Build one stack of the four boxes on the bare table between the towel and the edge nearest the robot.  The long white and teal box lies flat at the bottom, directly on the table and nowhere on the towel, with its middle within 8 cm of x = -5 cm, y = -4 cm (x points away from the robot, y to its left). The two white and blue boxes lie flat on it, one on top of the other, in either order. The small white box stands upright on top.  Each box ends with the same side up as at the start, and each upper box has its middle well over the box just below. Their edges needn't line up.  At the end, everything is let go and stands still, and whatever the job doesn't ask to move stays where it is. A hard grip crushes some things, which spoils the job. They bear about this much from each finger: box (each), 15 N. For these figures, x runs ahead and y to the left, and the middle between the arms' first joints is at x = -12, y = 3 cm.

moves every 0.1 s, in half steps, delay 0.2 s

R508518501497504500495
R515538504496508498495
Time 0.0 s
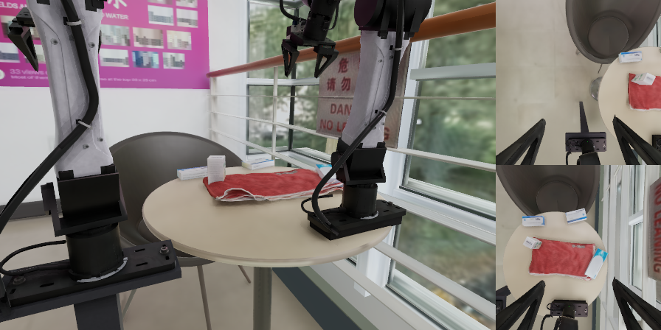C515 R533486451481589541591500542092 L409485397484589542592498539092

R529568506493516498500
R542582506493522498500
R554600503490528497500
R558612505490532497500
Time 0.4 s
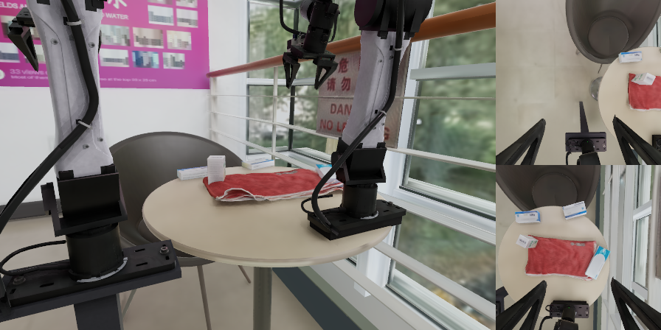C515 R535496452484592536592501539087 L409485397484589542592498539092

R562620504489534495500
R562622504488536494500
R562622504488536494500
R564626505485536493500
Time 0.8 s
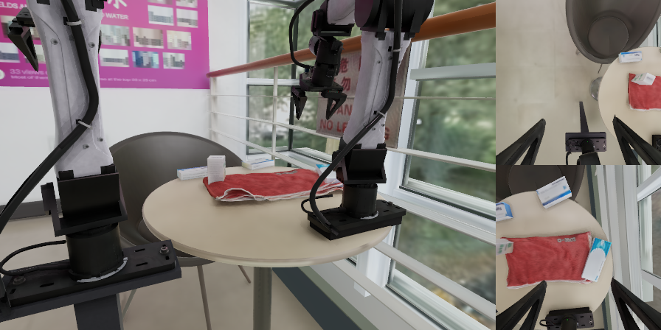C515 R543517454490594532597502524087 L409485397484589542592498539092

R560620503482534493500
R554608503484530495500
R541576505489524495500
R531554502492518496500
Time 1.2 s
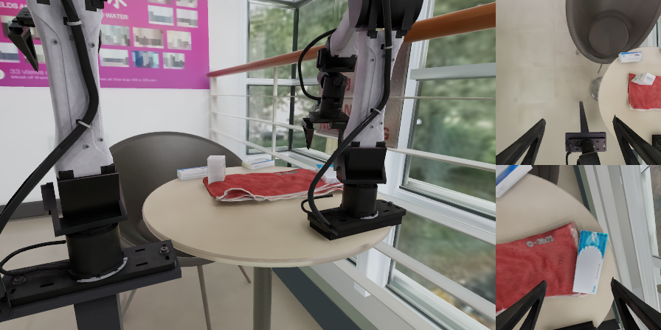C515 R552538455498597525600500508087 L409485397484589542592498539092

R520526503498512497500
R514510502500508497500
R511502505502506499500
R509500506502506499500
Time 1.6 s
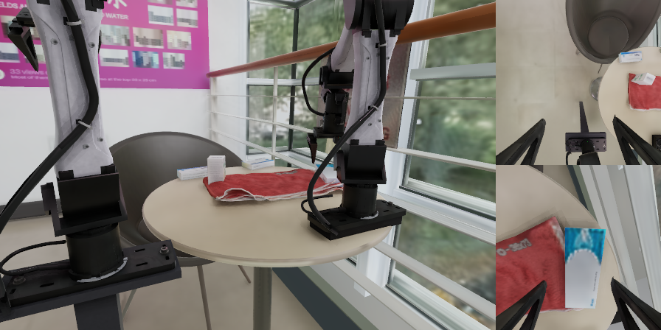C515 R556547455501598520600499501087 L409485397484589542592498539092

R509500506
R508500504
R506500505
R504500502
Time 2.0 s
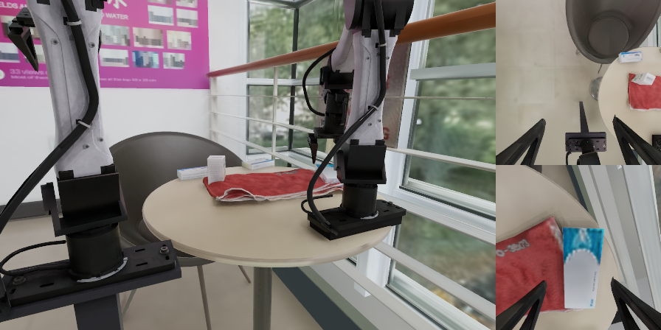C515 R557547455501598520600499499087 L409485397484589542592498539092

hold
hold
hold
hold
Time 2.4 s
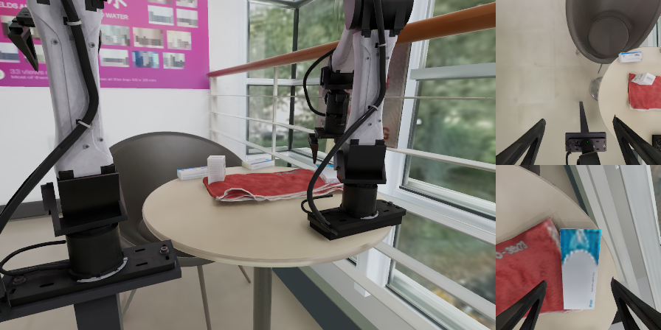C515 R557547455502598520600499498087 L409485397484589542592498539092

R502512496502502499495
R505526489502504499495
R503536483499502498495
R503536483497502500495
R501528494
R500526497
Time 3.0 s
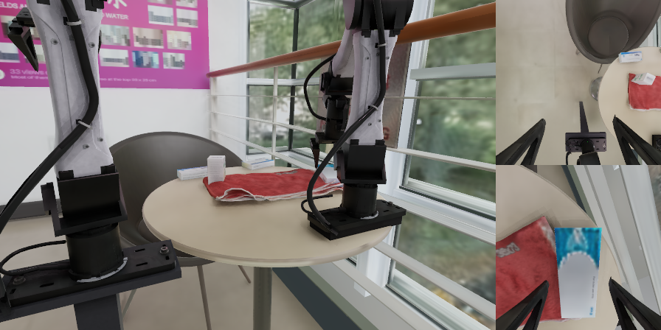C515 R558551454503597522600498496080 L409485397484589542592498539092

R499520498
R500516497
R499510496
R499508496
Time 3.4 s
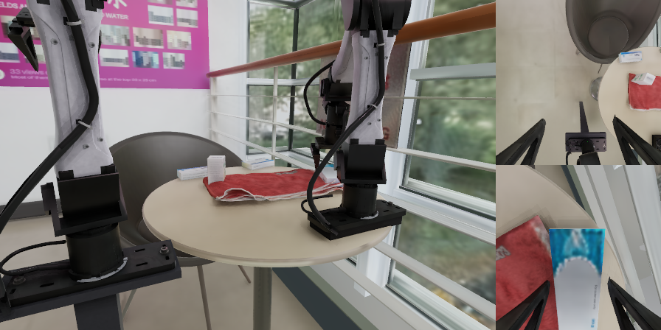C515 R558554455503597522600498496078 L409485397484589542592498539092

R499506496
R499506496
R499504496
R499504496
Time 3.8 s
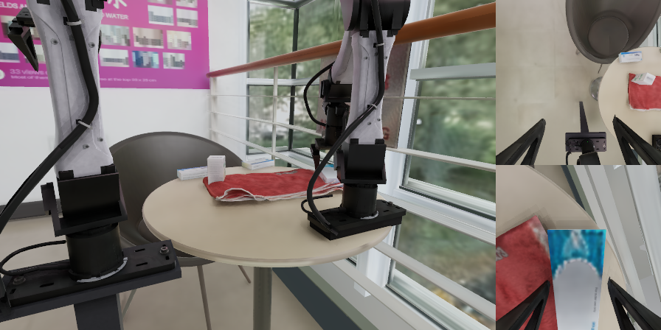C515 R558555455503598522600498496078 L409485397484589542592498539092

R499504496
R499502496
hold
hold
hold
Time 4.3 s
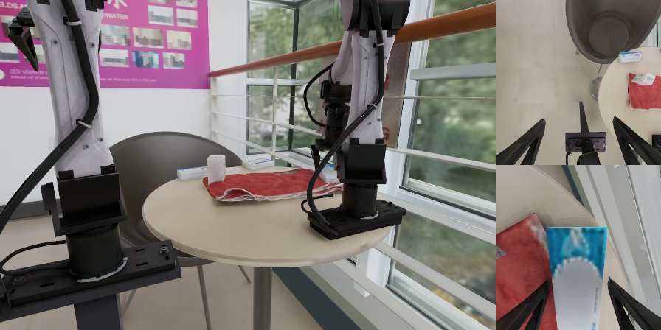C515 R558555455503598521600498496078 L409485397484589542592498539092

R499500498500500500495
R499500498500500500495
R500500500500500500495
R500498500500500500495
R498498501500500500495
R500498503500500500495
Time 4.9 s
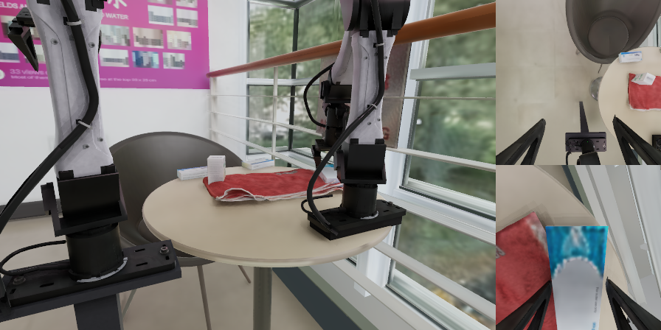C515 R558556454503598521600498496070 L409485397484589542592498539092

R500498503500500500495
R500498503500500500495
R500498503500500500495
R500498503500500500495
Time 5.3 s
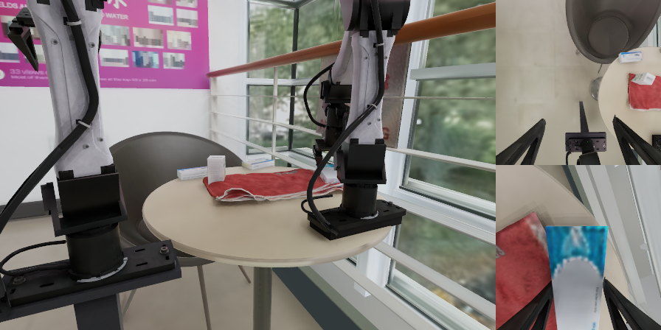C515 R558556454503598521600498496063 L409485397484589542592498539092

R500498500500500500495
R501498502500500500495
R500498503500500500495
R500498503500500500495
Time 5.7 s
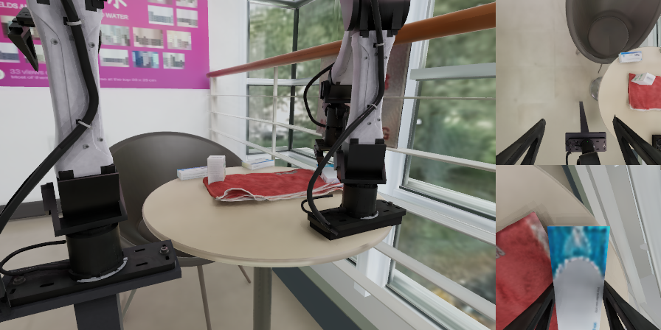C515 R558556454503598521600498496056 L409485397484589542592498539092

R500498503500500500495
R500498503502500499495
R500498503503500500495
R502480509509500498509
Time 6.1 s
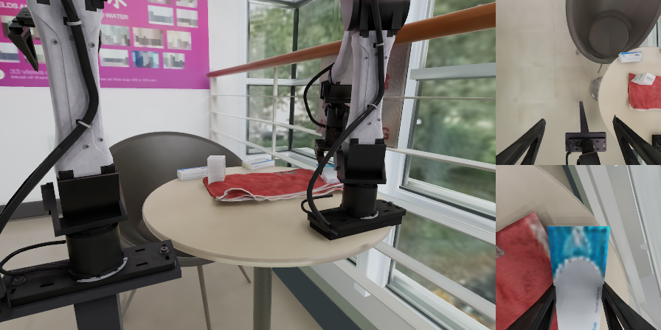C515 R558556454503598521600498496055 L409485397484589542592498539092

R502460516516500498500
R502428523530500498500
R502400530542500496500
R483410500532484496500
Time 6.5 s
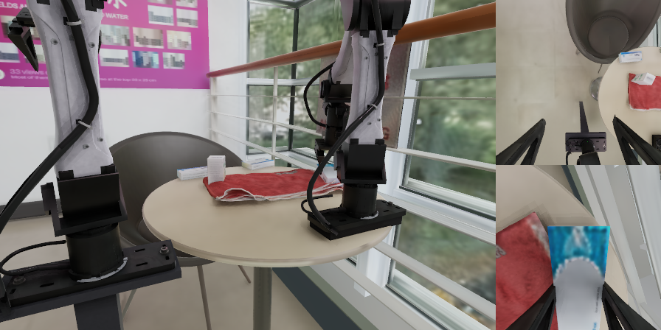C515 R558554455503597523600498496055 L409485397484589542592498539092

R461436467516470498500
R457464455505466496500
R459480461503468498500
R473496473500478500500
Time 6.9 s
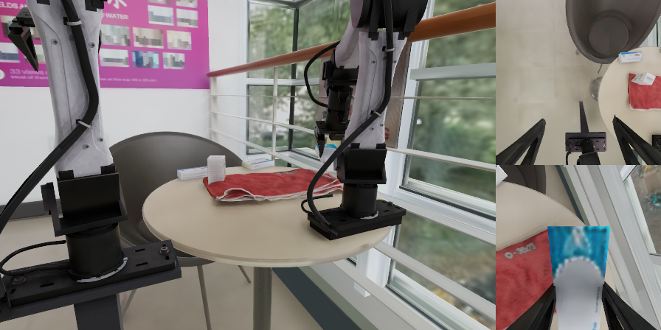C515 R556541454504593536600496500055 L409485397484589542592498539092

R481502481500484500500
R486504488501488502500
R486504488501490502500
R487504489501490502500
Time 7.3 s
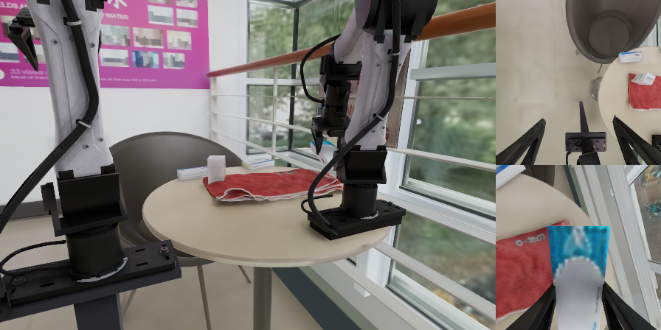C515 R554539451503593537600494508055 L409485397484589542592498539092

R487504489501490502500
R490502493502492503500
R492500496
R494500499
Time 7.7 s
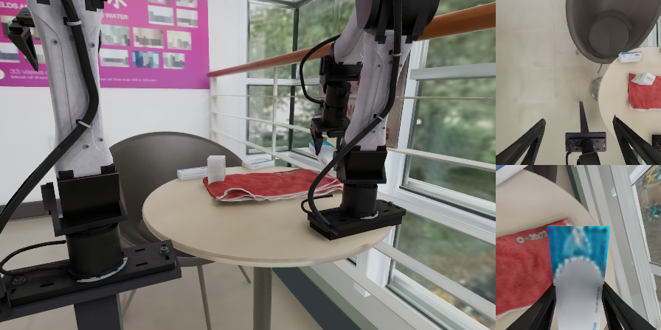C515 R553539450501593536599494511055 L409485397484589542592498539092

hold
hold
hold
hold
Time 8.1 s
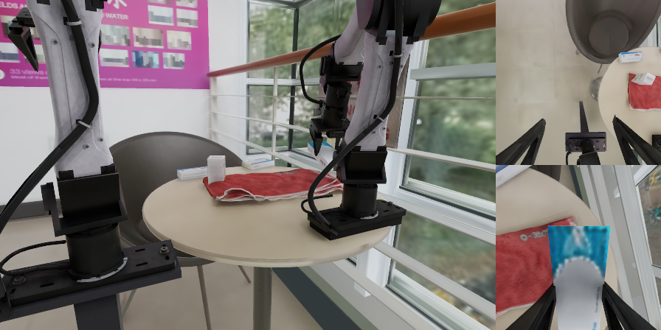C515 R552539449500593537599495513055 L409485397484589542592498539092

hold
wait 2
R485498483499492498500
R471496464496482498500
R446494433495464496500
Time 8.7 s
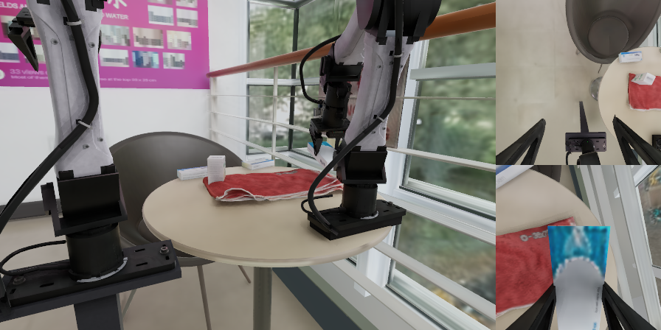C515 R552539450499593537599495513055 L409485397484589542592498539092

R429494410492450496500
R411492389491438494500
R402490381492430493500
R399490376492428493500
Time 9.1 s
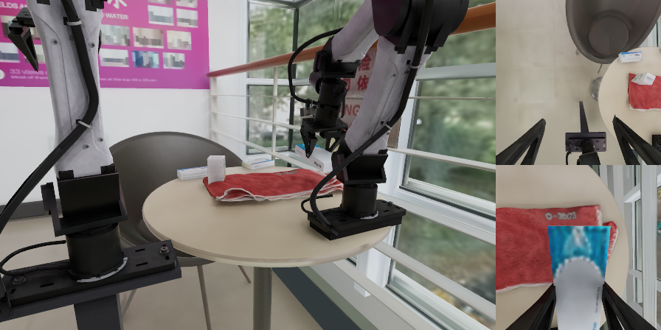C515 R539538435492594532592495539055 L409485397484589542592498539092

R403490378491432492500
R409492379490440490500
R409490383493446490500
R408504391494448492500
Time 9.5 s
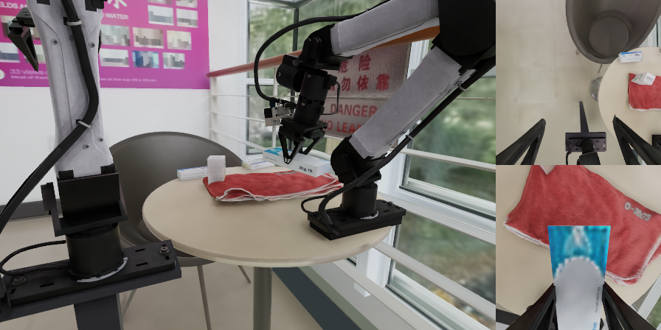C515 R522536414481596521564496577055 L409485397484589542592498539092

R404518397495450494500
R419548420496456495500
R438568439496460495500
R471568464497472492500
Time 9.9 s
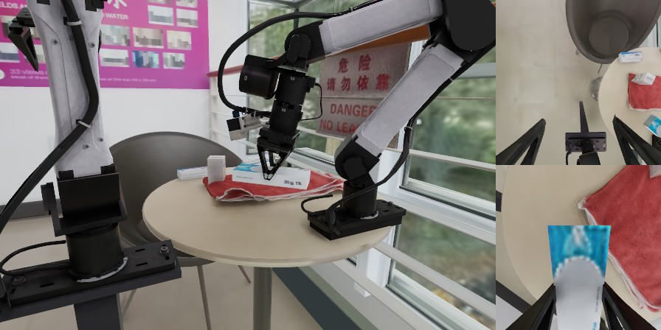C515 R504541391478597507524499597055 L409485397484589542592498539092

R495564476498476487500
R503548488498484491500
R505540494500490493500
R510536497500496493500
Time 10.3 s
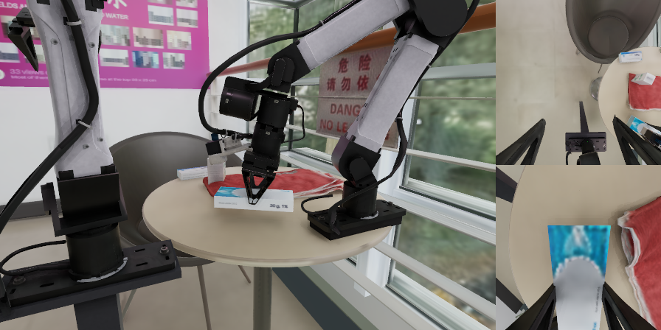C515 R499550387478597503512499599055 L409485397484589542592498539092

R507534500500498493500
R507530500501498494500
R507528500501498494500
R506522501501500494500
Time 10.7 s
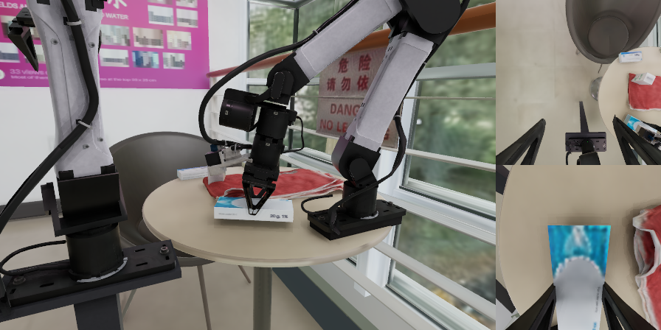C515 R499555386478598503509499600055 L409485397484589542592498539092

R506516501500500493500
R506512501500500493500
R504510502
R504508502
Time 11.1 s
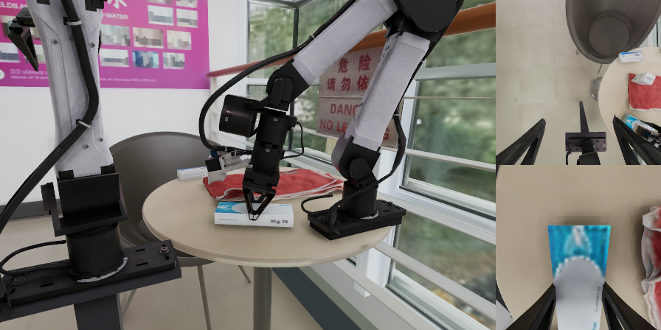C515 R499557386479598502509499600055 L409485397484589542592498539092

R504508502
R504506502
R504504502
R501502502
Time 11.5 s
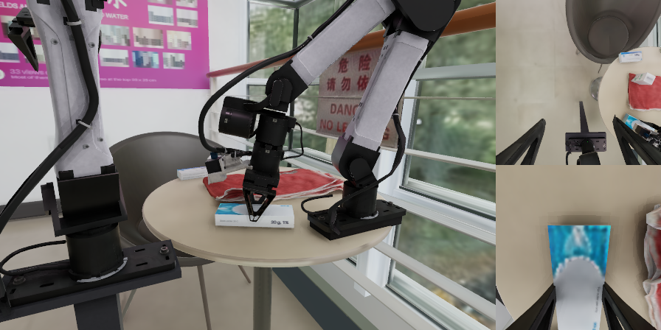C515 R500558386480598502508499600055 L409485397484589542592498539092

hold
hold
hold
hold
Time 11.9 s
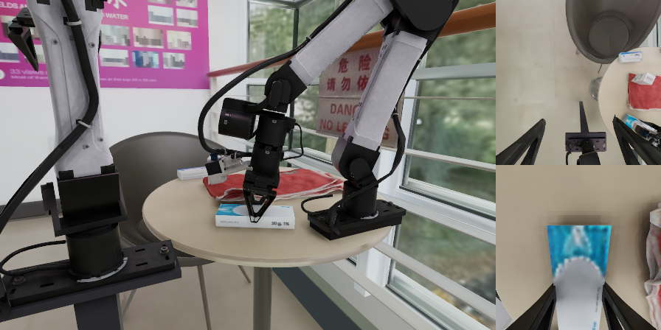C515 R500558386481598502508499600055 L409485397484589542592498539092

R498498501501500502534
R498496501501500502534
R490482503501500512517
R482468503501500519500
R474446502502500530500
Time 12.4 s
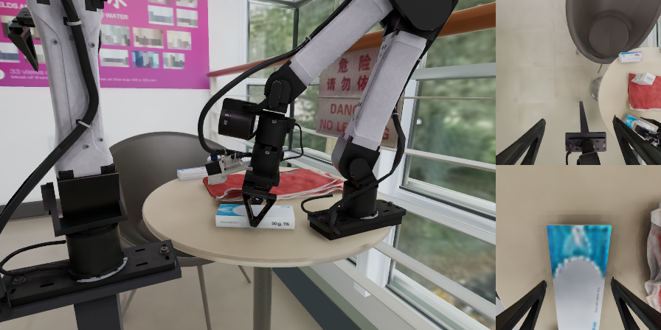C515 R500558386481598502508499600088 L409485397484589542592498539092

R470434502503500538500
R482436546505492524500
R499446590506484508500
R502458628508472497500
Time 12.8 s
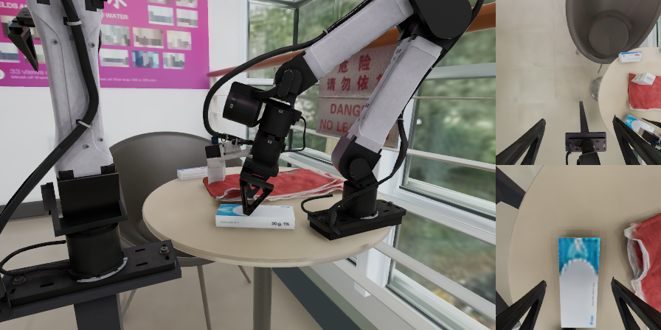C515 R497551387467595503508500600089 L409485397484589542592498539092

R493462639510456497500
R495474642512448496500
R499480644512444496500
R499480647512444496500
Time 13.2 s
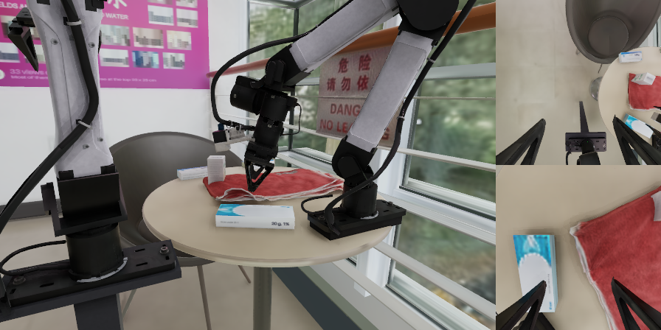C515 R499547408473596503506498600089 L409485397484589542592498539092

R500482652514446495500
R501482653515448494500
R505482655515450494500
R507484658517452493500
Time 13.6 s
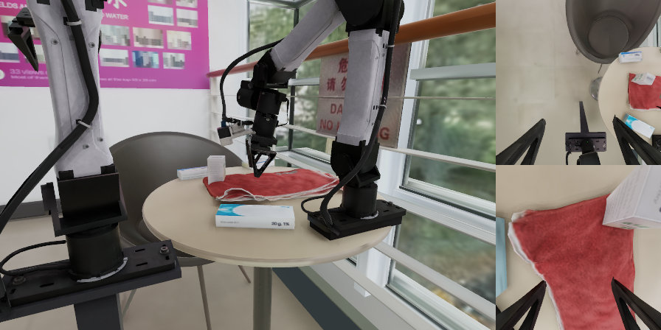C515 R501547437479598500483496598089 L409485397484589542592498539092

R511486663517454490500
R513488664516456488500
R516488664517458485500
R520490666517460485500
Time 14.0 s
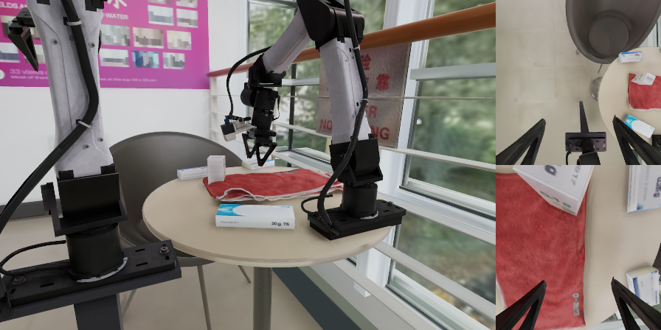C515 R502546459482598500466494594089 L409485397484589542592498539092

R520494666517460485500
R521502651517464485500
R521510633515468487500
R518512596512474489500
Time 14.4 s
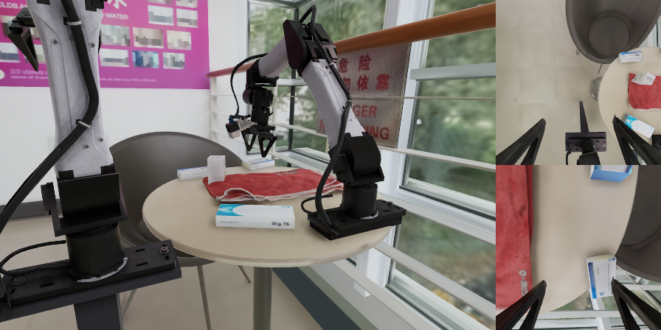C515 R504546489489599503447492585089 L409485397484589542592498539092

R513512572511480492500
R512504541507488492500
R509496523506494495500
R509492513505498496500
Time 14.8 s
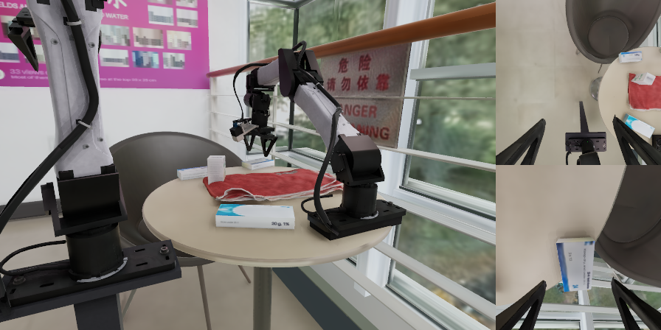C515 R505549501492600505438491578089 L409485397484589542592498539092

R509492508
R509492508
R509492508
R507492510
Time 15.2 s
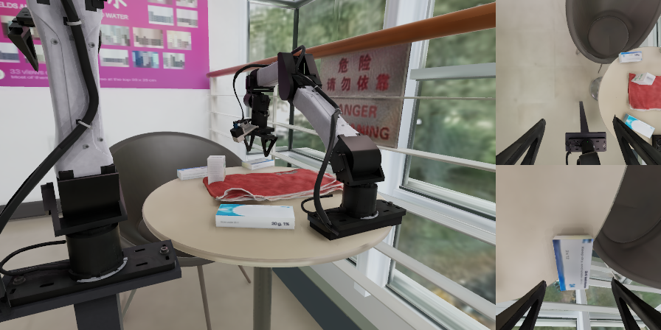C515 R505550502493600505437491577089 L409485397484589542592498539092

R506494508
R504498502
R503504498
R500504497
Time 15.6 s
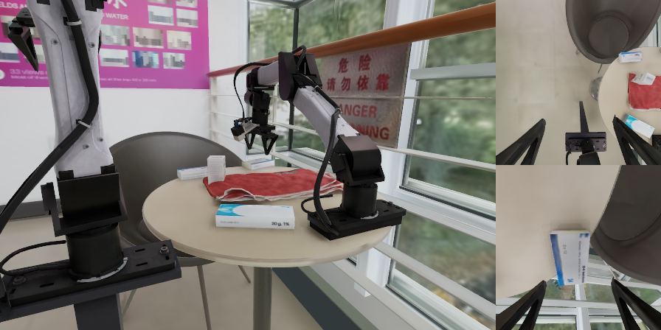C515 R506548503493599508437490577089 L409485397484589542592498539092

R500504497
R499504498
hold
hold
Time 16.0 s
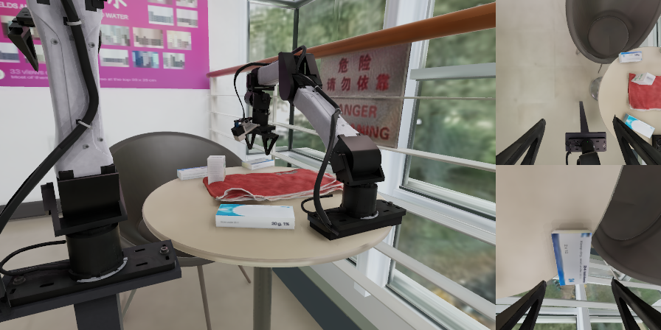C515 R506548503494600507437490577089 L409485397484589542592498539092

hold
R499516488500500500495
R499532478498500501495
R500536470497500500495
R497506480
R490478497509500506500
R491480502508502504500
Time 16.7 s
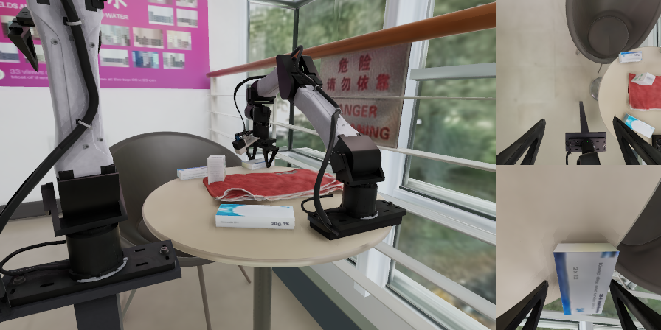C515 R507560499496600502437496577083 L409485397484589542592498539092

R490482503507502502500
R490484503505500504500
R491484502505500504500
R492484503505500504500
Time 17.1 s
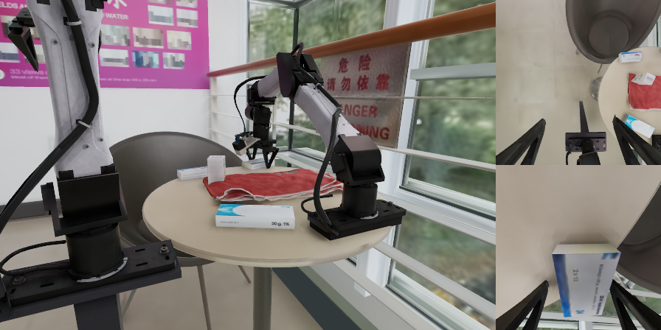C515 R507560500495600504437494577082 L409485397484589542592498539092

R491484502505502504500
R490484503505500504500
R488484501505500504500
R490484503505500504500
R494486499
R495486496
R495488496
R496488498
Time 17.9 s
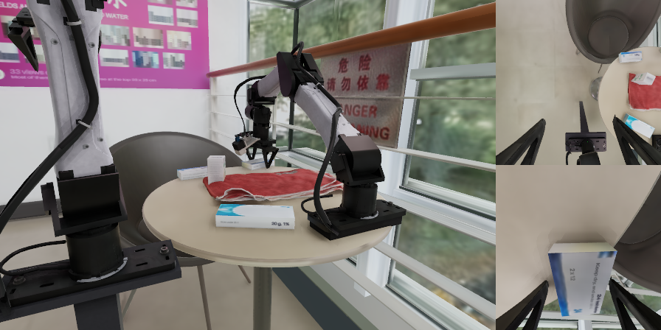C515 R507560500495600506437492577082 L409485397484589542592498539092

R494488499
R494488499
R496490501
R496496498
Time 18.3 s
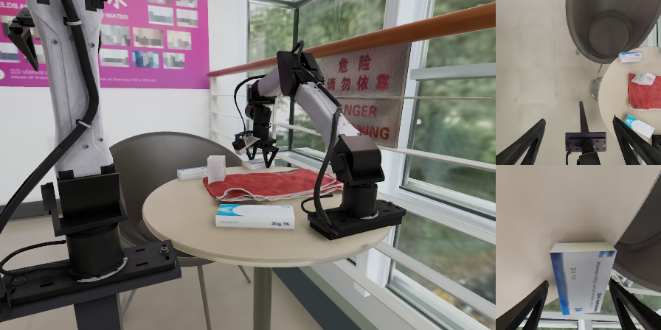C515 R507559500495600506437492577082 L409485397484589542592498539092

hold
hold
hold
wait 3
R500500500500500500495
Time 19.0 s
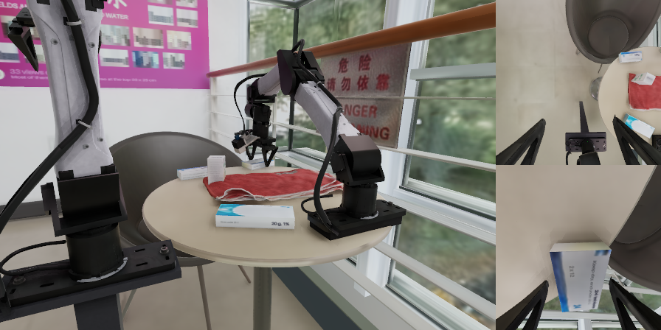C515 R506559500494600506437491577082 L409485397484589542592498539092

R500500500500500500495
R500500500500500500495
R500500500500500500495
R500500500500500500495
R500500500500500500495
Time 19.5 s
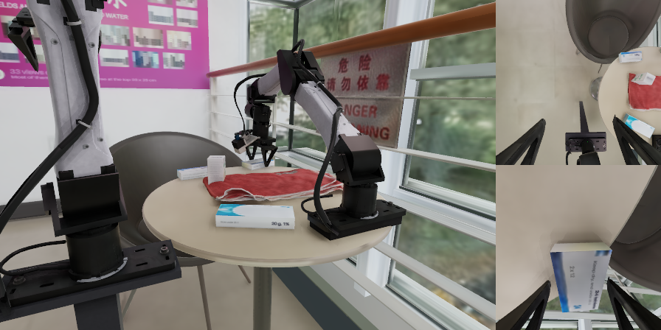C515 R506559500494600506437491577075 L409485397484589542592498539092

R500500500500500500495
R500500500500500500495
R500500500500500500495
R500500500500500500495
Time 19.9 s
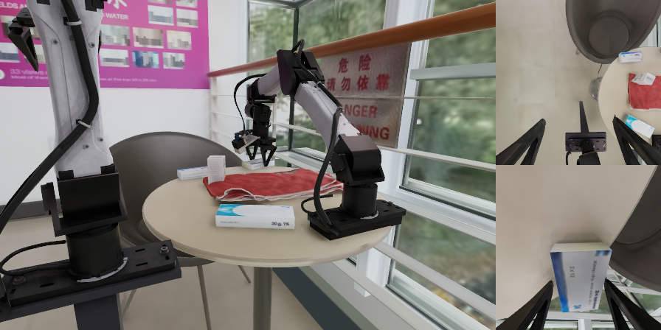C515 R506559500494600506437491577068 L409485397484589542592498539092

R500500500500500500495
R500500500500500500495
R500500500500500500495
R500500500500500500495
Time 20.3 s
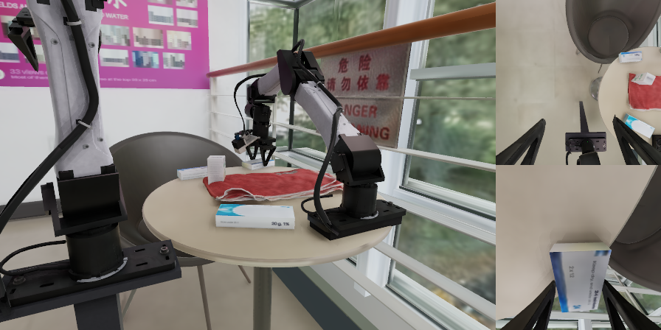C515 R506559500494600506437491577060 L409485397484589542592498539092

R500500500500500500495
R500500500500500500495
R500500500500500500495
R500500500500500500495
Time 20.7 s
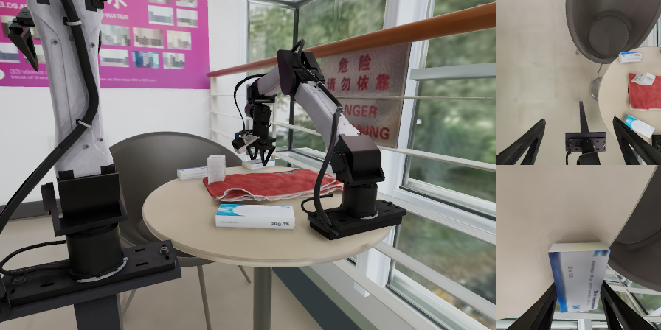C515 R506559500494600506437491577053 L409485397484589542592498539092

R500500500500500500495
R500500500500500500495
R499476506506500501509
R497454510510500503500
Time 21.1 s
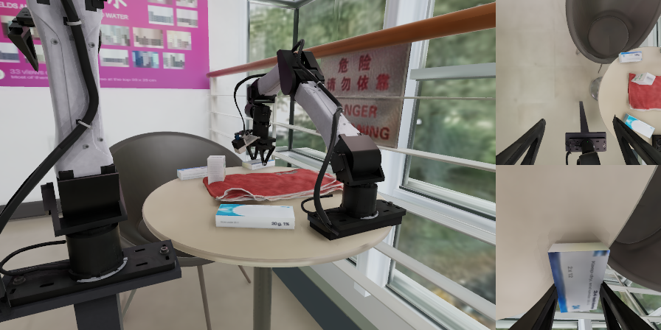C515 R506559500494600506437491577052 L409485397484589542592498539092

R496418515518500507500
R494394519523500508500
R504404485518502507500
R513426451510504503500
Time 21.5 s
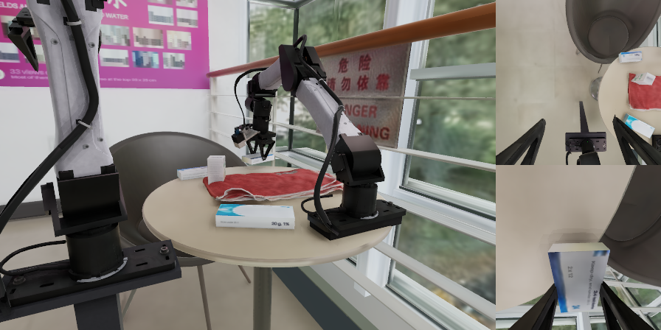C515 R506549502491599514437484576052 L409485397484589542592498539092

R515458442500506500500
R510476456
R506496478
R504506492
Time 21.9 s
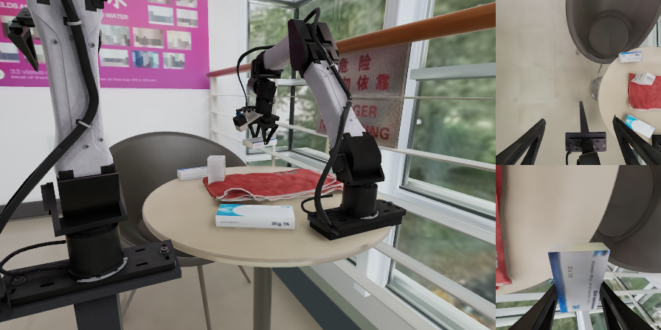C515 R507537494489598517439480576052 L409485397484589542592498539092

R504508502
R502506503
R502506503
R502504506
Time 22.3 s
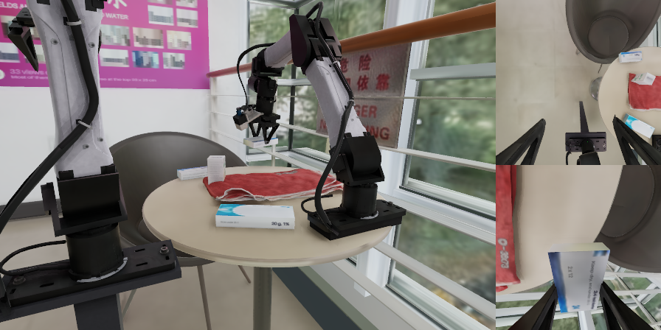C515 R508537492490598516440481577052 L409485397484589542592498539092

R501504504
R502504503
R502504503
R502504503
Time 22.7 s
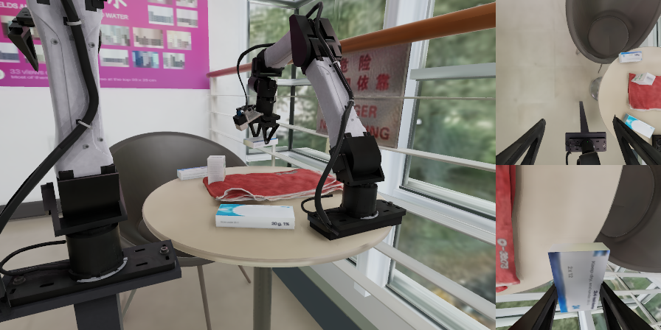C515 R508537492490598517440481577052 L409485397484589542592498539092

R504504502
R501504502
R501504502
R501504502
R501504502
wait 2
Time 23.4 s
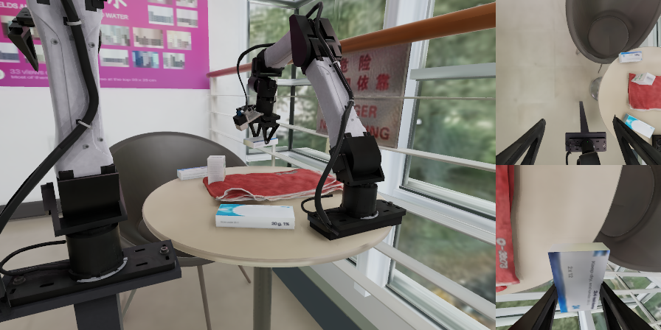C515 R508537492490598517440480577052 L409485397484589542592498539092

R497504480
R496506458497502500500
R496504416496504498500
R491486393500506500500
R489476369501508502500
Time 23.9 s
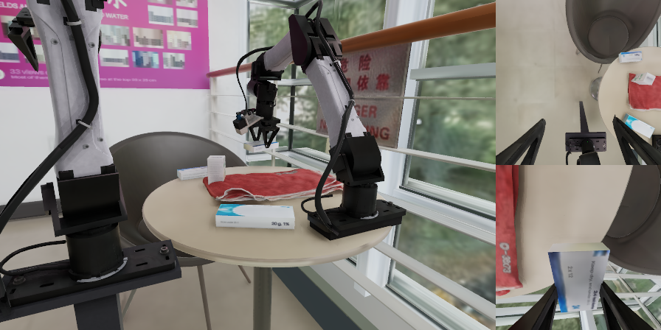C515 R508541488492599514440483578052 L409485397484589542592498539092

R488480358501512502500
R490492348498514501500
R492498347497516500500
R493500349497516500500
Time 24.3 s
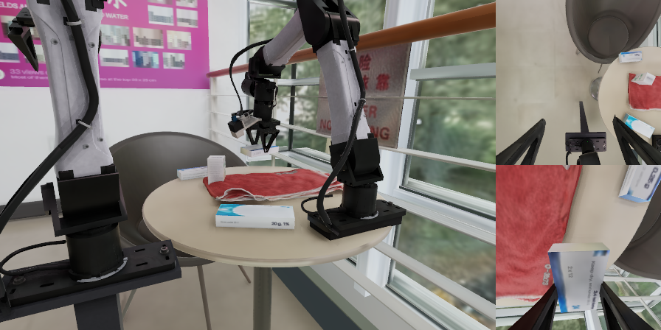C515 R506540466492599514441484579052 L409485397484589542592498539092

R493500352498518501500
R494502353498520501500
R494504353498520501500
R496506352496522501500
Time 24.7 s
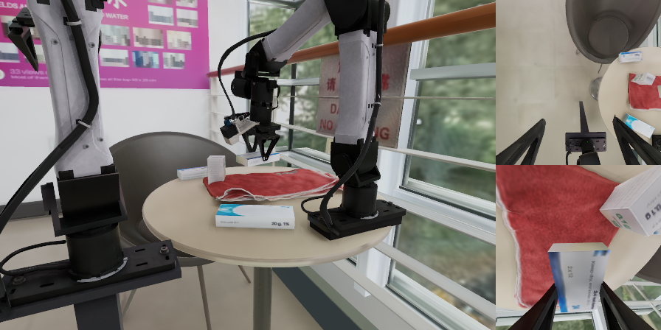C515 R504540439494599512443487581052 L409485397484589542592498539092

R499508350494524499500
R502510350494526499500
R500514351494528499500
R503518369496528498500
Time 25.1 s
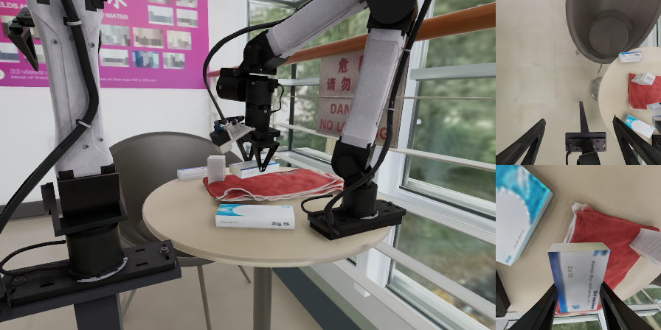C515 R501541414493599511445487582052 L409485397484589542592498539092

R505524385496530498500
R508524420498528497500
R510522446499524498500
R511526475499520498500
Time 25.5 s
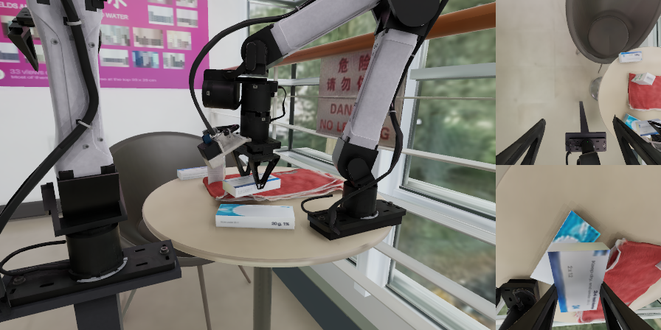C515 R499544391495599509449489585052 L409485397484589542592498539092

R512532489500514497500
R512534499499508496500
R512536499501504494500
R510532500501502494500
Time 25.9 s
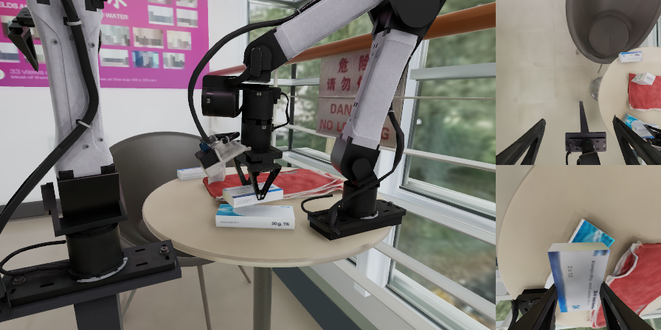C515 R500547386494599509456489589052 L409485397484589542592498539092

R510528500501502494500
R510522500
R510520500
R510516500501500494500
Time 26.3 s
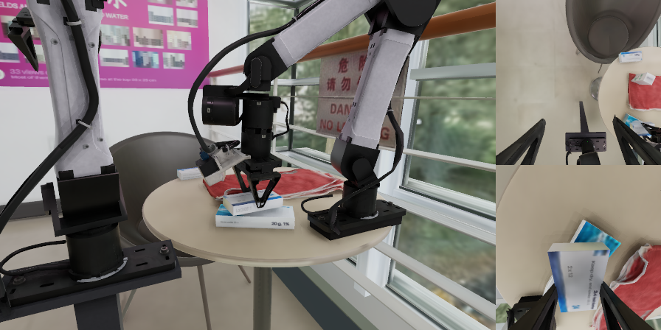C515 R500551386494599509458489590052 L409485397484589542592498539092

R508512501501498494500
R508510501
R508510501
R508510501
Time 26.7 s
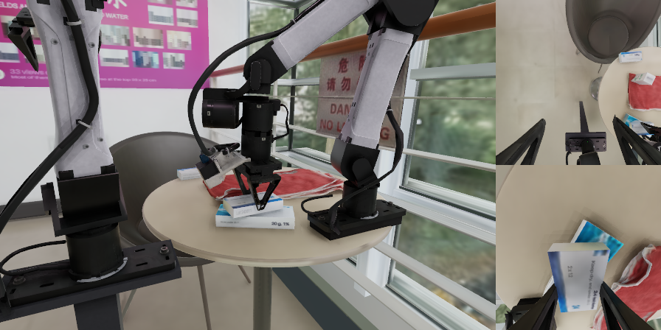C515 R500551386495599509458490590052 L409485397484589542592498539092

R508510501
R507508500
R506504501
hold
hold
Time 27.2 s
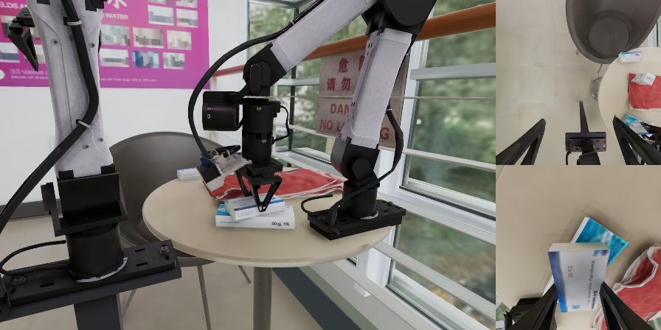C515 R501552386496600509457490590052 L409485397484589542592498539092

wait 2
R500498500500500500534
R497496500500500503534
R492484499500500510517
R487470499500500517500
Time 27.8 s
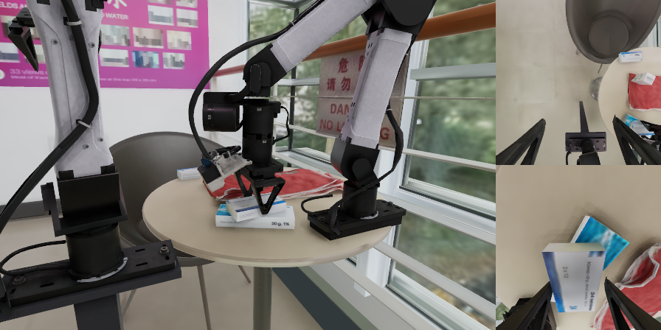C515 R501553386497599509457490590077 L409485397484589542592498539092

R480448500501500529500
R476434501503500538500
R462422540497500530500
R452416580494500519500
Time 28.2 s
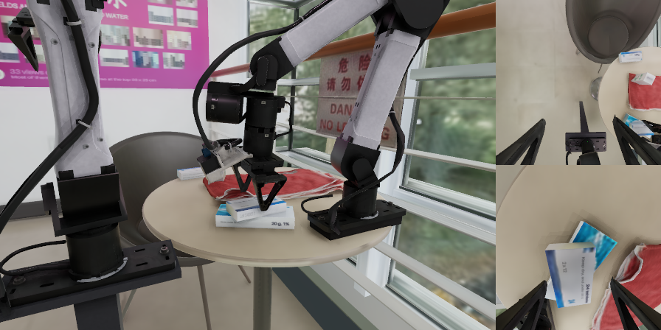C515 R498547386484598510458484589086 L409485397484589542592498539092

R432422617489496513500
R413430628486486515500
R412448634484482512500
R412456634482478513500
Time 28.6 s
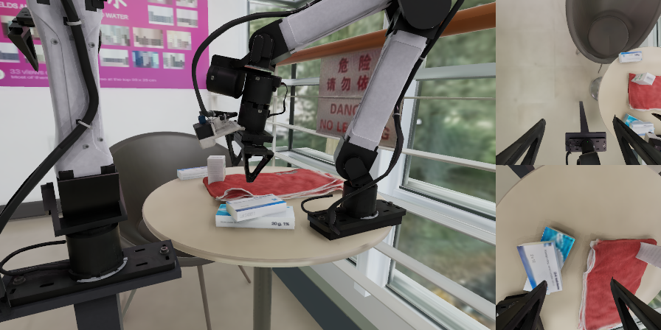C515 R492538401479597510465483592086 L409485397484589542592498539092

R411458635482480516500
R410458638483480517500
R410456641484482519500
R409456643485486521500
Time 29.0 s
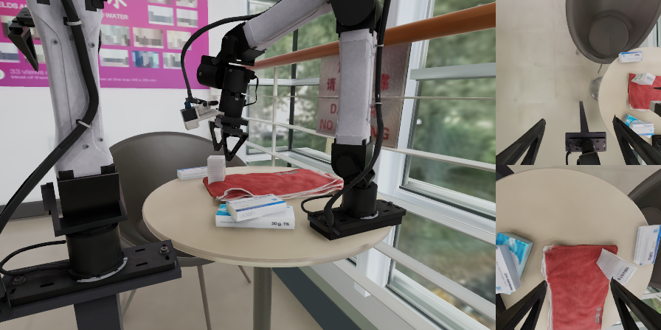C515 R479533426478597501462490592086 L409485397484589542592498539092

R407458647485488521500
R408462649488490521500
R415506637488490521500
R425548624488492521500
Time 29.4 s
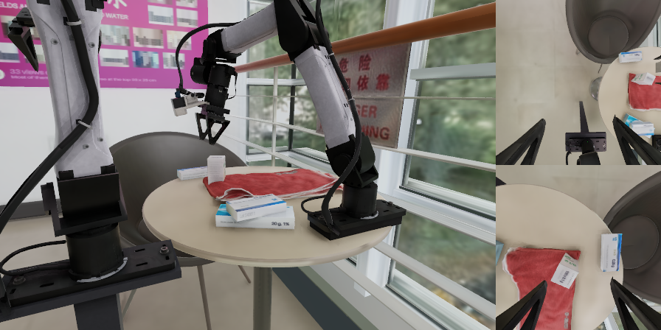C515 R466529451475596492458497591086 L409485397484589542592498539092

R451588578487492519500
R471608541487494517500
R485576511488496514500
R493546498491498514500
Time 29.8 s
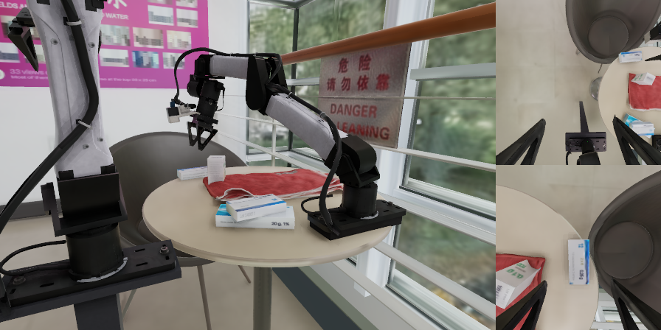C515 R456541469471594485456500590086 L409485397484589542592498539092

R502496493494500512500
R497450502501500514500
R493430510505502516500
R493434510505502516500
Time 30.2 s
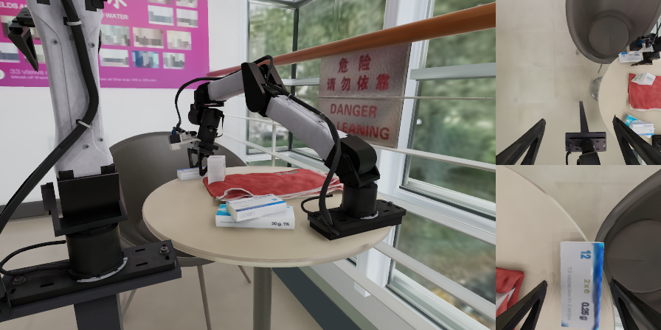C515 R456558468473594478454507588086 L409485397484589542592498539092

R493442510503502515500
R494446509502502513500
R496456508501502512500
R496470508502502509500
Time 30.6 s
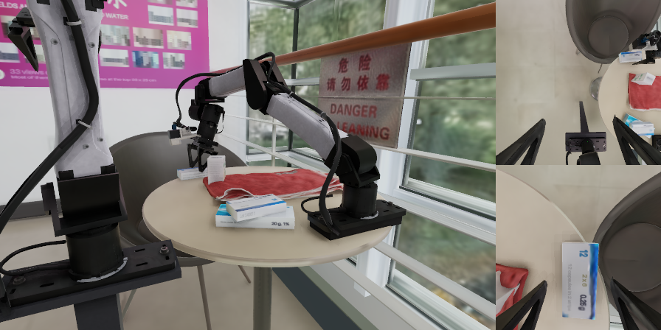C515 R455554469470593479453504588086 L409485397484589542592498539092

R495480504502502506500
R495488504
R499496498
hold
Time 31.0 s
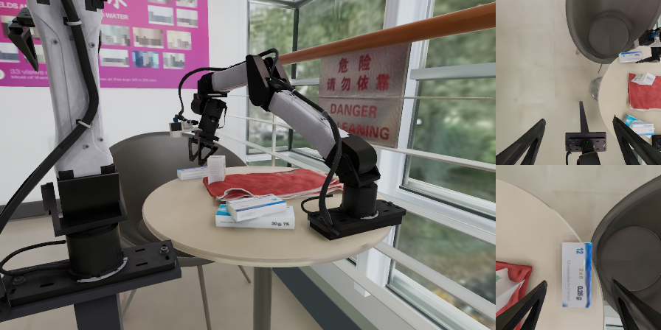C515 R455550470465592480454502589086 L409485397484589542592498539092

R500504500
R500504500
R500504500
R500504500
R500504500
R500504500
hold
R500504500
R502518493500502500495
R505530486500502500495
R510538480496502495495
R510536483496502495495
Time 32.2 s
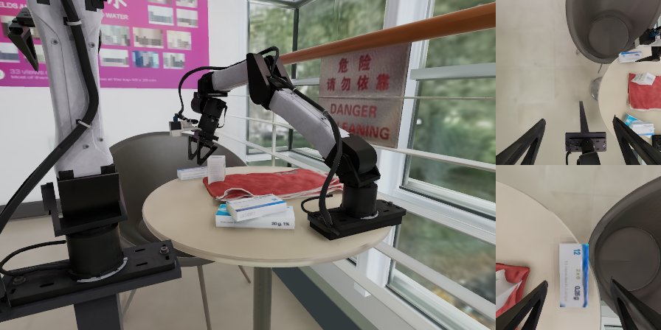C515 R454550470464591482454499589083 L409485397484589542592498539092

R504532492498500497495
R504526495498500497495
R500522497499500498495
R499524498
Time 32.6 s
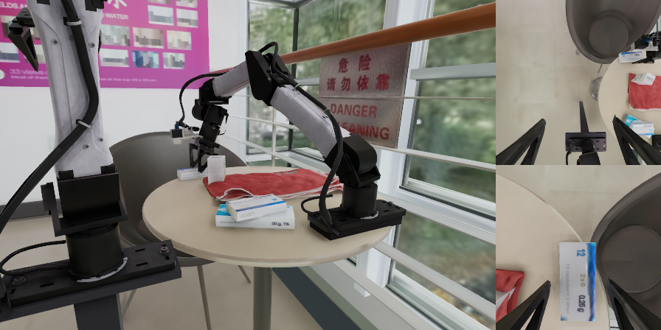C515 R455555469464591481455501589076 L409485397484589542592498539092

R502524493
R504524492496500495500
R504524492496500495500
R506524491496500495500
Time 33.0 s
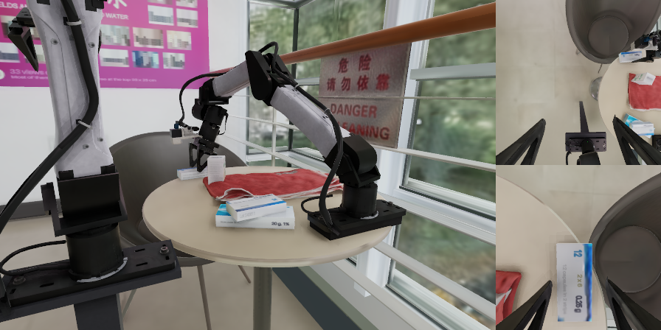C515 R454555470463591482455499589072 L409485397484589542592498539092

R504524492496500495500
R506524491496500495500
R504518492
R504516495
R500510497
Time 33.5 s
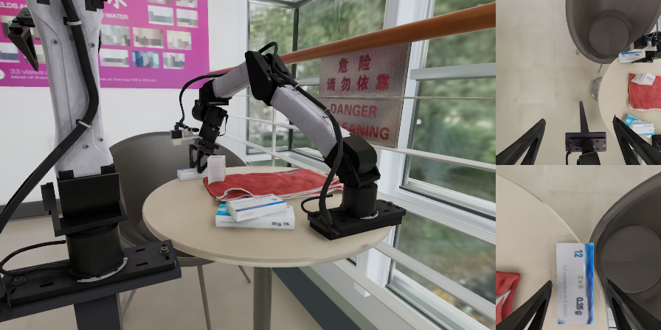C515 R454556470463591482456500590072 L409485397484589542592498539092

R499508498
R500508497
R499506498
R502506499
R502506499
R502506499
R502506499
R502506499
R502506499
R502506499
R500504500
hold
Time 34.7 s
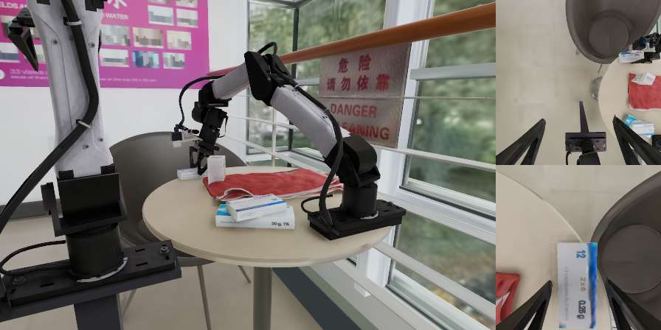C515 R455557469464592482455501590072 L409485397484589542592498539092

hold
hold
R498496501
R498496501
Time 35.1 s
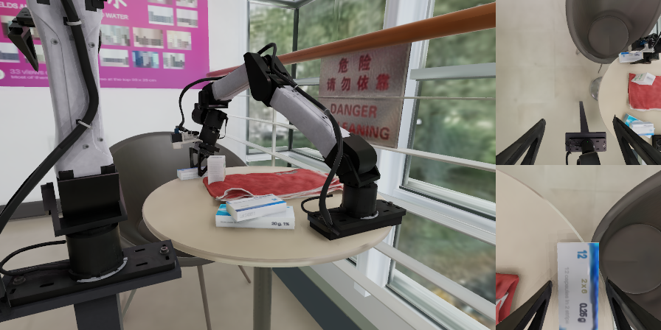C515 R455558469465592481455501590072 L409485397484589542592498539092

R498496501500500500495
R498496501500500500495
R498496501500500500495
R498494504501500502495
R496492505501500502495
R498492504501500502495
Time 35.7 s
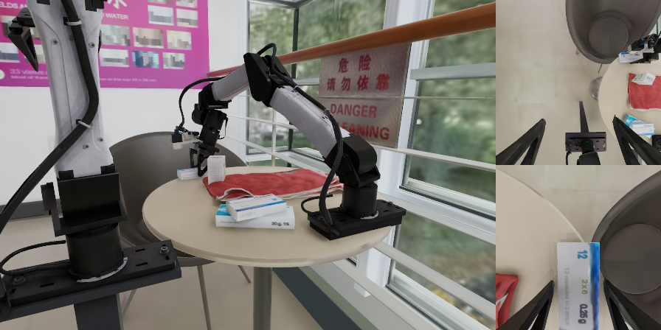C515 R455559469465592481455502590065 L409485397484589542592498539092

R497494502501500502495
R500498500500500500495
R500498500500500500495
R500498500500500500495
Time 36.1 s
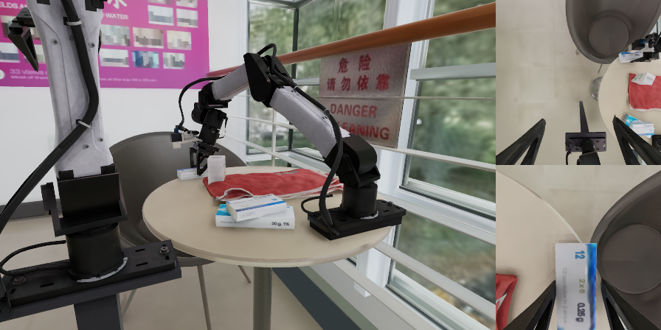C515 R454558469464592482455501590058 L409485397484589542592498539092

R500498500500500500495
R500498500500500500495
R500498500500500500495
R500500500500500500495
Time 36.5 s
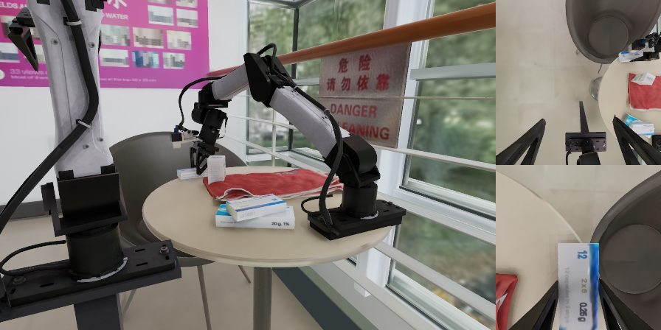C515 R454558469465592481455501590050 L409485397484589542592498539092

R500500500500500500495
R500500500500500500495
R500500500500500500495
R500500500500500500495
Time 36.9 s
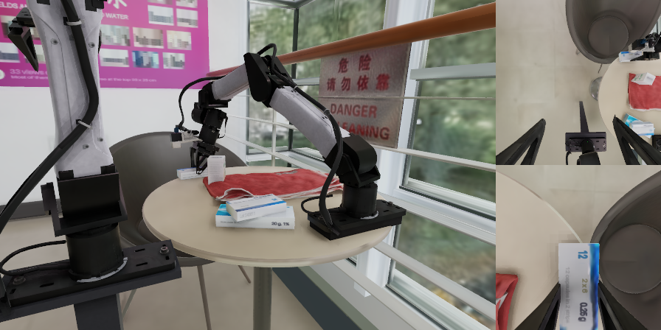C515 R454558469465592481455501590044 L409485397484589542592498539092

R500500500500500500495
R500500500500500500509
R497476502504500505500
R492452506507500510500
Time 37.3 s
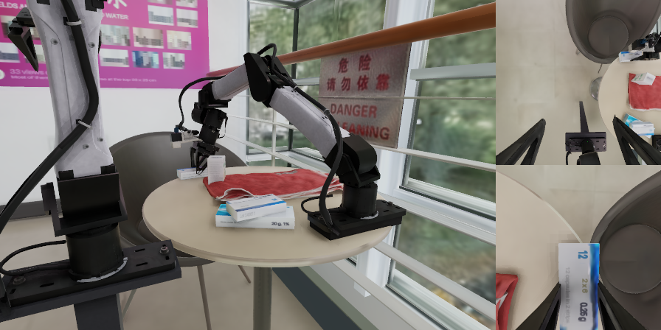C515 R454558469465592481455501590044 L409485397484589542592498539092

R490416510513500515500
R487378512517500520500
R500354490516500518500
R510344470512500516500
R518370460508500511500
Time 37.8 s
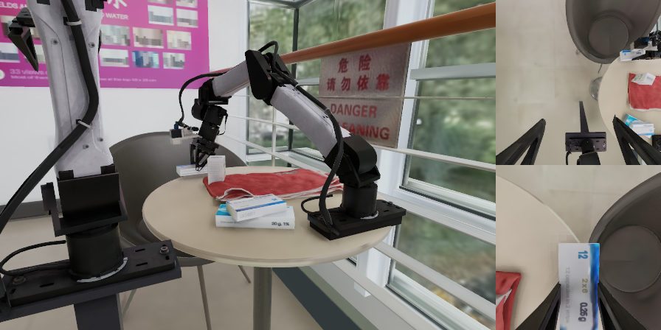C515 R454553470462591484455497589044 L409485397484589542592498539092

R516408458503500508500
R512452466
R509476476
R506480481
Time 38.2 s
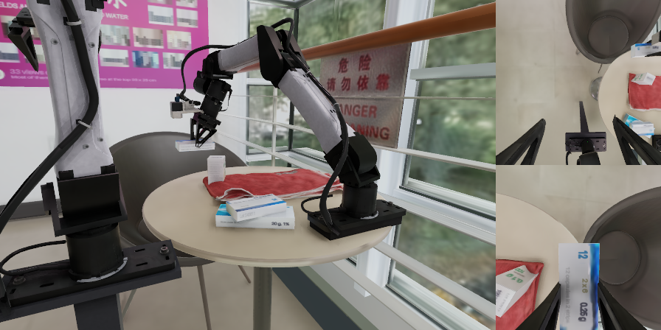C515 R455535467458590489456490589044 L409485397484589542592498539092

R505478484
R505478484
R505476484
R502474489
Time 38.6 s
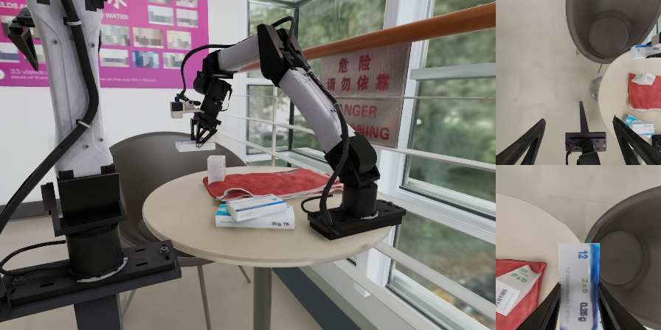C515 R456536466459590488456491589044 L409485397484589542592498539092

R498476494
R499488496
hold
R502506499
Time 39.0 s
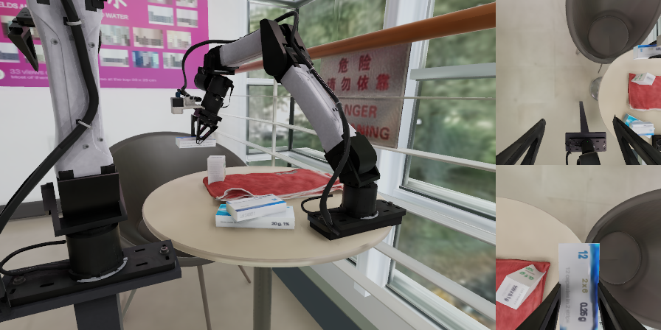C515 R456532465457589489456490589044 L409485397484589542592498539092

hold
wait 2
R506486488
R514470475499500498500
R528444447498500497500
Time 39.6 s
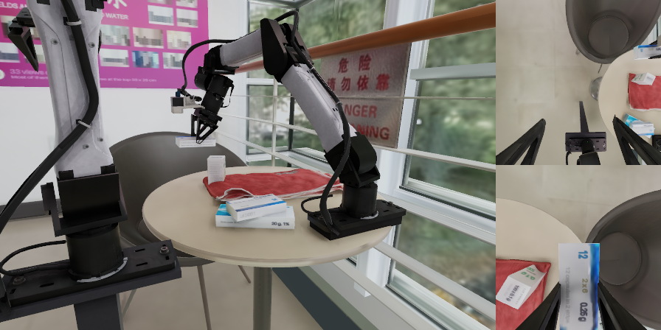C515 R457532464457589488456491589044 L409485397484589542592498539092

R537424428
R552434402502502499500
R564454384
R569494375500502497500
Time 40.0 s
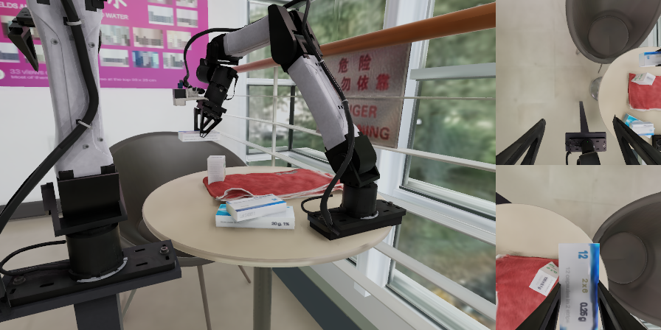C515 R462525454459590485455494589044 L409485397484589542592498539092

R571520376499504496500
R573538377497504492500
R575544378498506491500
R572542382500506493500
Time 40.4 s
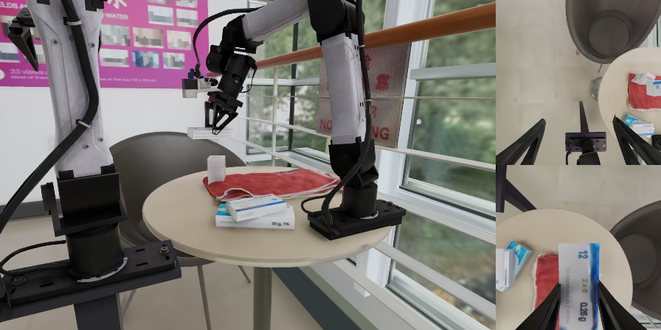C515 R474522430459590484454495589044 L409485397484589542592498539092

R572540382500508493500
R572544385500508493500
R570550386498508491500
R561556403498510491500
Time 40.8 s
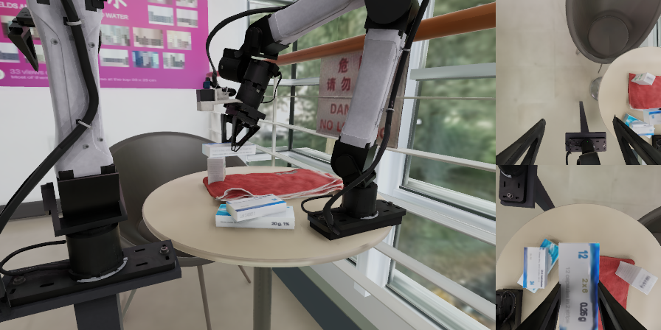C515 R487528406461590481453498588044 L409485397484589542592498539092

R551560421500512490500
R535554452501514492500
R524546472501514492500
R511538495502512493500
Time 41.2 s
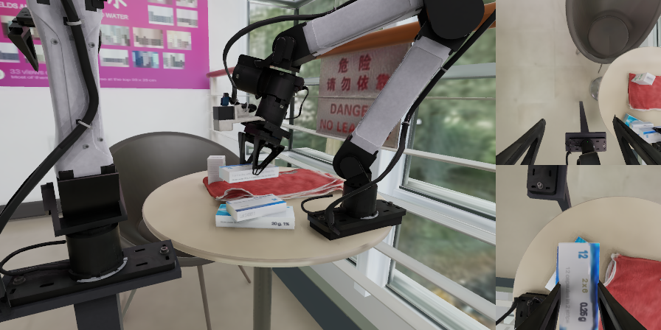C515 R498536387463590479452500588044 L409485397484589542592498539092

R506536505504510495500
R501536512505508496500
R501534512505504496500
R498530511505502496500
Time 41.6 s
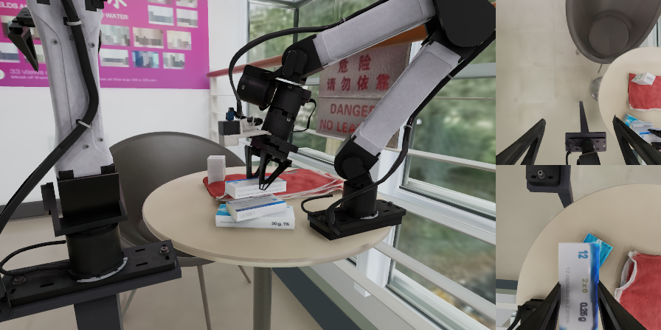C515 R501543384463591480456502590044 L409485397484589542592498539092

R498526511505502494500
R498524511505502494500
R500522510505502494500
R500518510504502495500
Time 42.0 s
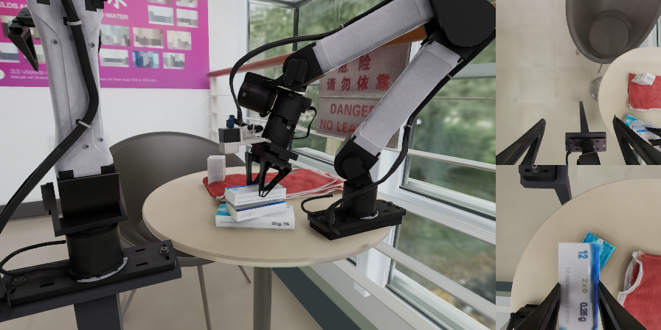C515 R500545384463591480456502590044 L409485397484589542592498539092

R500514510504502495500
R500512510504502495500
R500512510504502495500
R500512510504502495500
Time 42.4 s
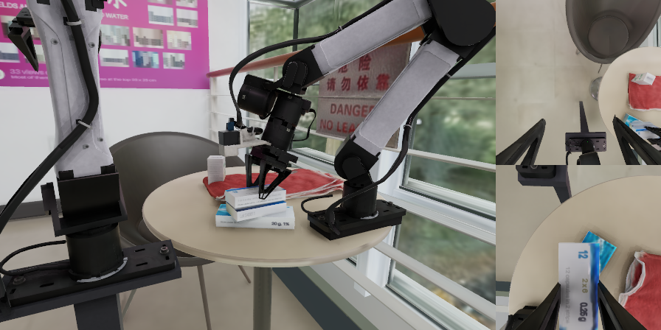C515 R500546384463591480456502590044 L409485397484589542592498539092

R500510510505502496500
R500506507
R501504504
hold
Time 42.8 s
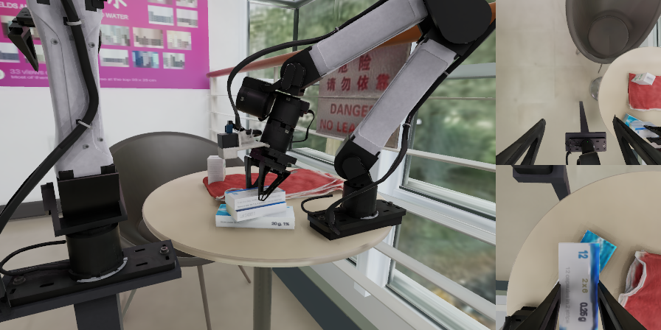C515 R500547385464591481457501590044 L409485397484589542592498539092

hold
hold
hold
R500498500500500500534
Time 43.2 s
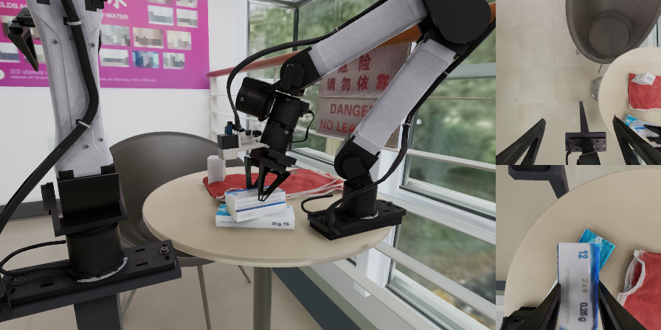C515 R500548386464592483457500590044 L409485397484589542592498539092

R499496498498500501534
R494484499500500510517
R489470498500500517500
R484448499501500529500
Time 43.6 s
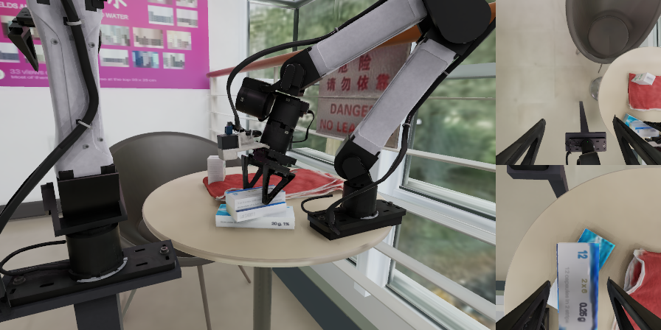C515 R500548386464592483457500590077 L409485397484589542592498539092

R482434499500500537500
R470430537498508521500
R461434578496518501500
R444436616498524487500
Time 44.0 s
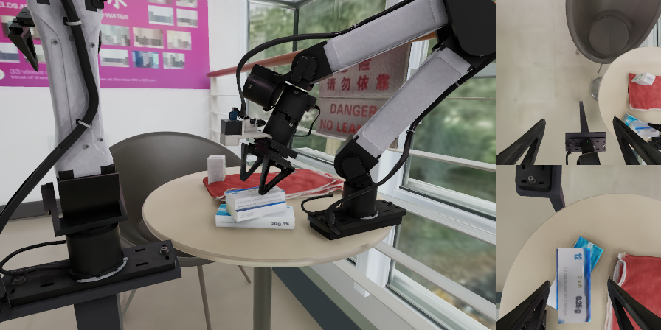C515 R498540388451586487461492592077 L409485397484589542592498539092

R431438632501526487500
R431444642504526485500
R434450650505528484500
R437460658506530481500
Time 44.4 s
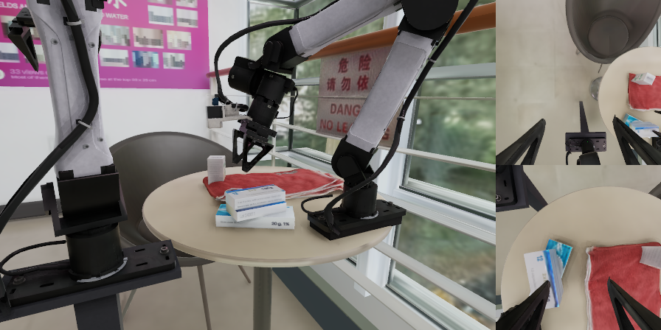C515 R491535404461591490476500597077 L409485397484589542592498539092

R439466661507532480500
R446486646509530481500
R454502630508530484500
R471512593505524486500
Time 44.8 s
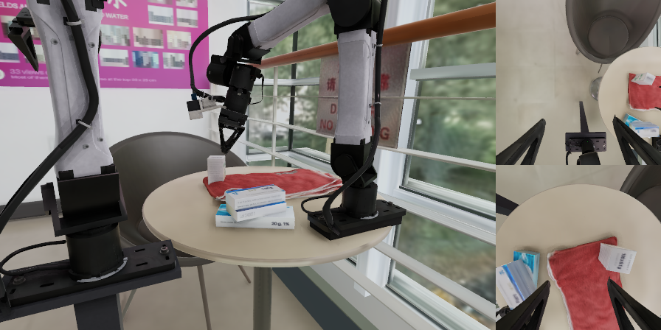C515 R478532432473596497494502600077 L409485397484589542592498539092

R482512567505520489500
R492500540504514495500
R496488528506508501500
R495482521504506502500
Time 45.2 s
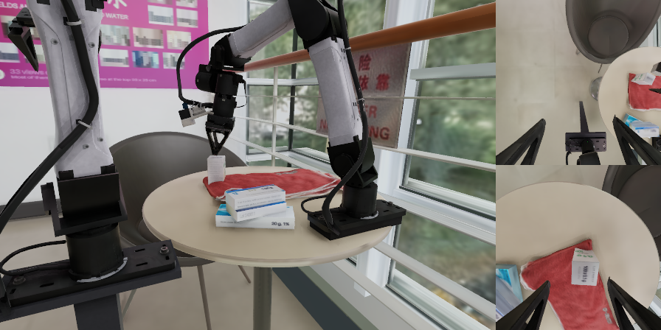C515 R475536442481598500503501600077 L409485397484589542592498539092

R496482518
R496482518
R497484517
R498490514
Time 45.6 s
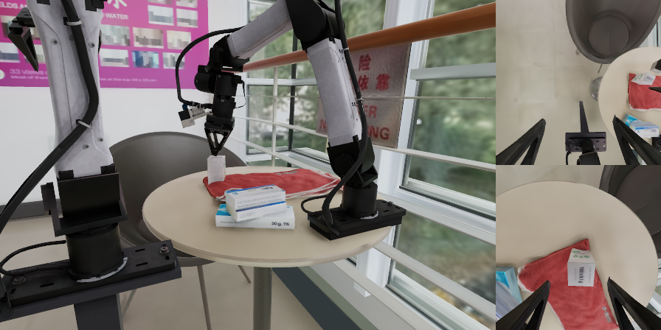C515 R475536443482598501505500600077 L409485397484589542592498539092

R498494507
hold
hold
hold
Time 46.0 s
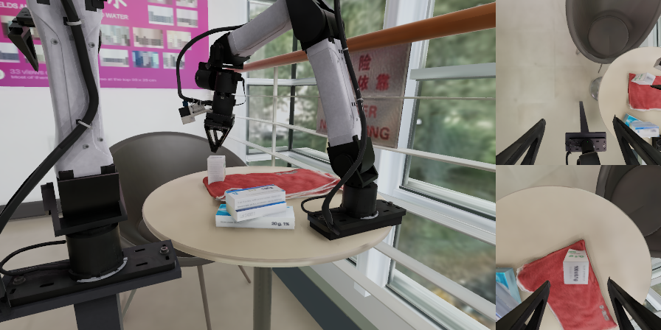C515 R474534445481598502506499600077 L409485397484589542592498539092

hold
R502520493500500503495
R505538489499500506495
R508556484497500502495
R513558478494500499495
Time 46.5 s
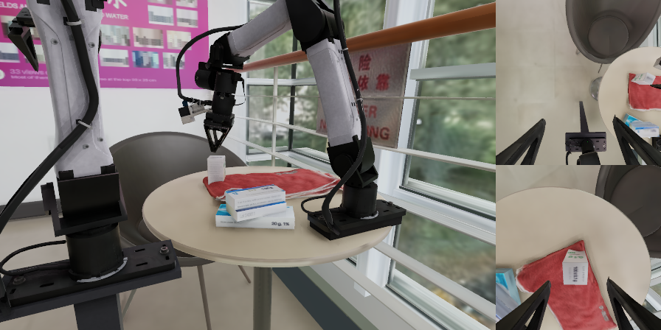C515 R474535445480598503506498600074 L409485397484589542592498539092

R507546485
R505544486
R503538488
R505536486493500498500
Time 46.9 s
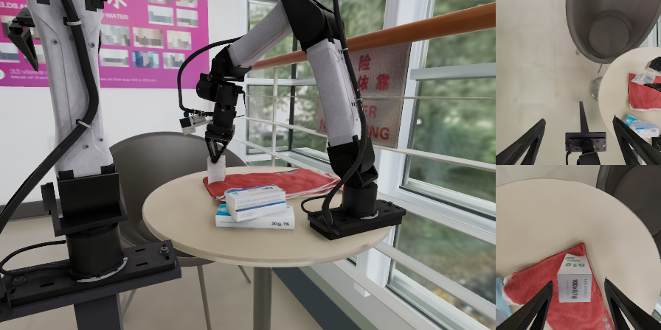C515 R474542445478598504506497600069 L409485397484589542592498539092

R505530484493500498500
R505522484494500499500
R507520482494500499500
R507520482494498499500
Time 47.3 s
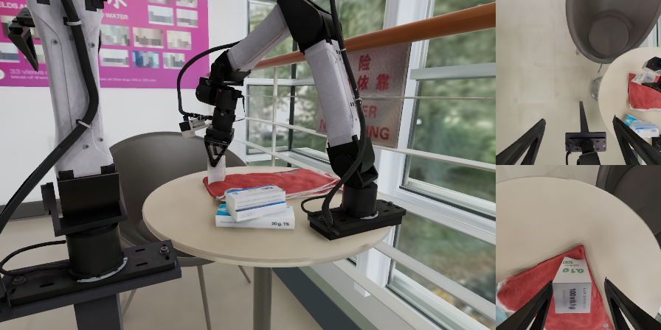C515 R473545445479598504507498600069 L409485397484589542592498539092

R507518482494498499500
R505518484494498499500
R505512486
R500506490
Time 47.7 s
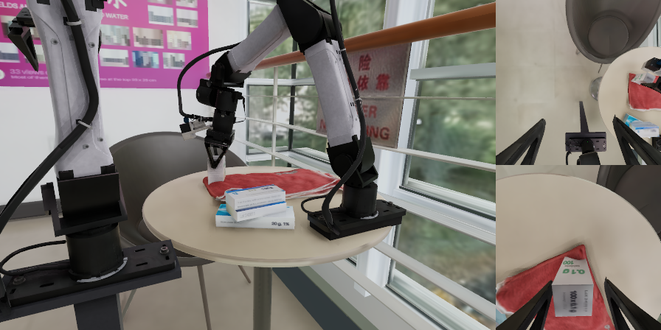C515 R474546445479598503507498600069 L409485397484589542592498539092

R498502494
hold
hold
hold
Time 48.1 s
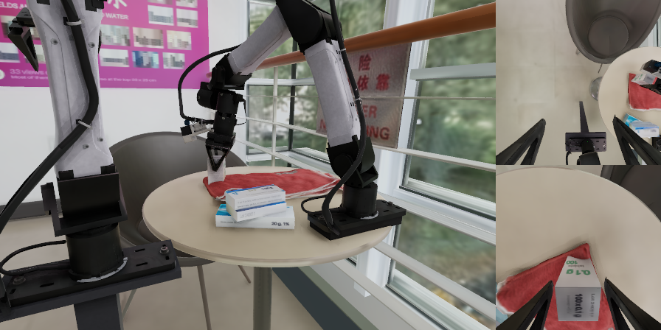C515 R474547443479598501507500600069 L409485397484589542592498539092

hold
R500498500500500500495
R500498500500500500495
R501498502500500500495
R501500502500500500495
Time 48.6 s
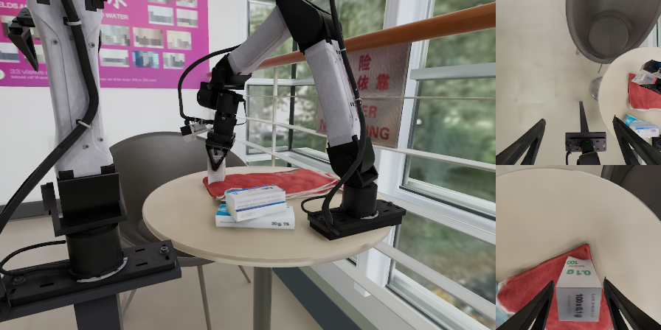C515 R474547443479598501507500600065 L409485397484589542592498539092

R500498500500500500495
R500498500500500500495
R500498500500500500495
R500500500500500500495
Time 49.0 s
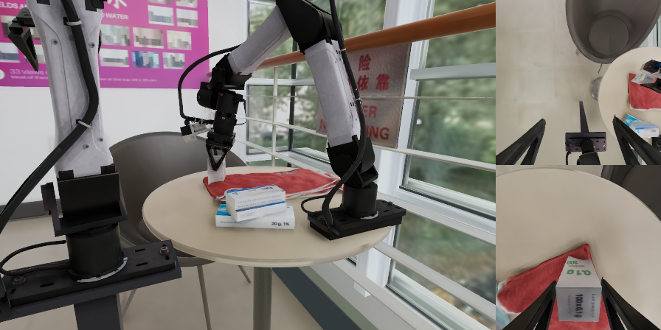C515 R474547443479598501507500600058 L409485397484589542592498539092

R500498500500500500495
R500498500500500500495
R500498500500500500495
R500500500500500500495
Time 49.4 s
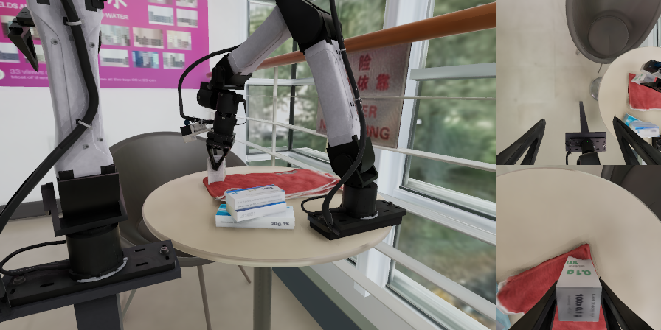C515 R474547443479598501507500600051 L409485397484589542592498539092

R500498500500500500495
R500498500500500500495
R500500500500500500495
R500500500500500500495
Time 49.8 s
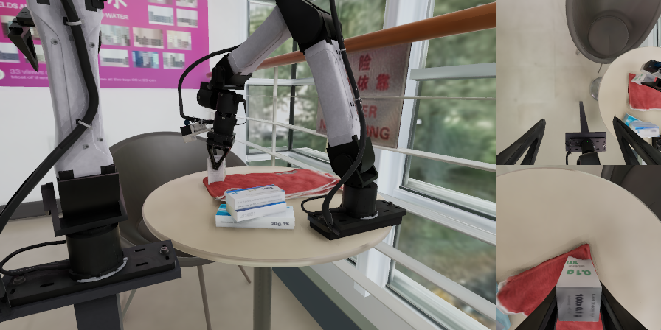C515 R474547443479598501507500600044 L409485397484589542592498539092

R500498500500500500495
R500500500500500500495
R497478502504500505509
R494458505509500508500
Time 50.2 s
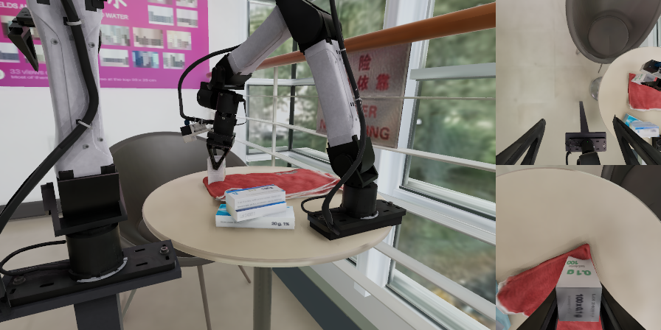C515 R474547443479598501507500600042 L409485397484589542592498539092

R492426506515500517500
R490394510521500525500
R505392479517500520500
R520412446508500511500
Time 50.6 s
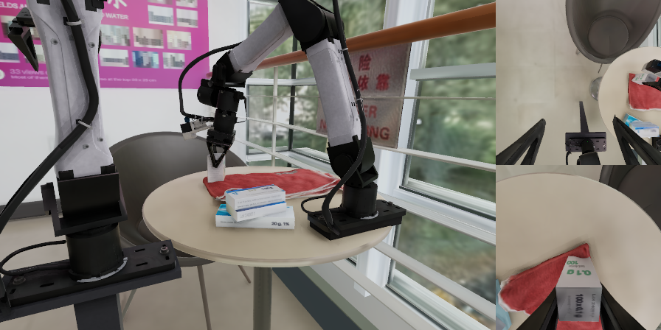C515 R474541444475597505507497600043 L409485397484589542592498539092

R525444439
R521468445
R512484469
R508490484
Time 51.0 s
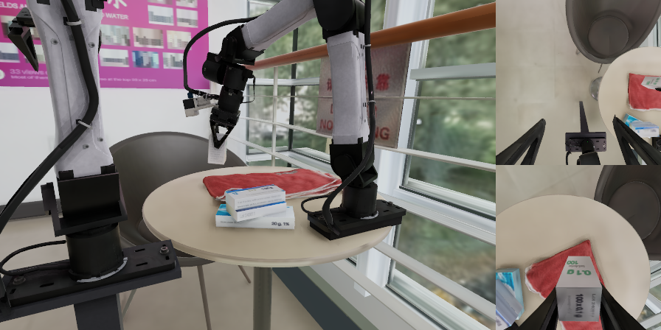C515 R477530437470595508506494600043 L409485397484589542592498539092

R504492492
R504492495
R504492495
R504490495
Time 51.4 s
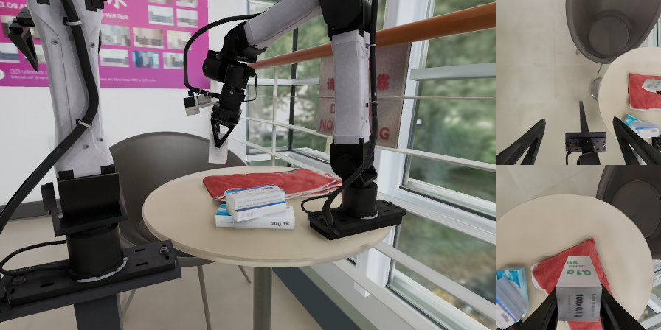C515 R477530435470595507507495600043 L409485397484589542592498539092

R504492495
R503494498
hold
hold
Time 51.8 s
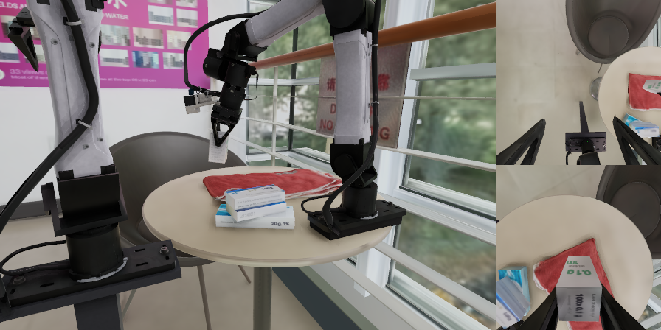C515 R478529434470595508507494600043 L409485397484589542592498539092

hold
hold
hold
hold
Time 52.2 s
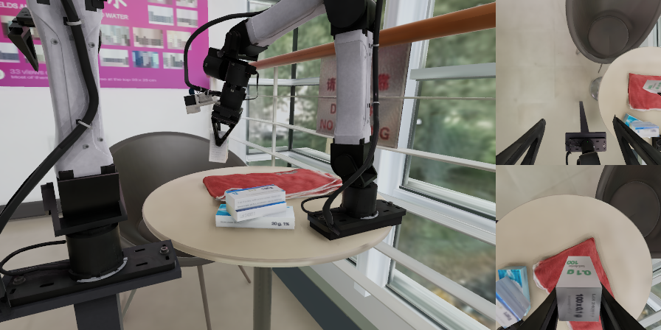C515 R478529434470595508508494600043 L409485397484589542592498539092

R507490485499500498500
R514480468498500497500
R529474434496500495500
R538474413496502495500
R548482390495504494500
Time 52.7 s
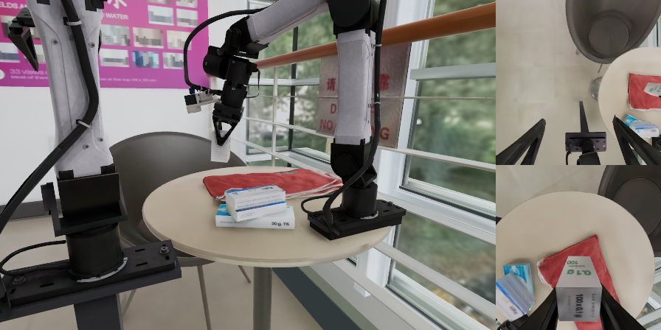C515 R480527431472596507507495600043 L409485397484589542592498539092

R553490379497506492500
R558498373496508491500
R559502375496510491500
R554510391494512492500
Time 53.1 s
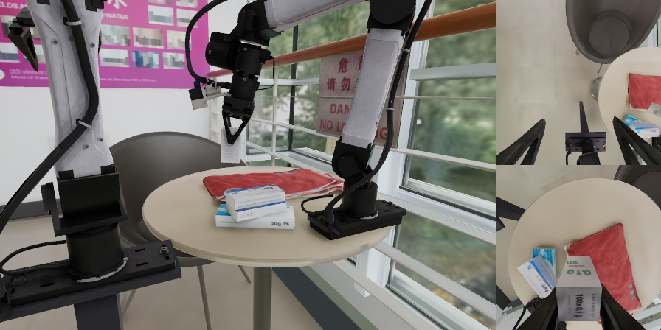C515 R488524410476597504503497600043 L409485397484589542592498539092

R547518406495514494500
R534522435497516492500
R524522455497516492500
R511524482499514496500
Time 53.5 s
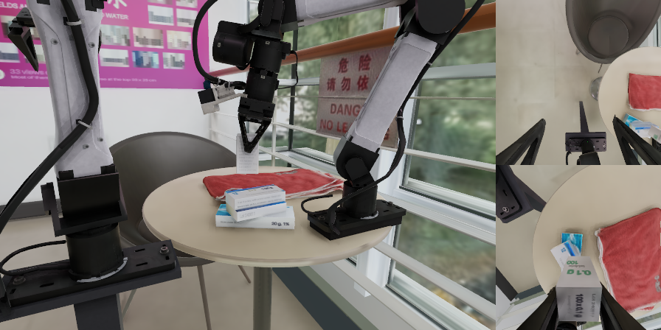C515 R497525390479598501501499600043 L409485397484589542592498539092

R506530495500512497500
R501530504502508499500
R498530504
R498524504
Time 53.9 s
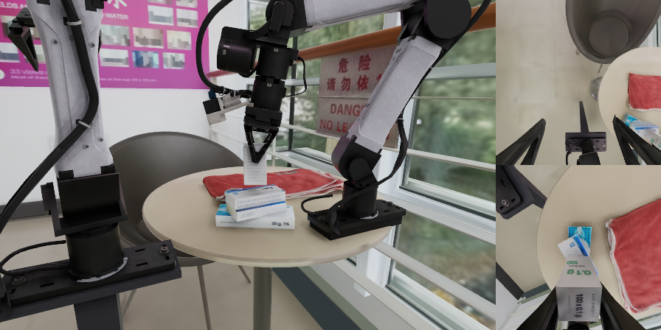C515 R500529385481598501507500600043 L409485397484589542592498539092

R495520504
R495514504
R494512505
R495508504
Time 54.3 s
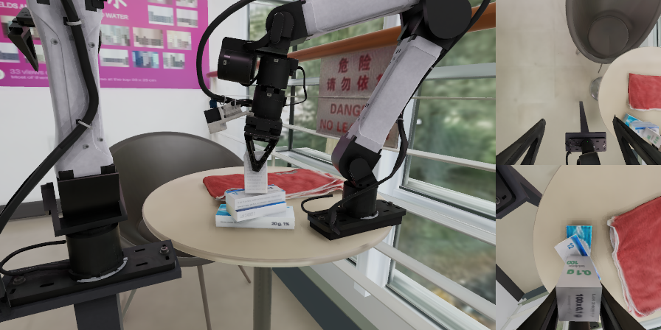C515 R501533386481598502508500600043 L409485397484589542592498539092

R495504504
R495504504
R495504504
R495504504
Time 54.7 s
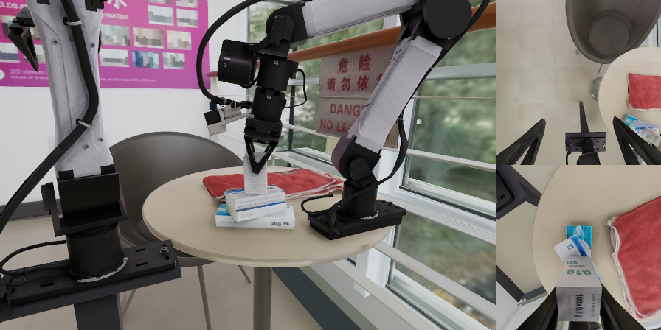C515 R501533386481598502508500600043 L409485397484589542592498539092

R495504504
R497504502
R498504501
hold
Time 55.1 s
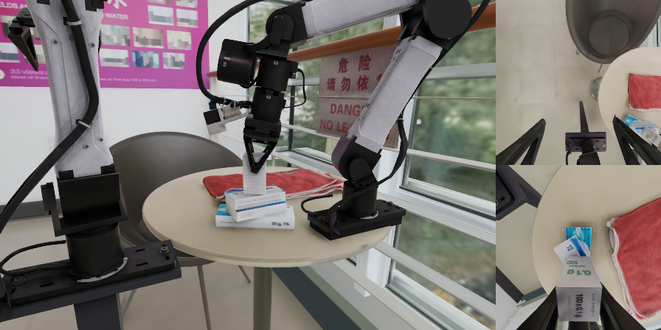C515 R500533386481598502508499600043 L409485397484589542592498539092

hold
hold
hold
hold
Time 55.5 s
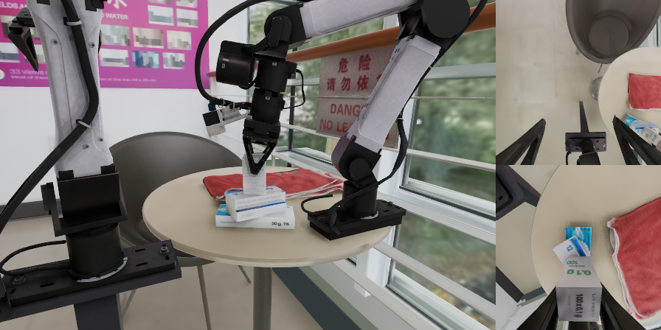C515 R500534386482598502508499600043 L409485397484589542592498539092

R500498500500500500540
R500496500500500503540
R498480501501500512529
R497466500501500519511
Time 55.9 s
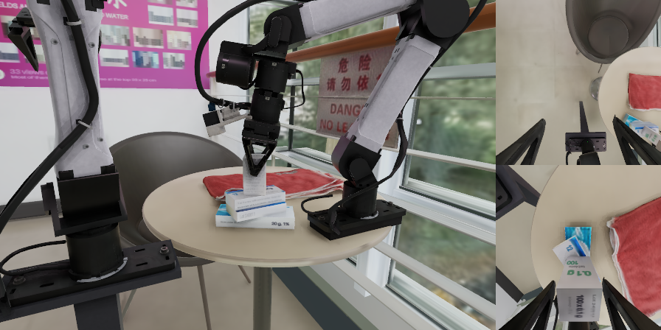C515 R500534386482598502508499600072 L409485397484589542592498539092

R500446500502500533505
R502434499502500540500
R502416499501500529500
R502406499501500514500
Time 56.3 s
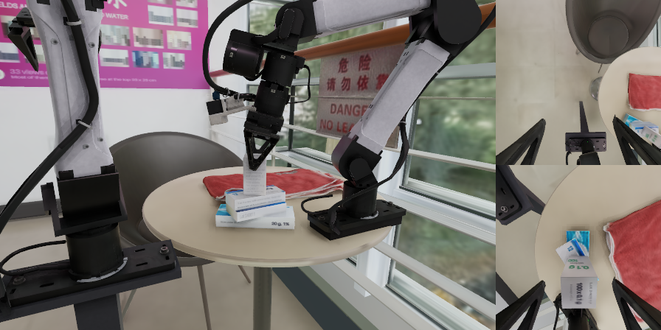C515 R500527386467594504508499600091 L409485397484589542592498539092

R494426499500500507500
R487450499500500510500
R496478501
R497482500
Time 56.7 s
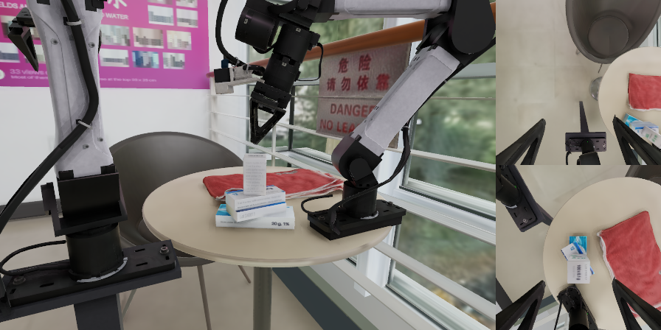C515 R500518386463593504508499600091 L409485397484589542592498539092

R497482500
R497482500
R497484500
R499490498
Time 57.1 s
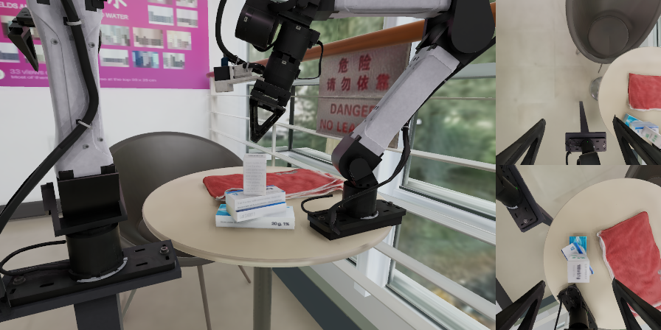C515 R500517386463593504508499600091 L409485397484589542592498539092

R499494498
hold
hold
hold
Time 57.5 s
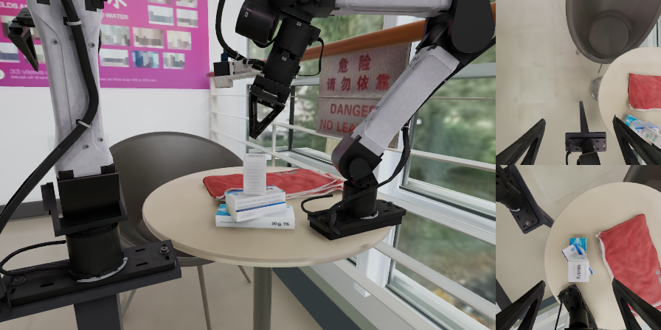C515 R500515386462592504508499600091 L409485397484589542592498539092

hold
hold
hold
hold
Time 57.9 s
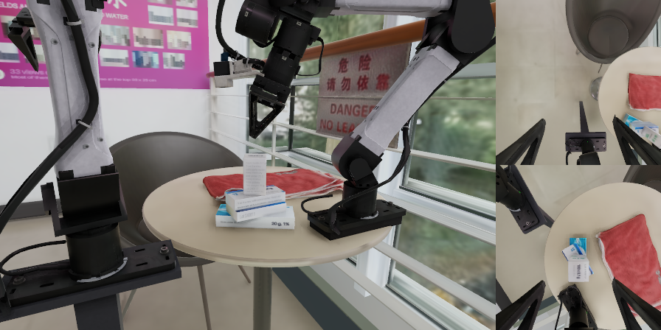C515 R500515386461592504508499600091 L409485397484589542592498539092

hold
hold
hold
hold
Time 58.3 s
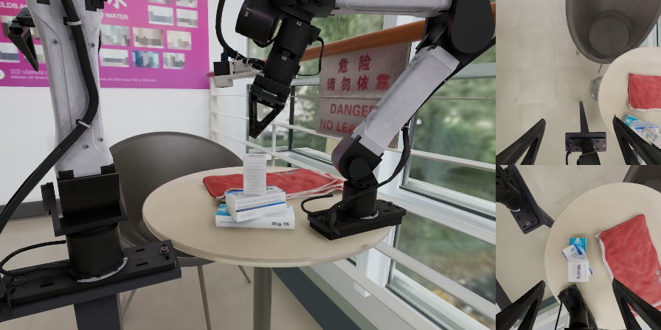C515 R500515386461592504508499600091 L409485397484589542592498539092

hold
hold
hold
hold
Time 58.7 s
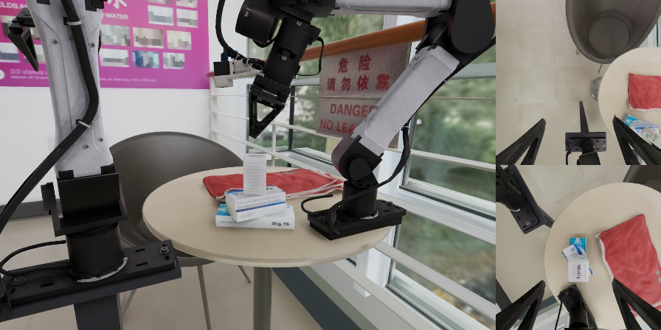C515 R500515386461592504508499600091 L409485397484589542592498539092

done
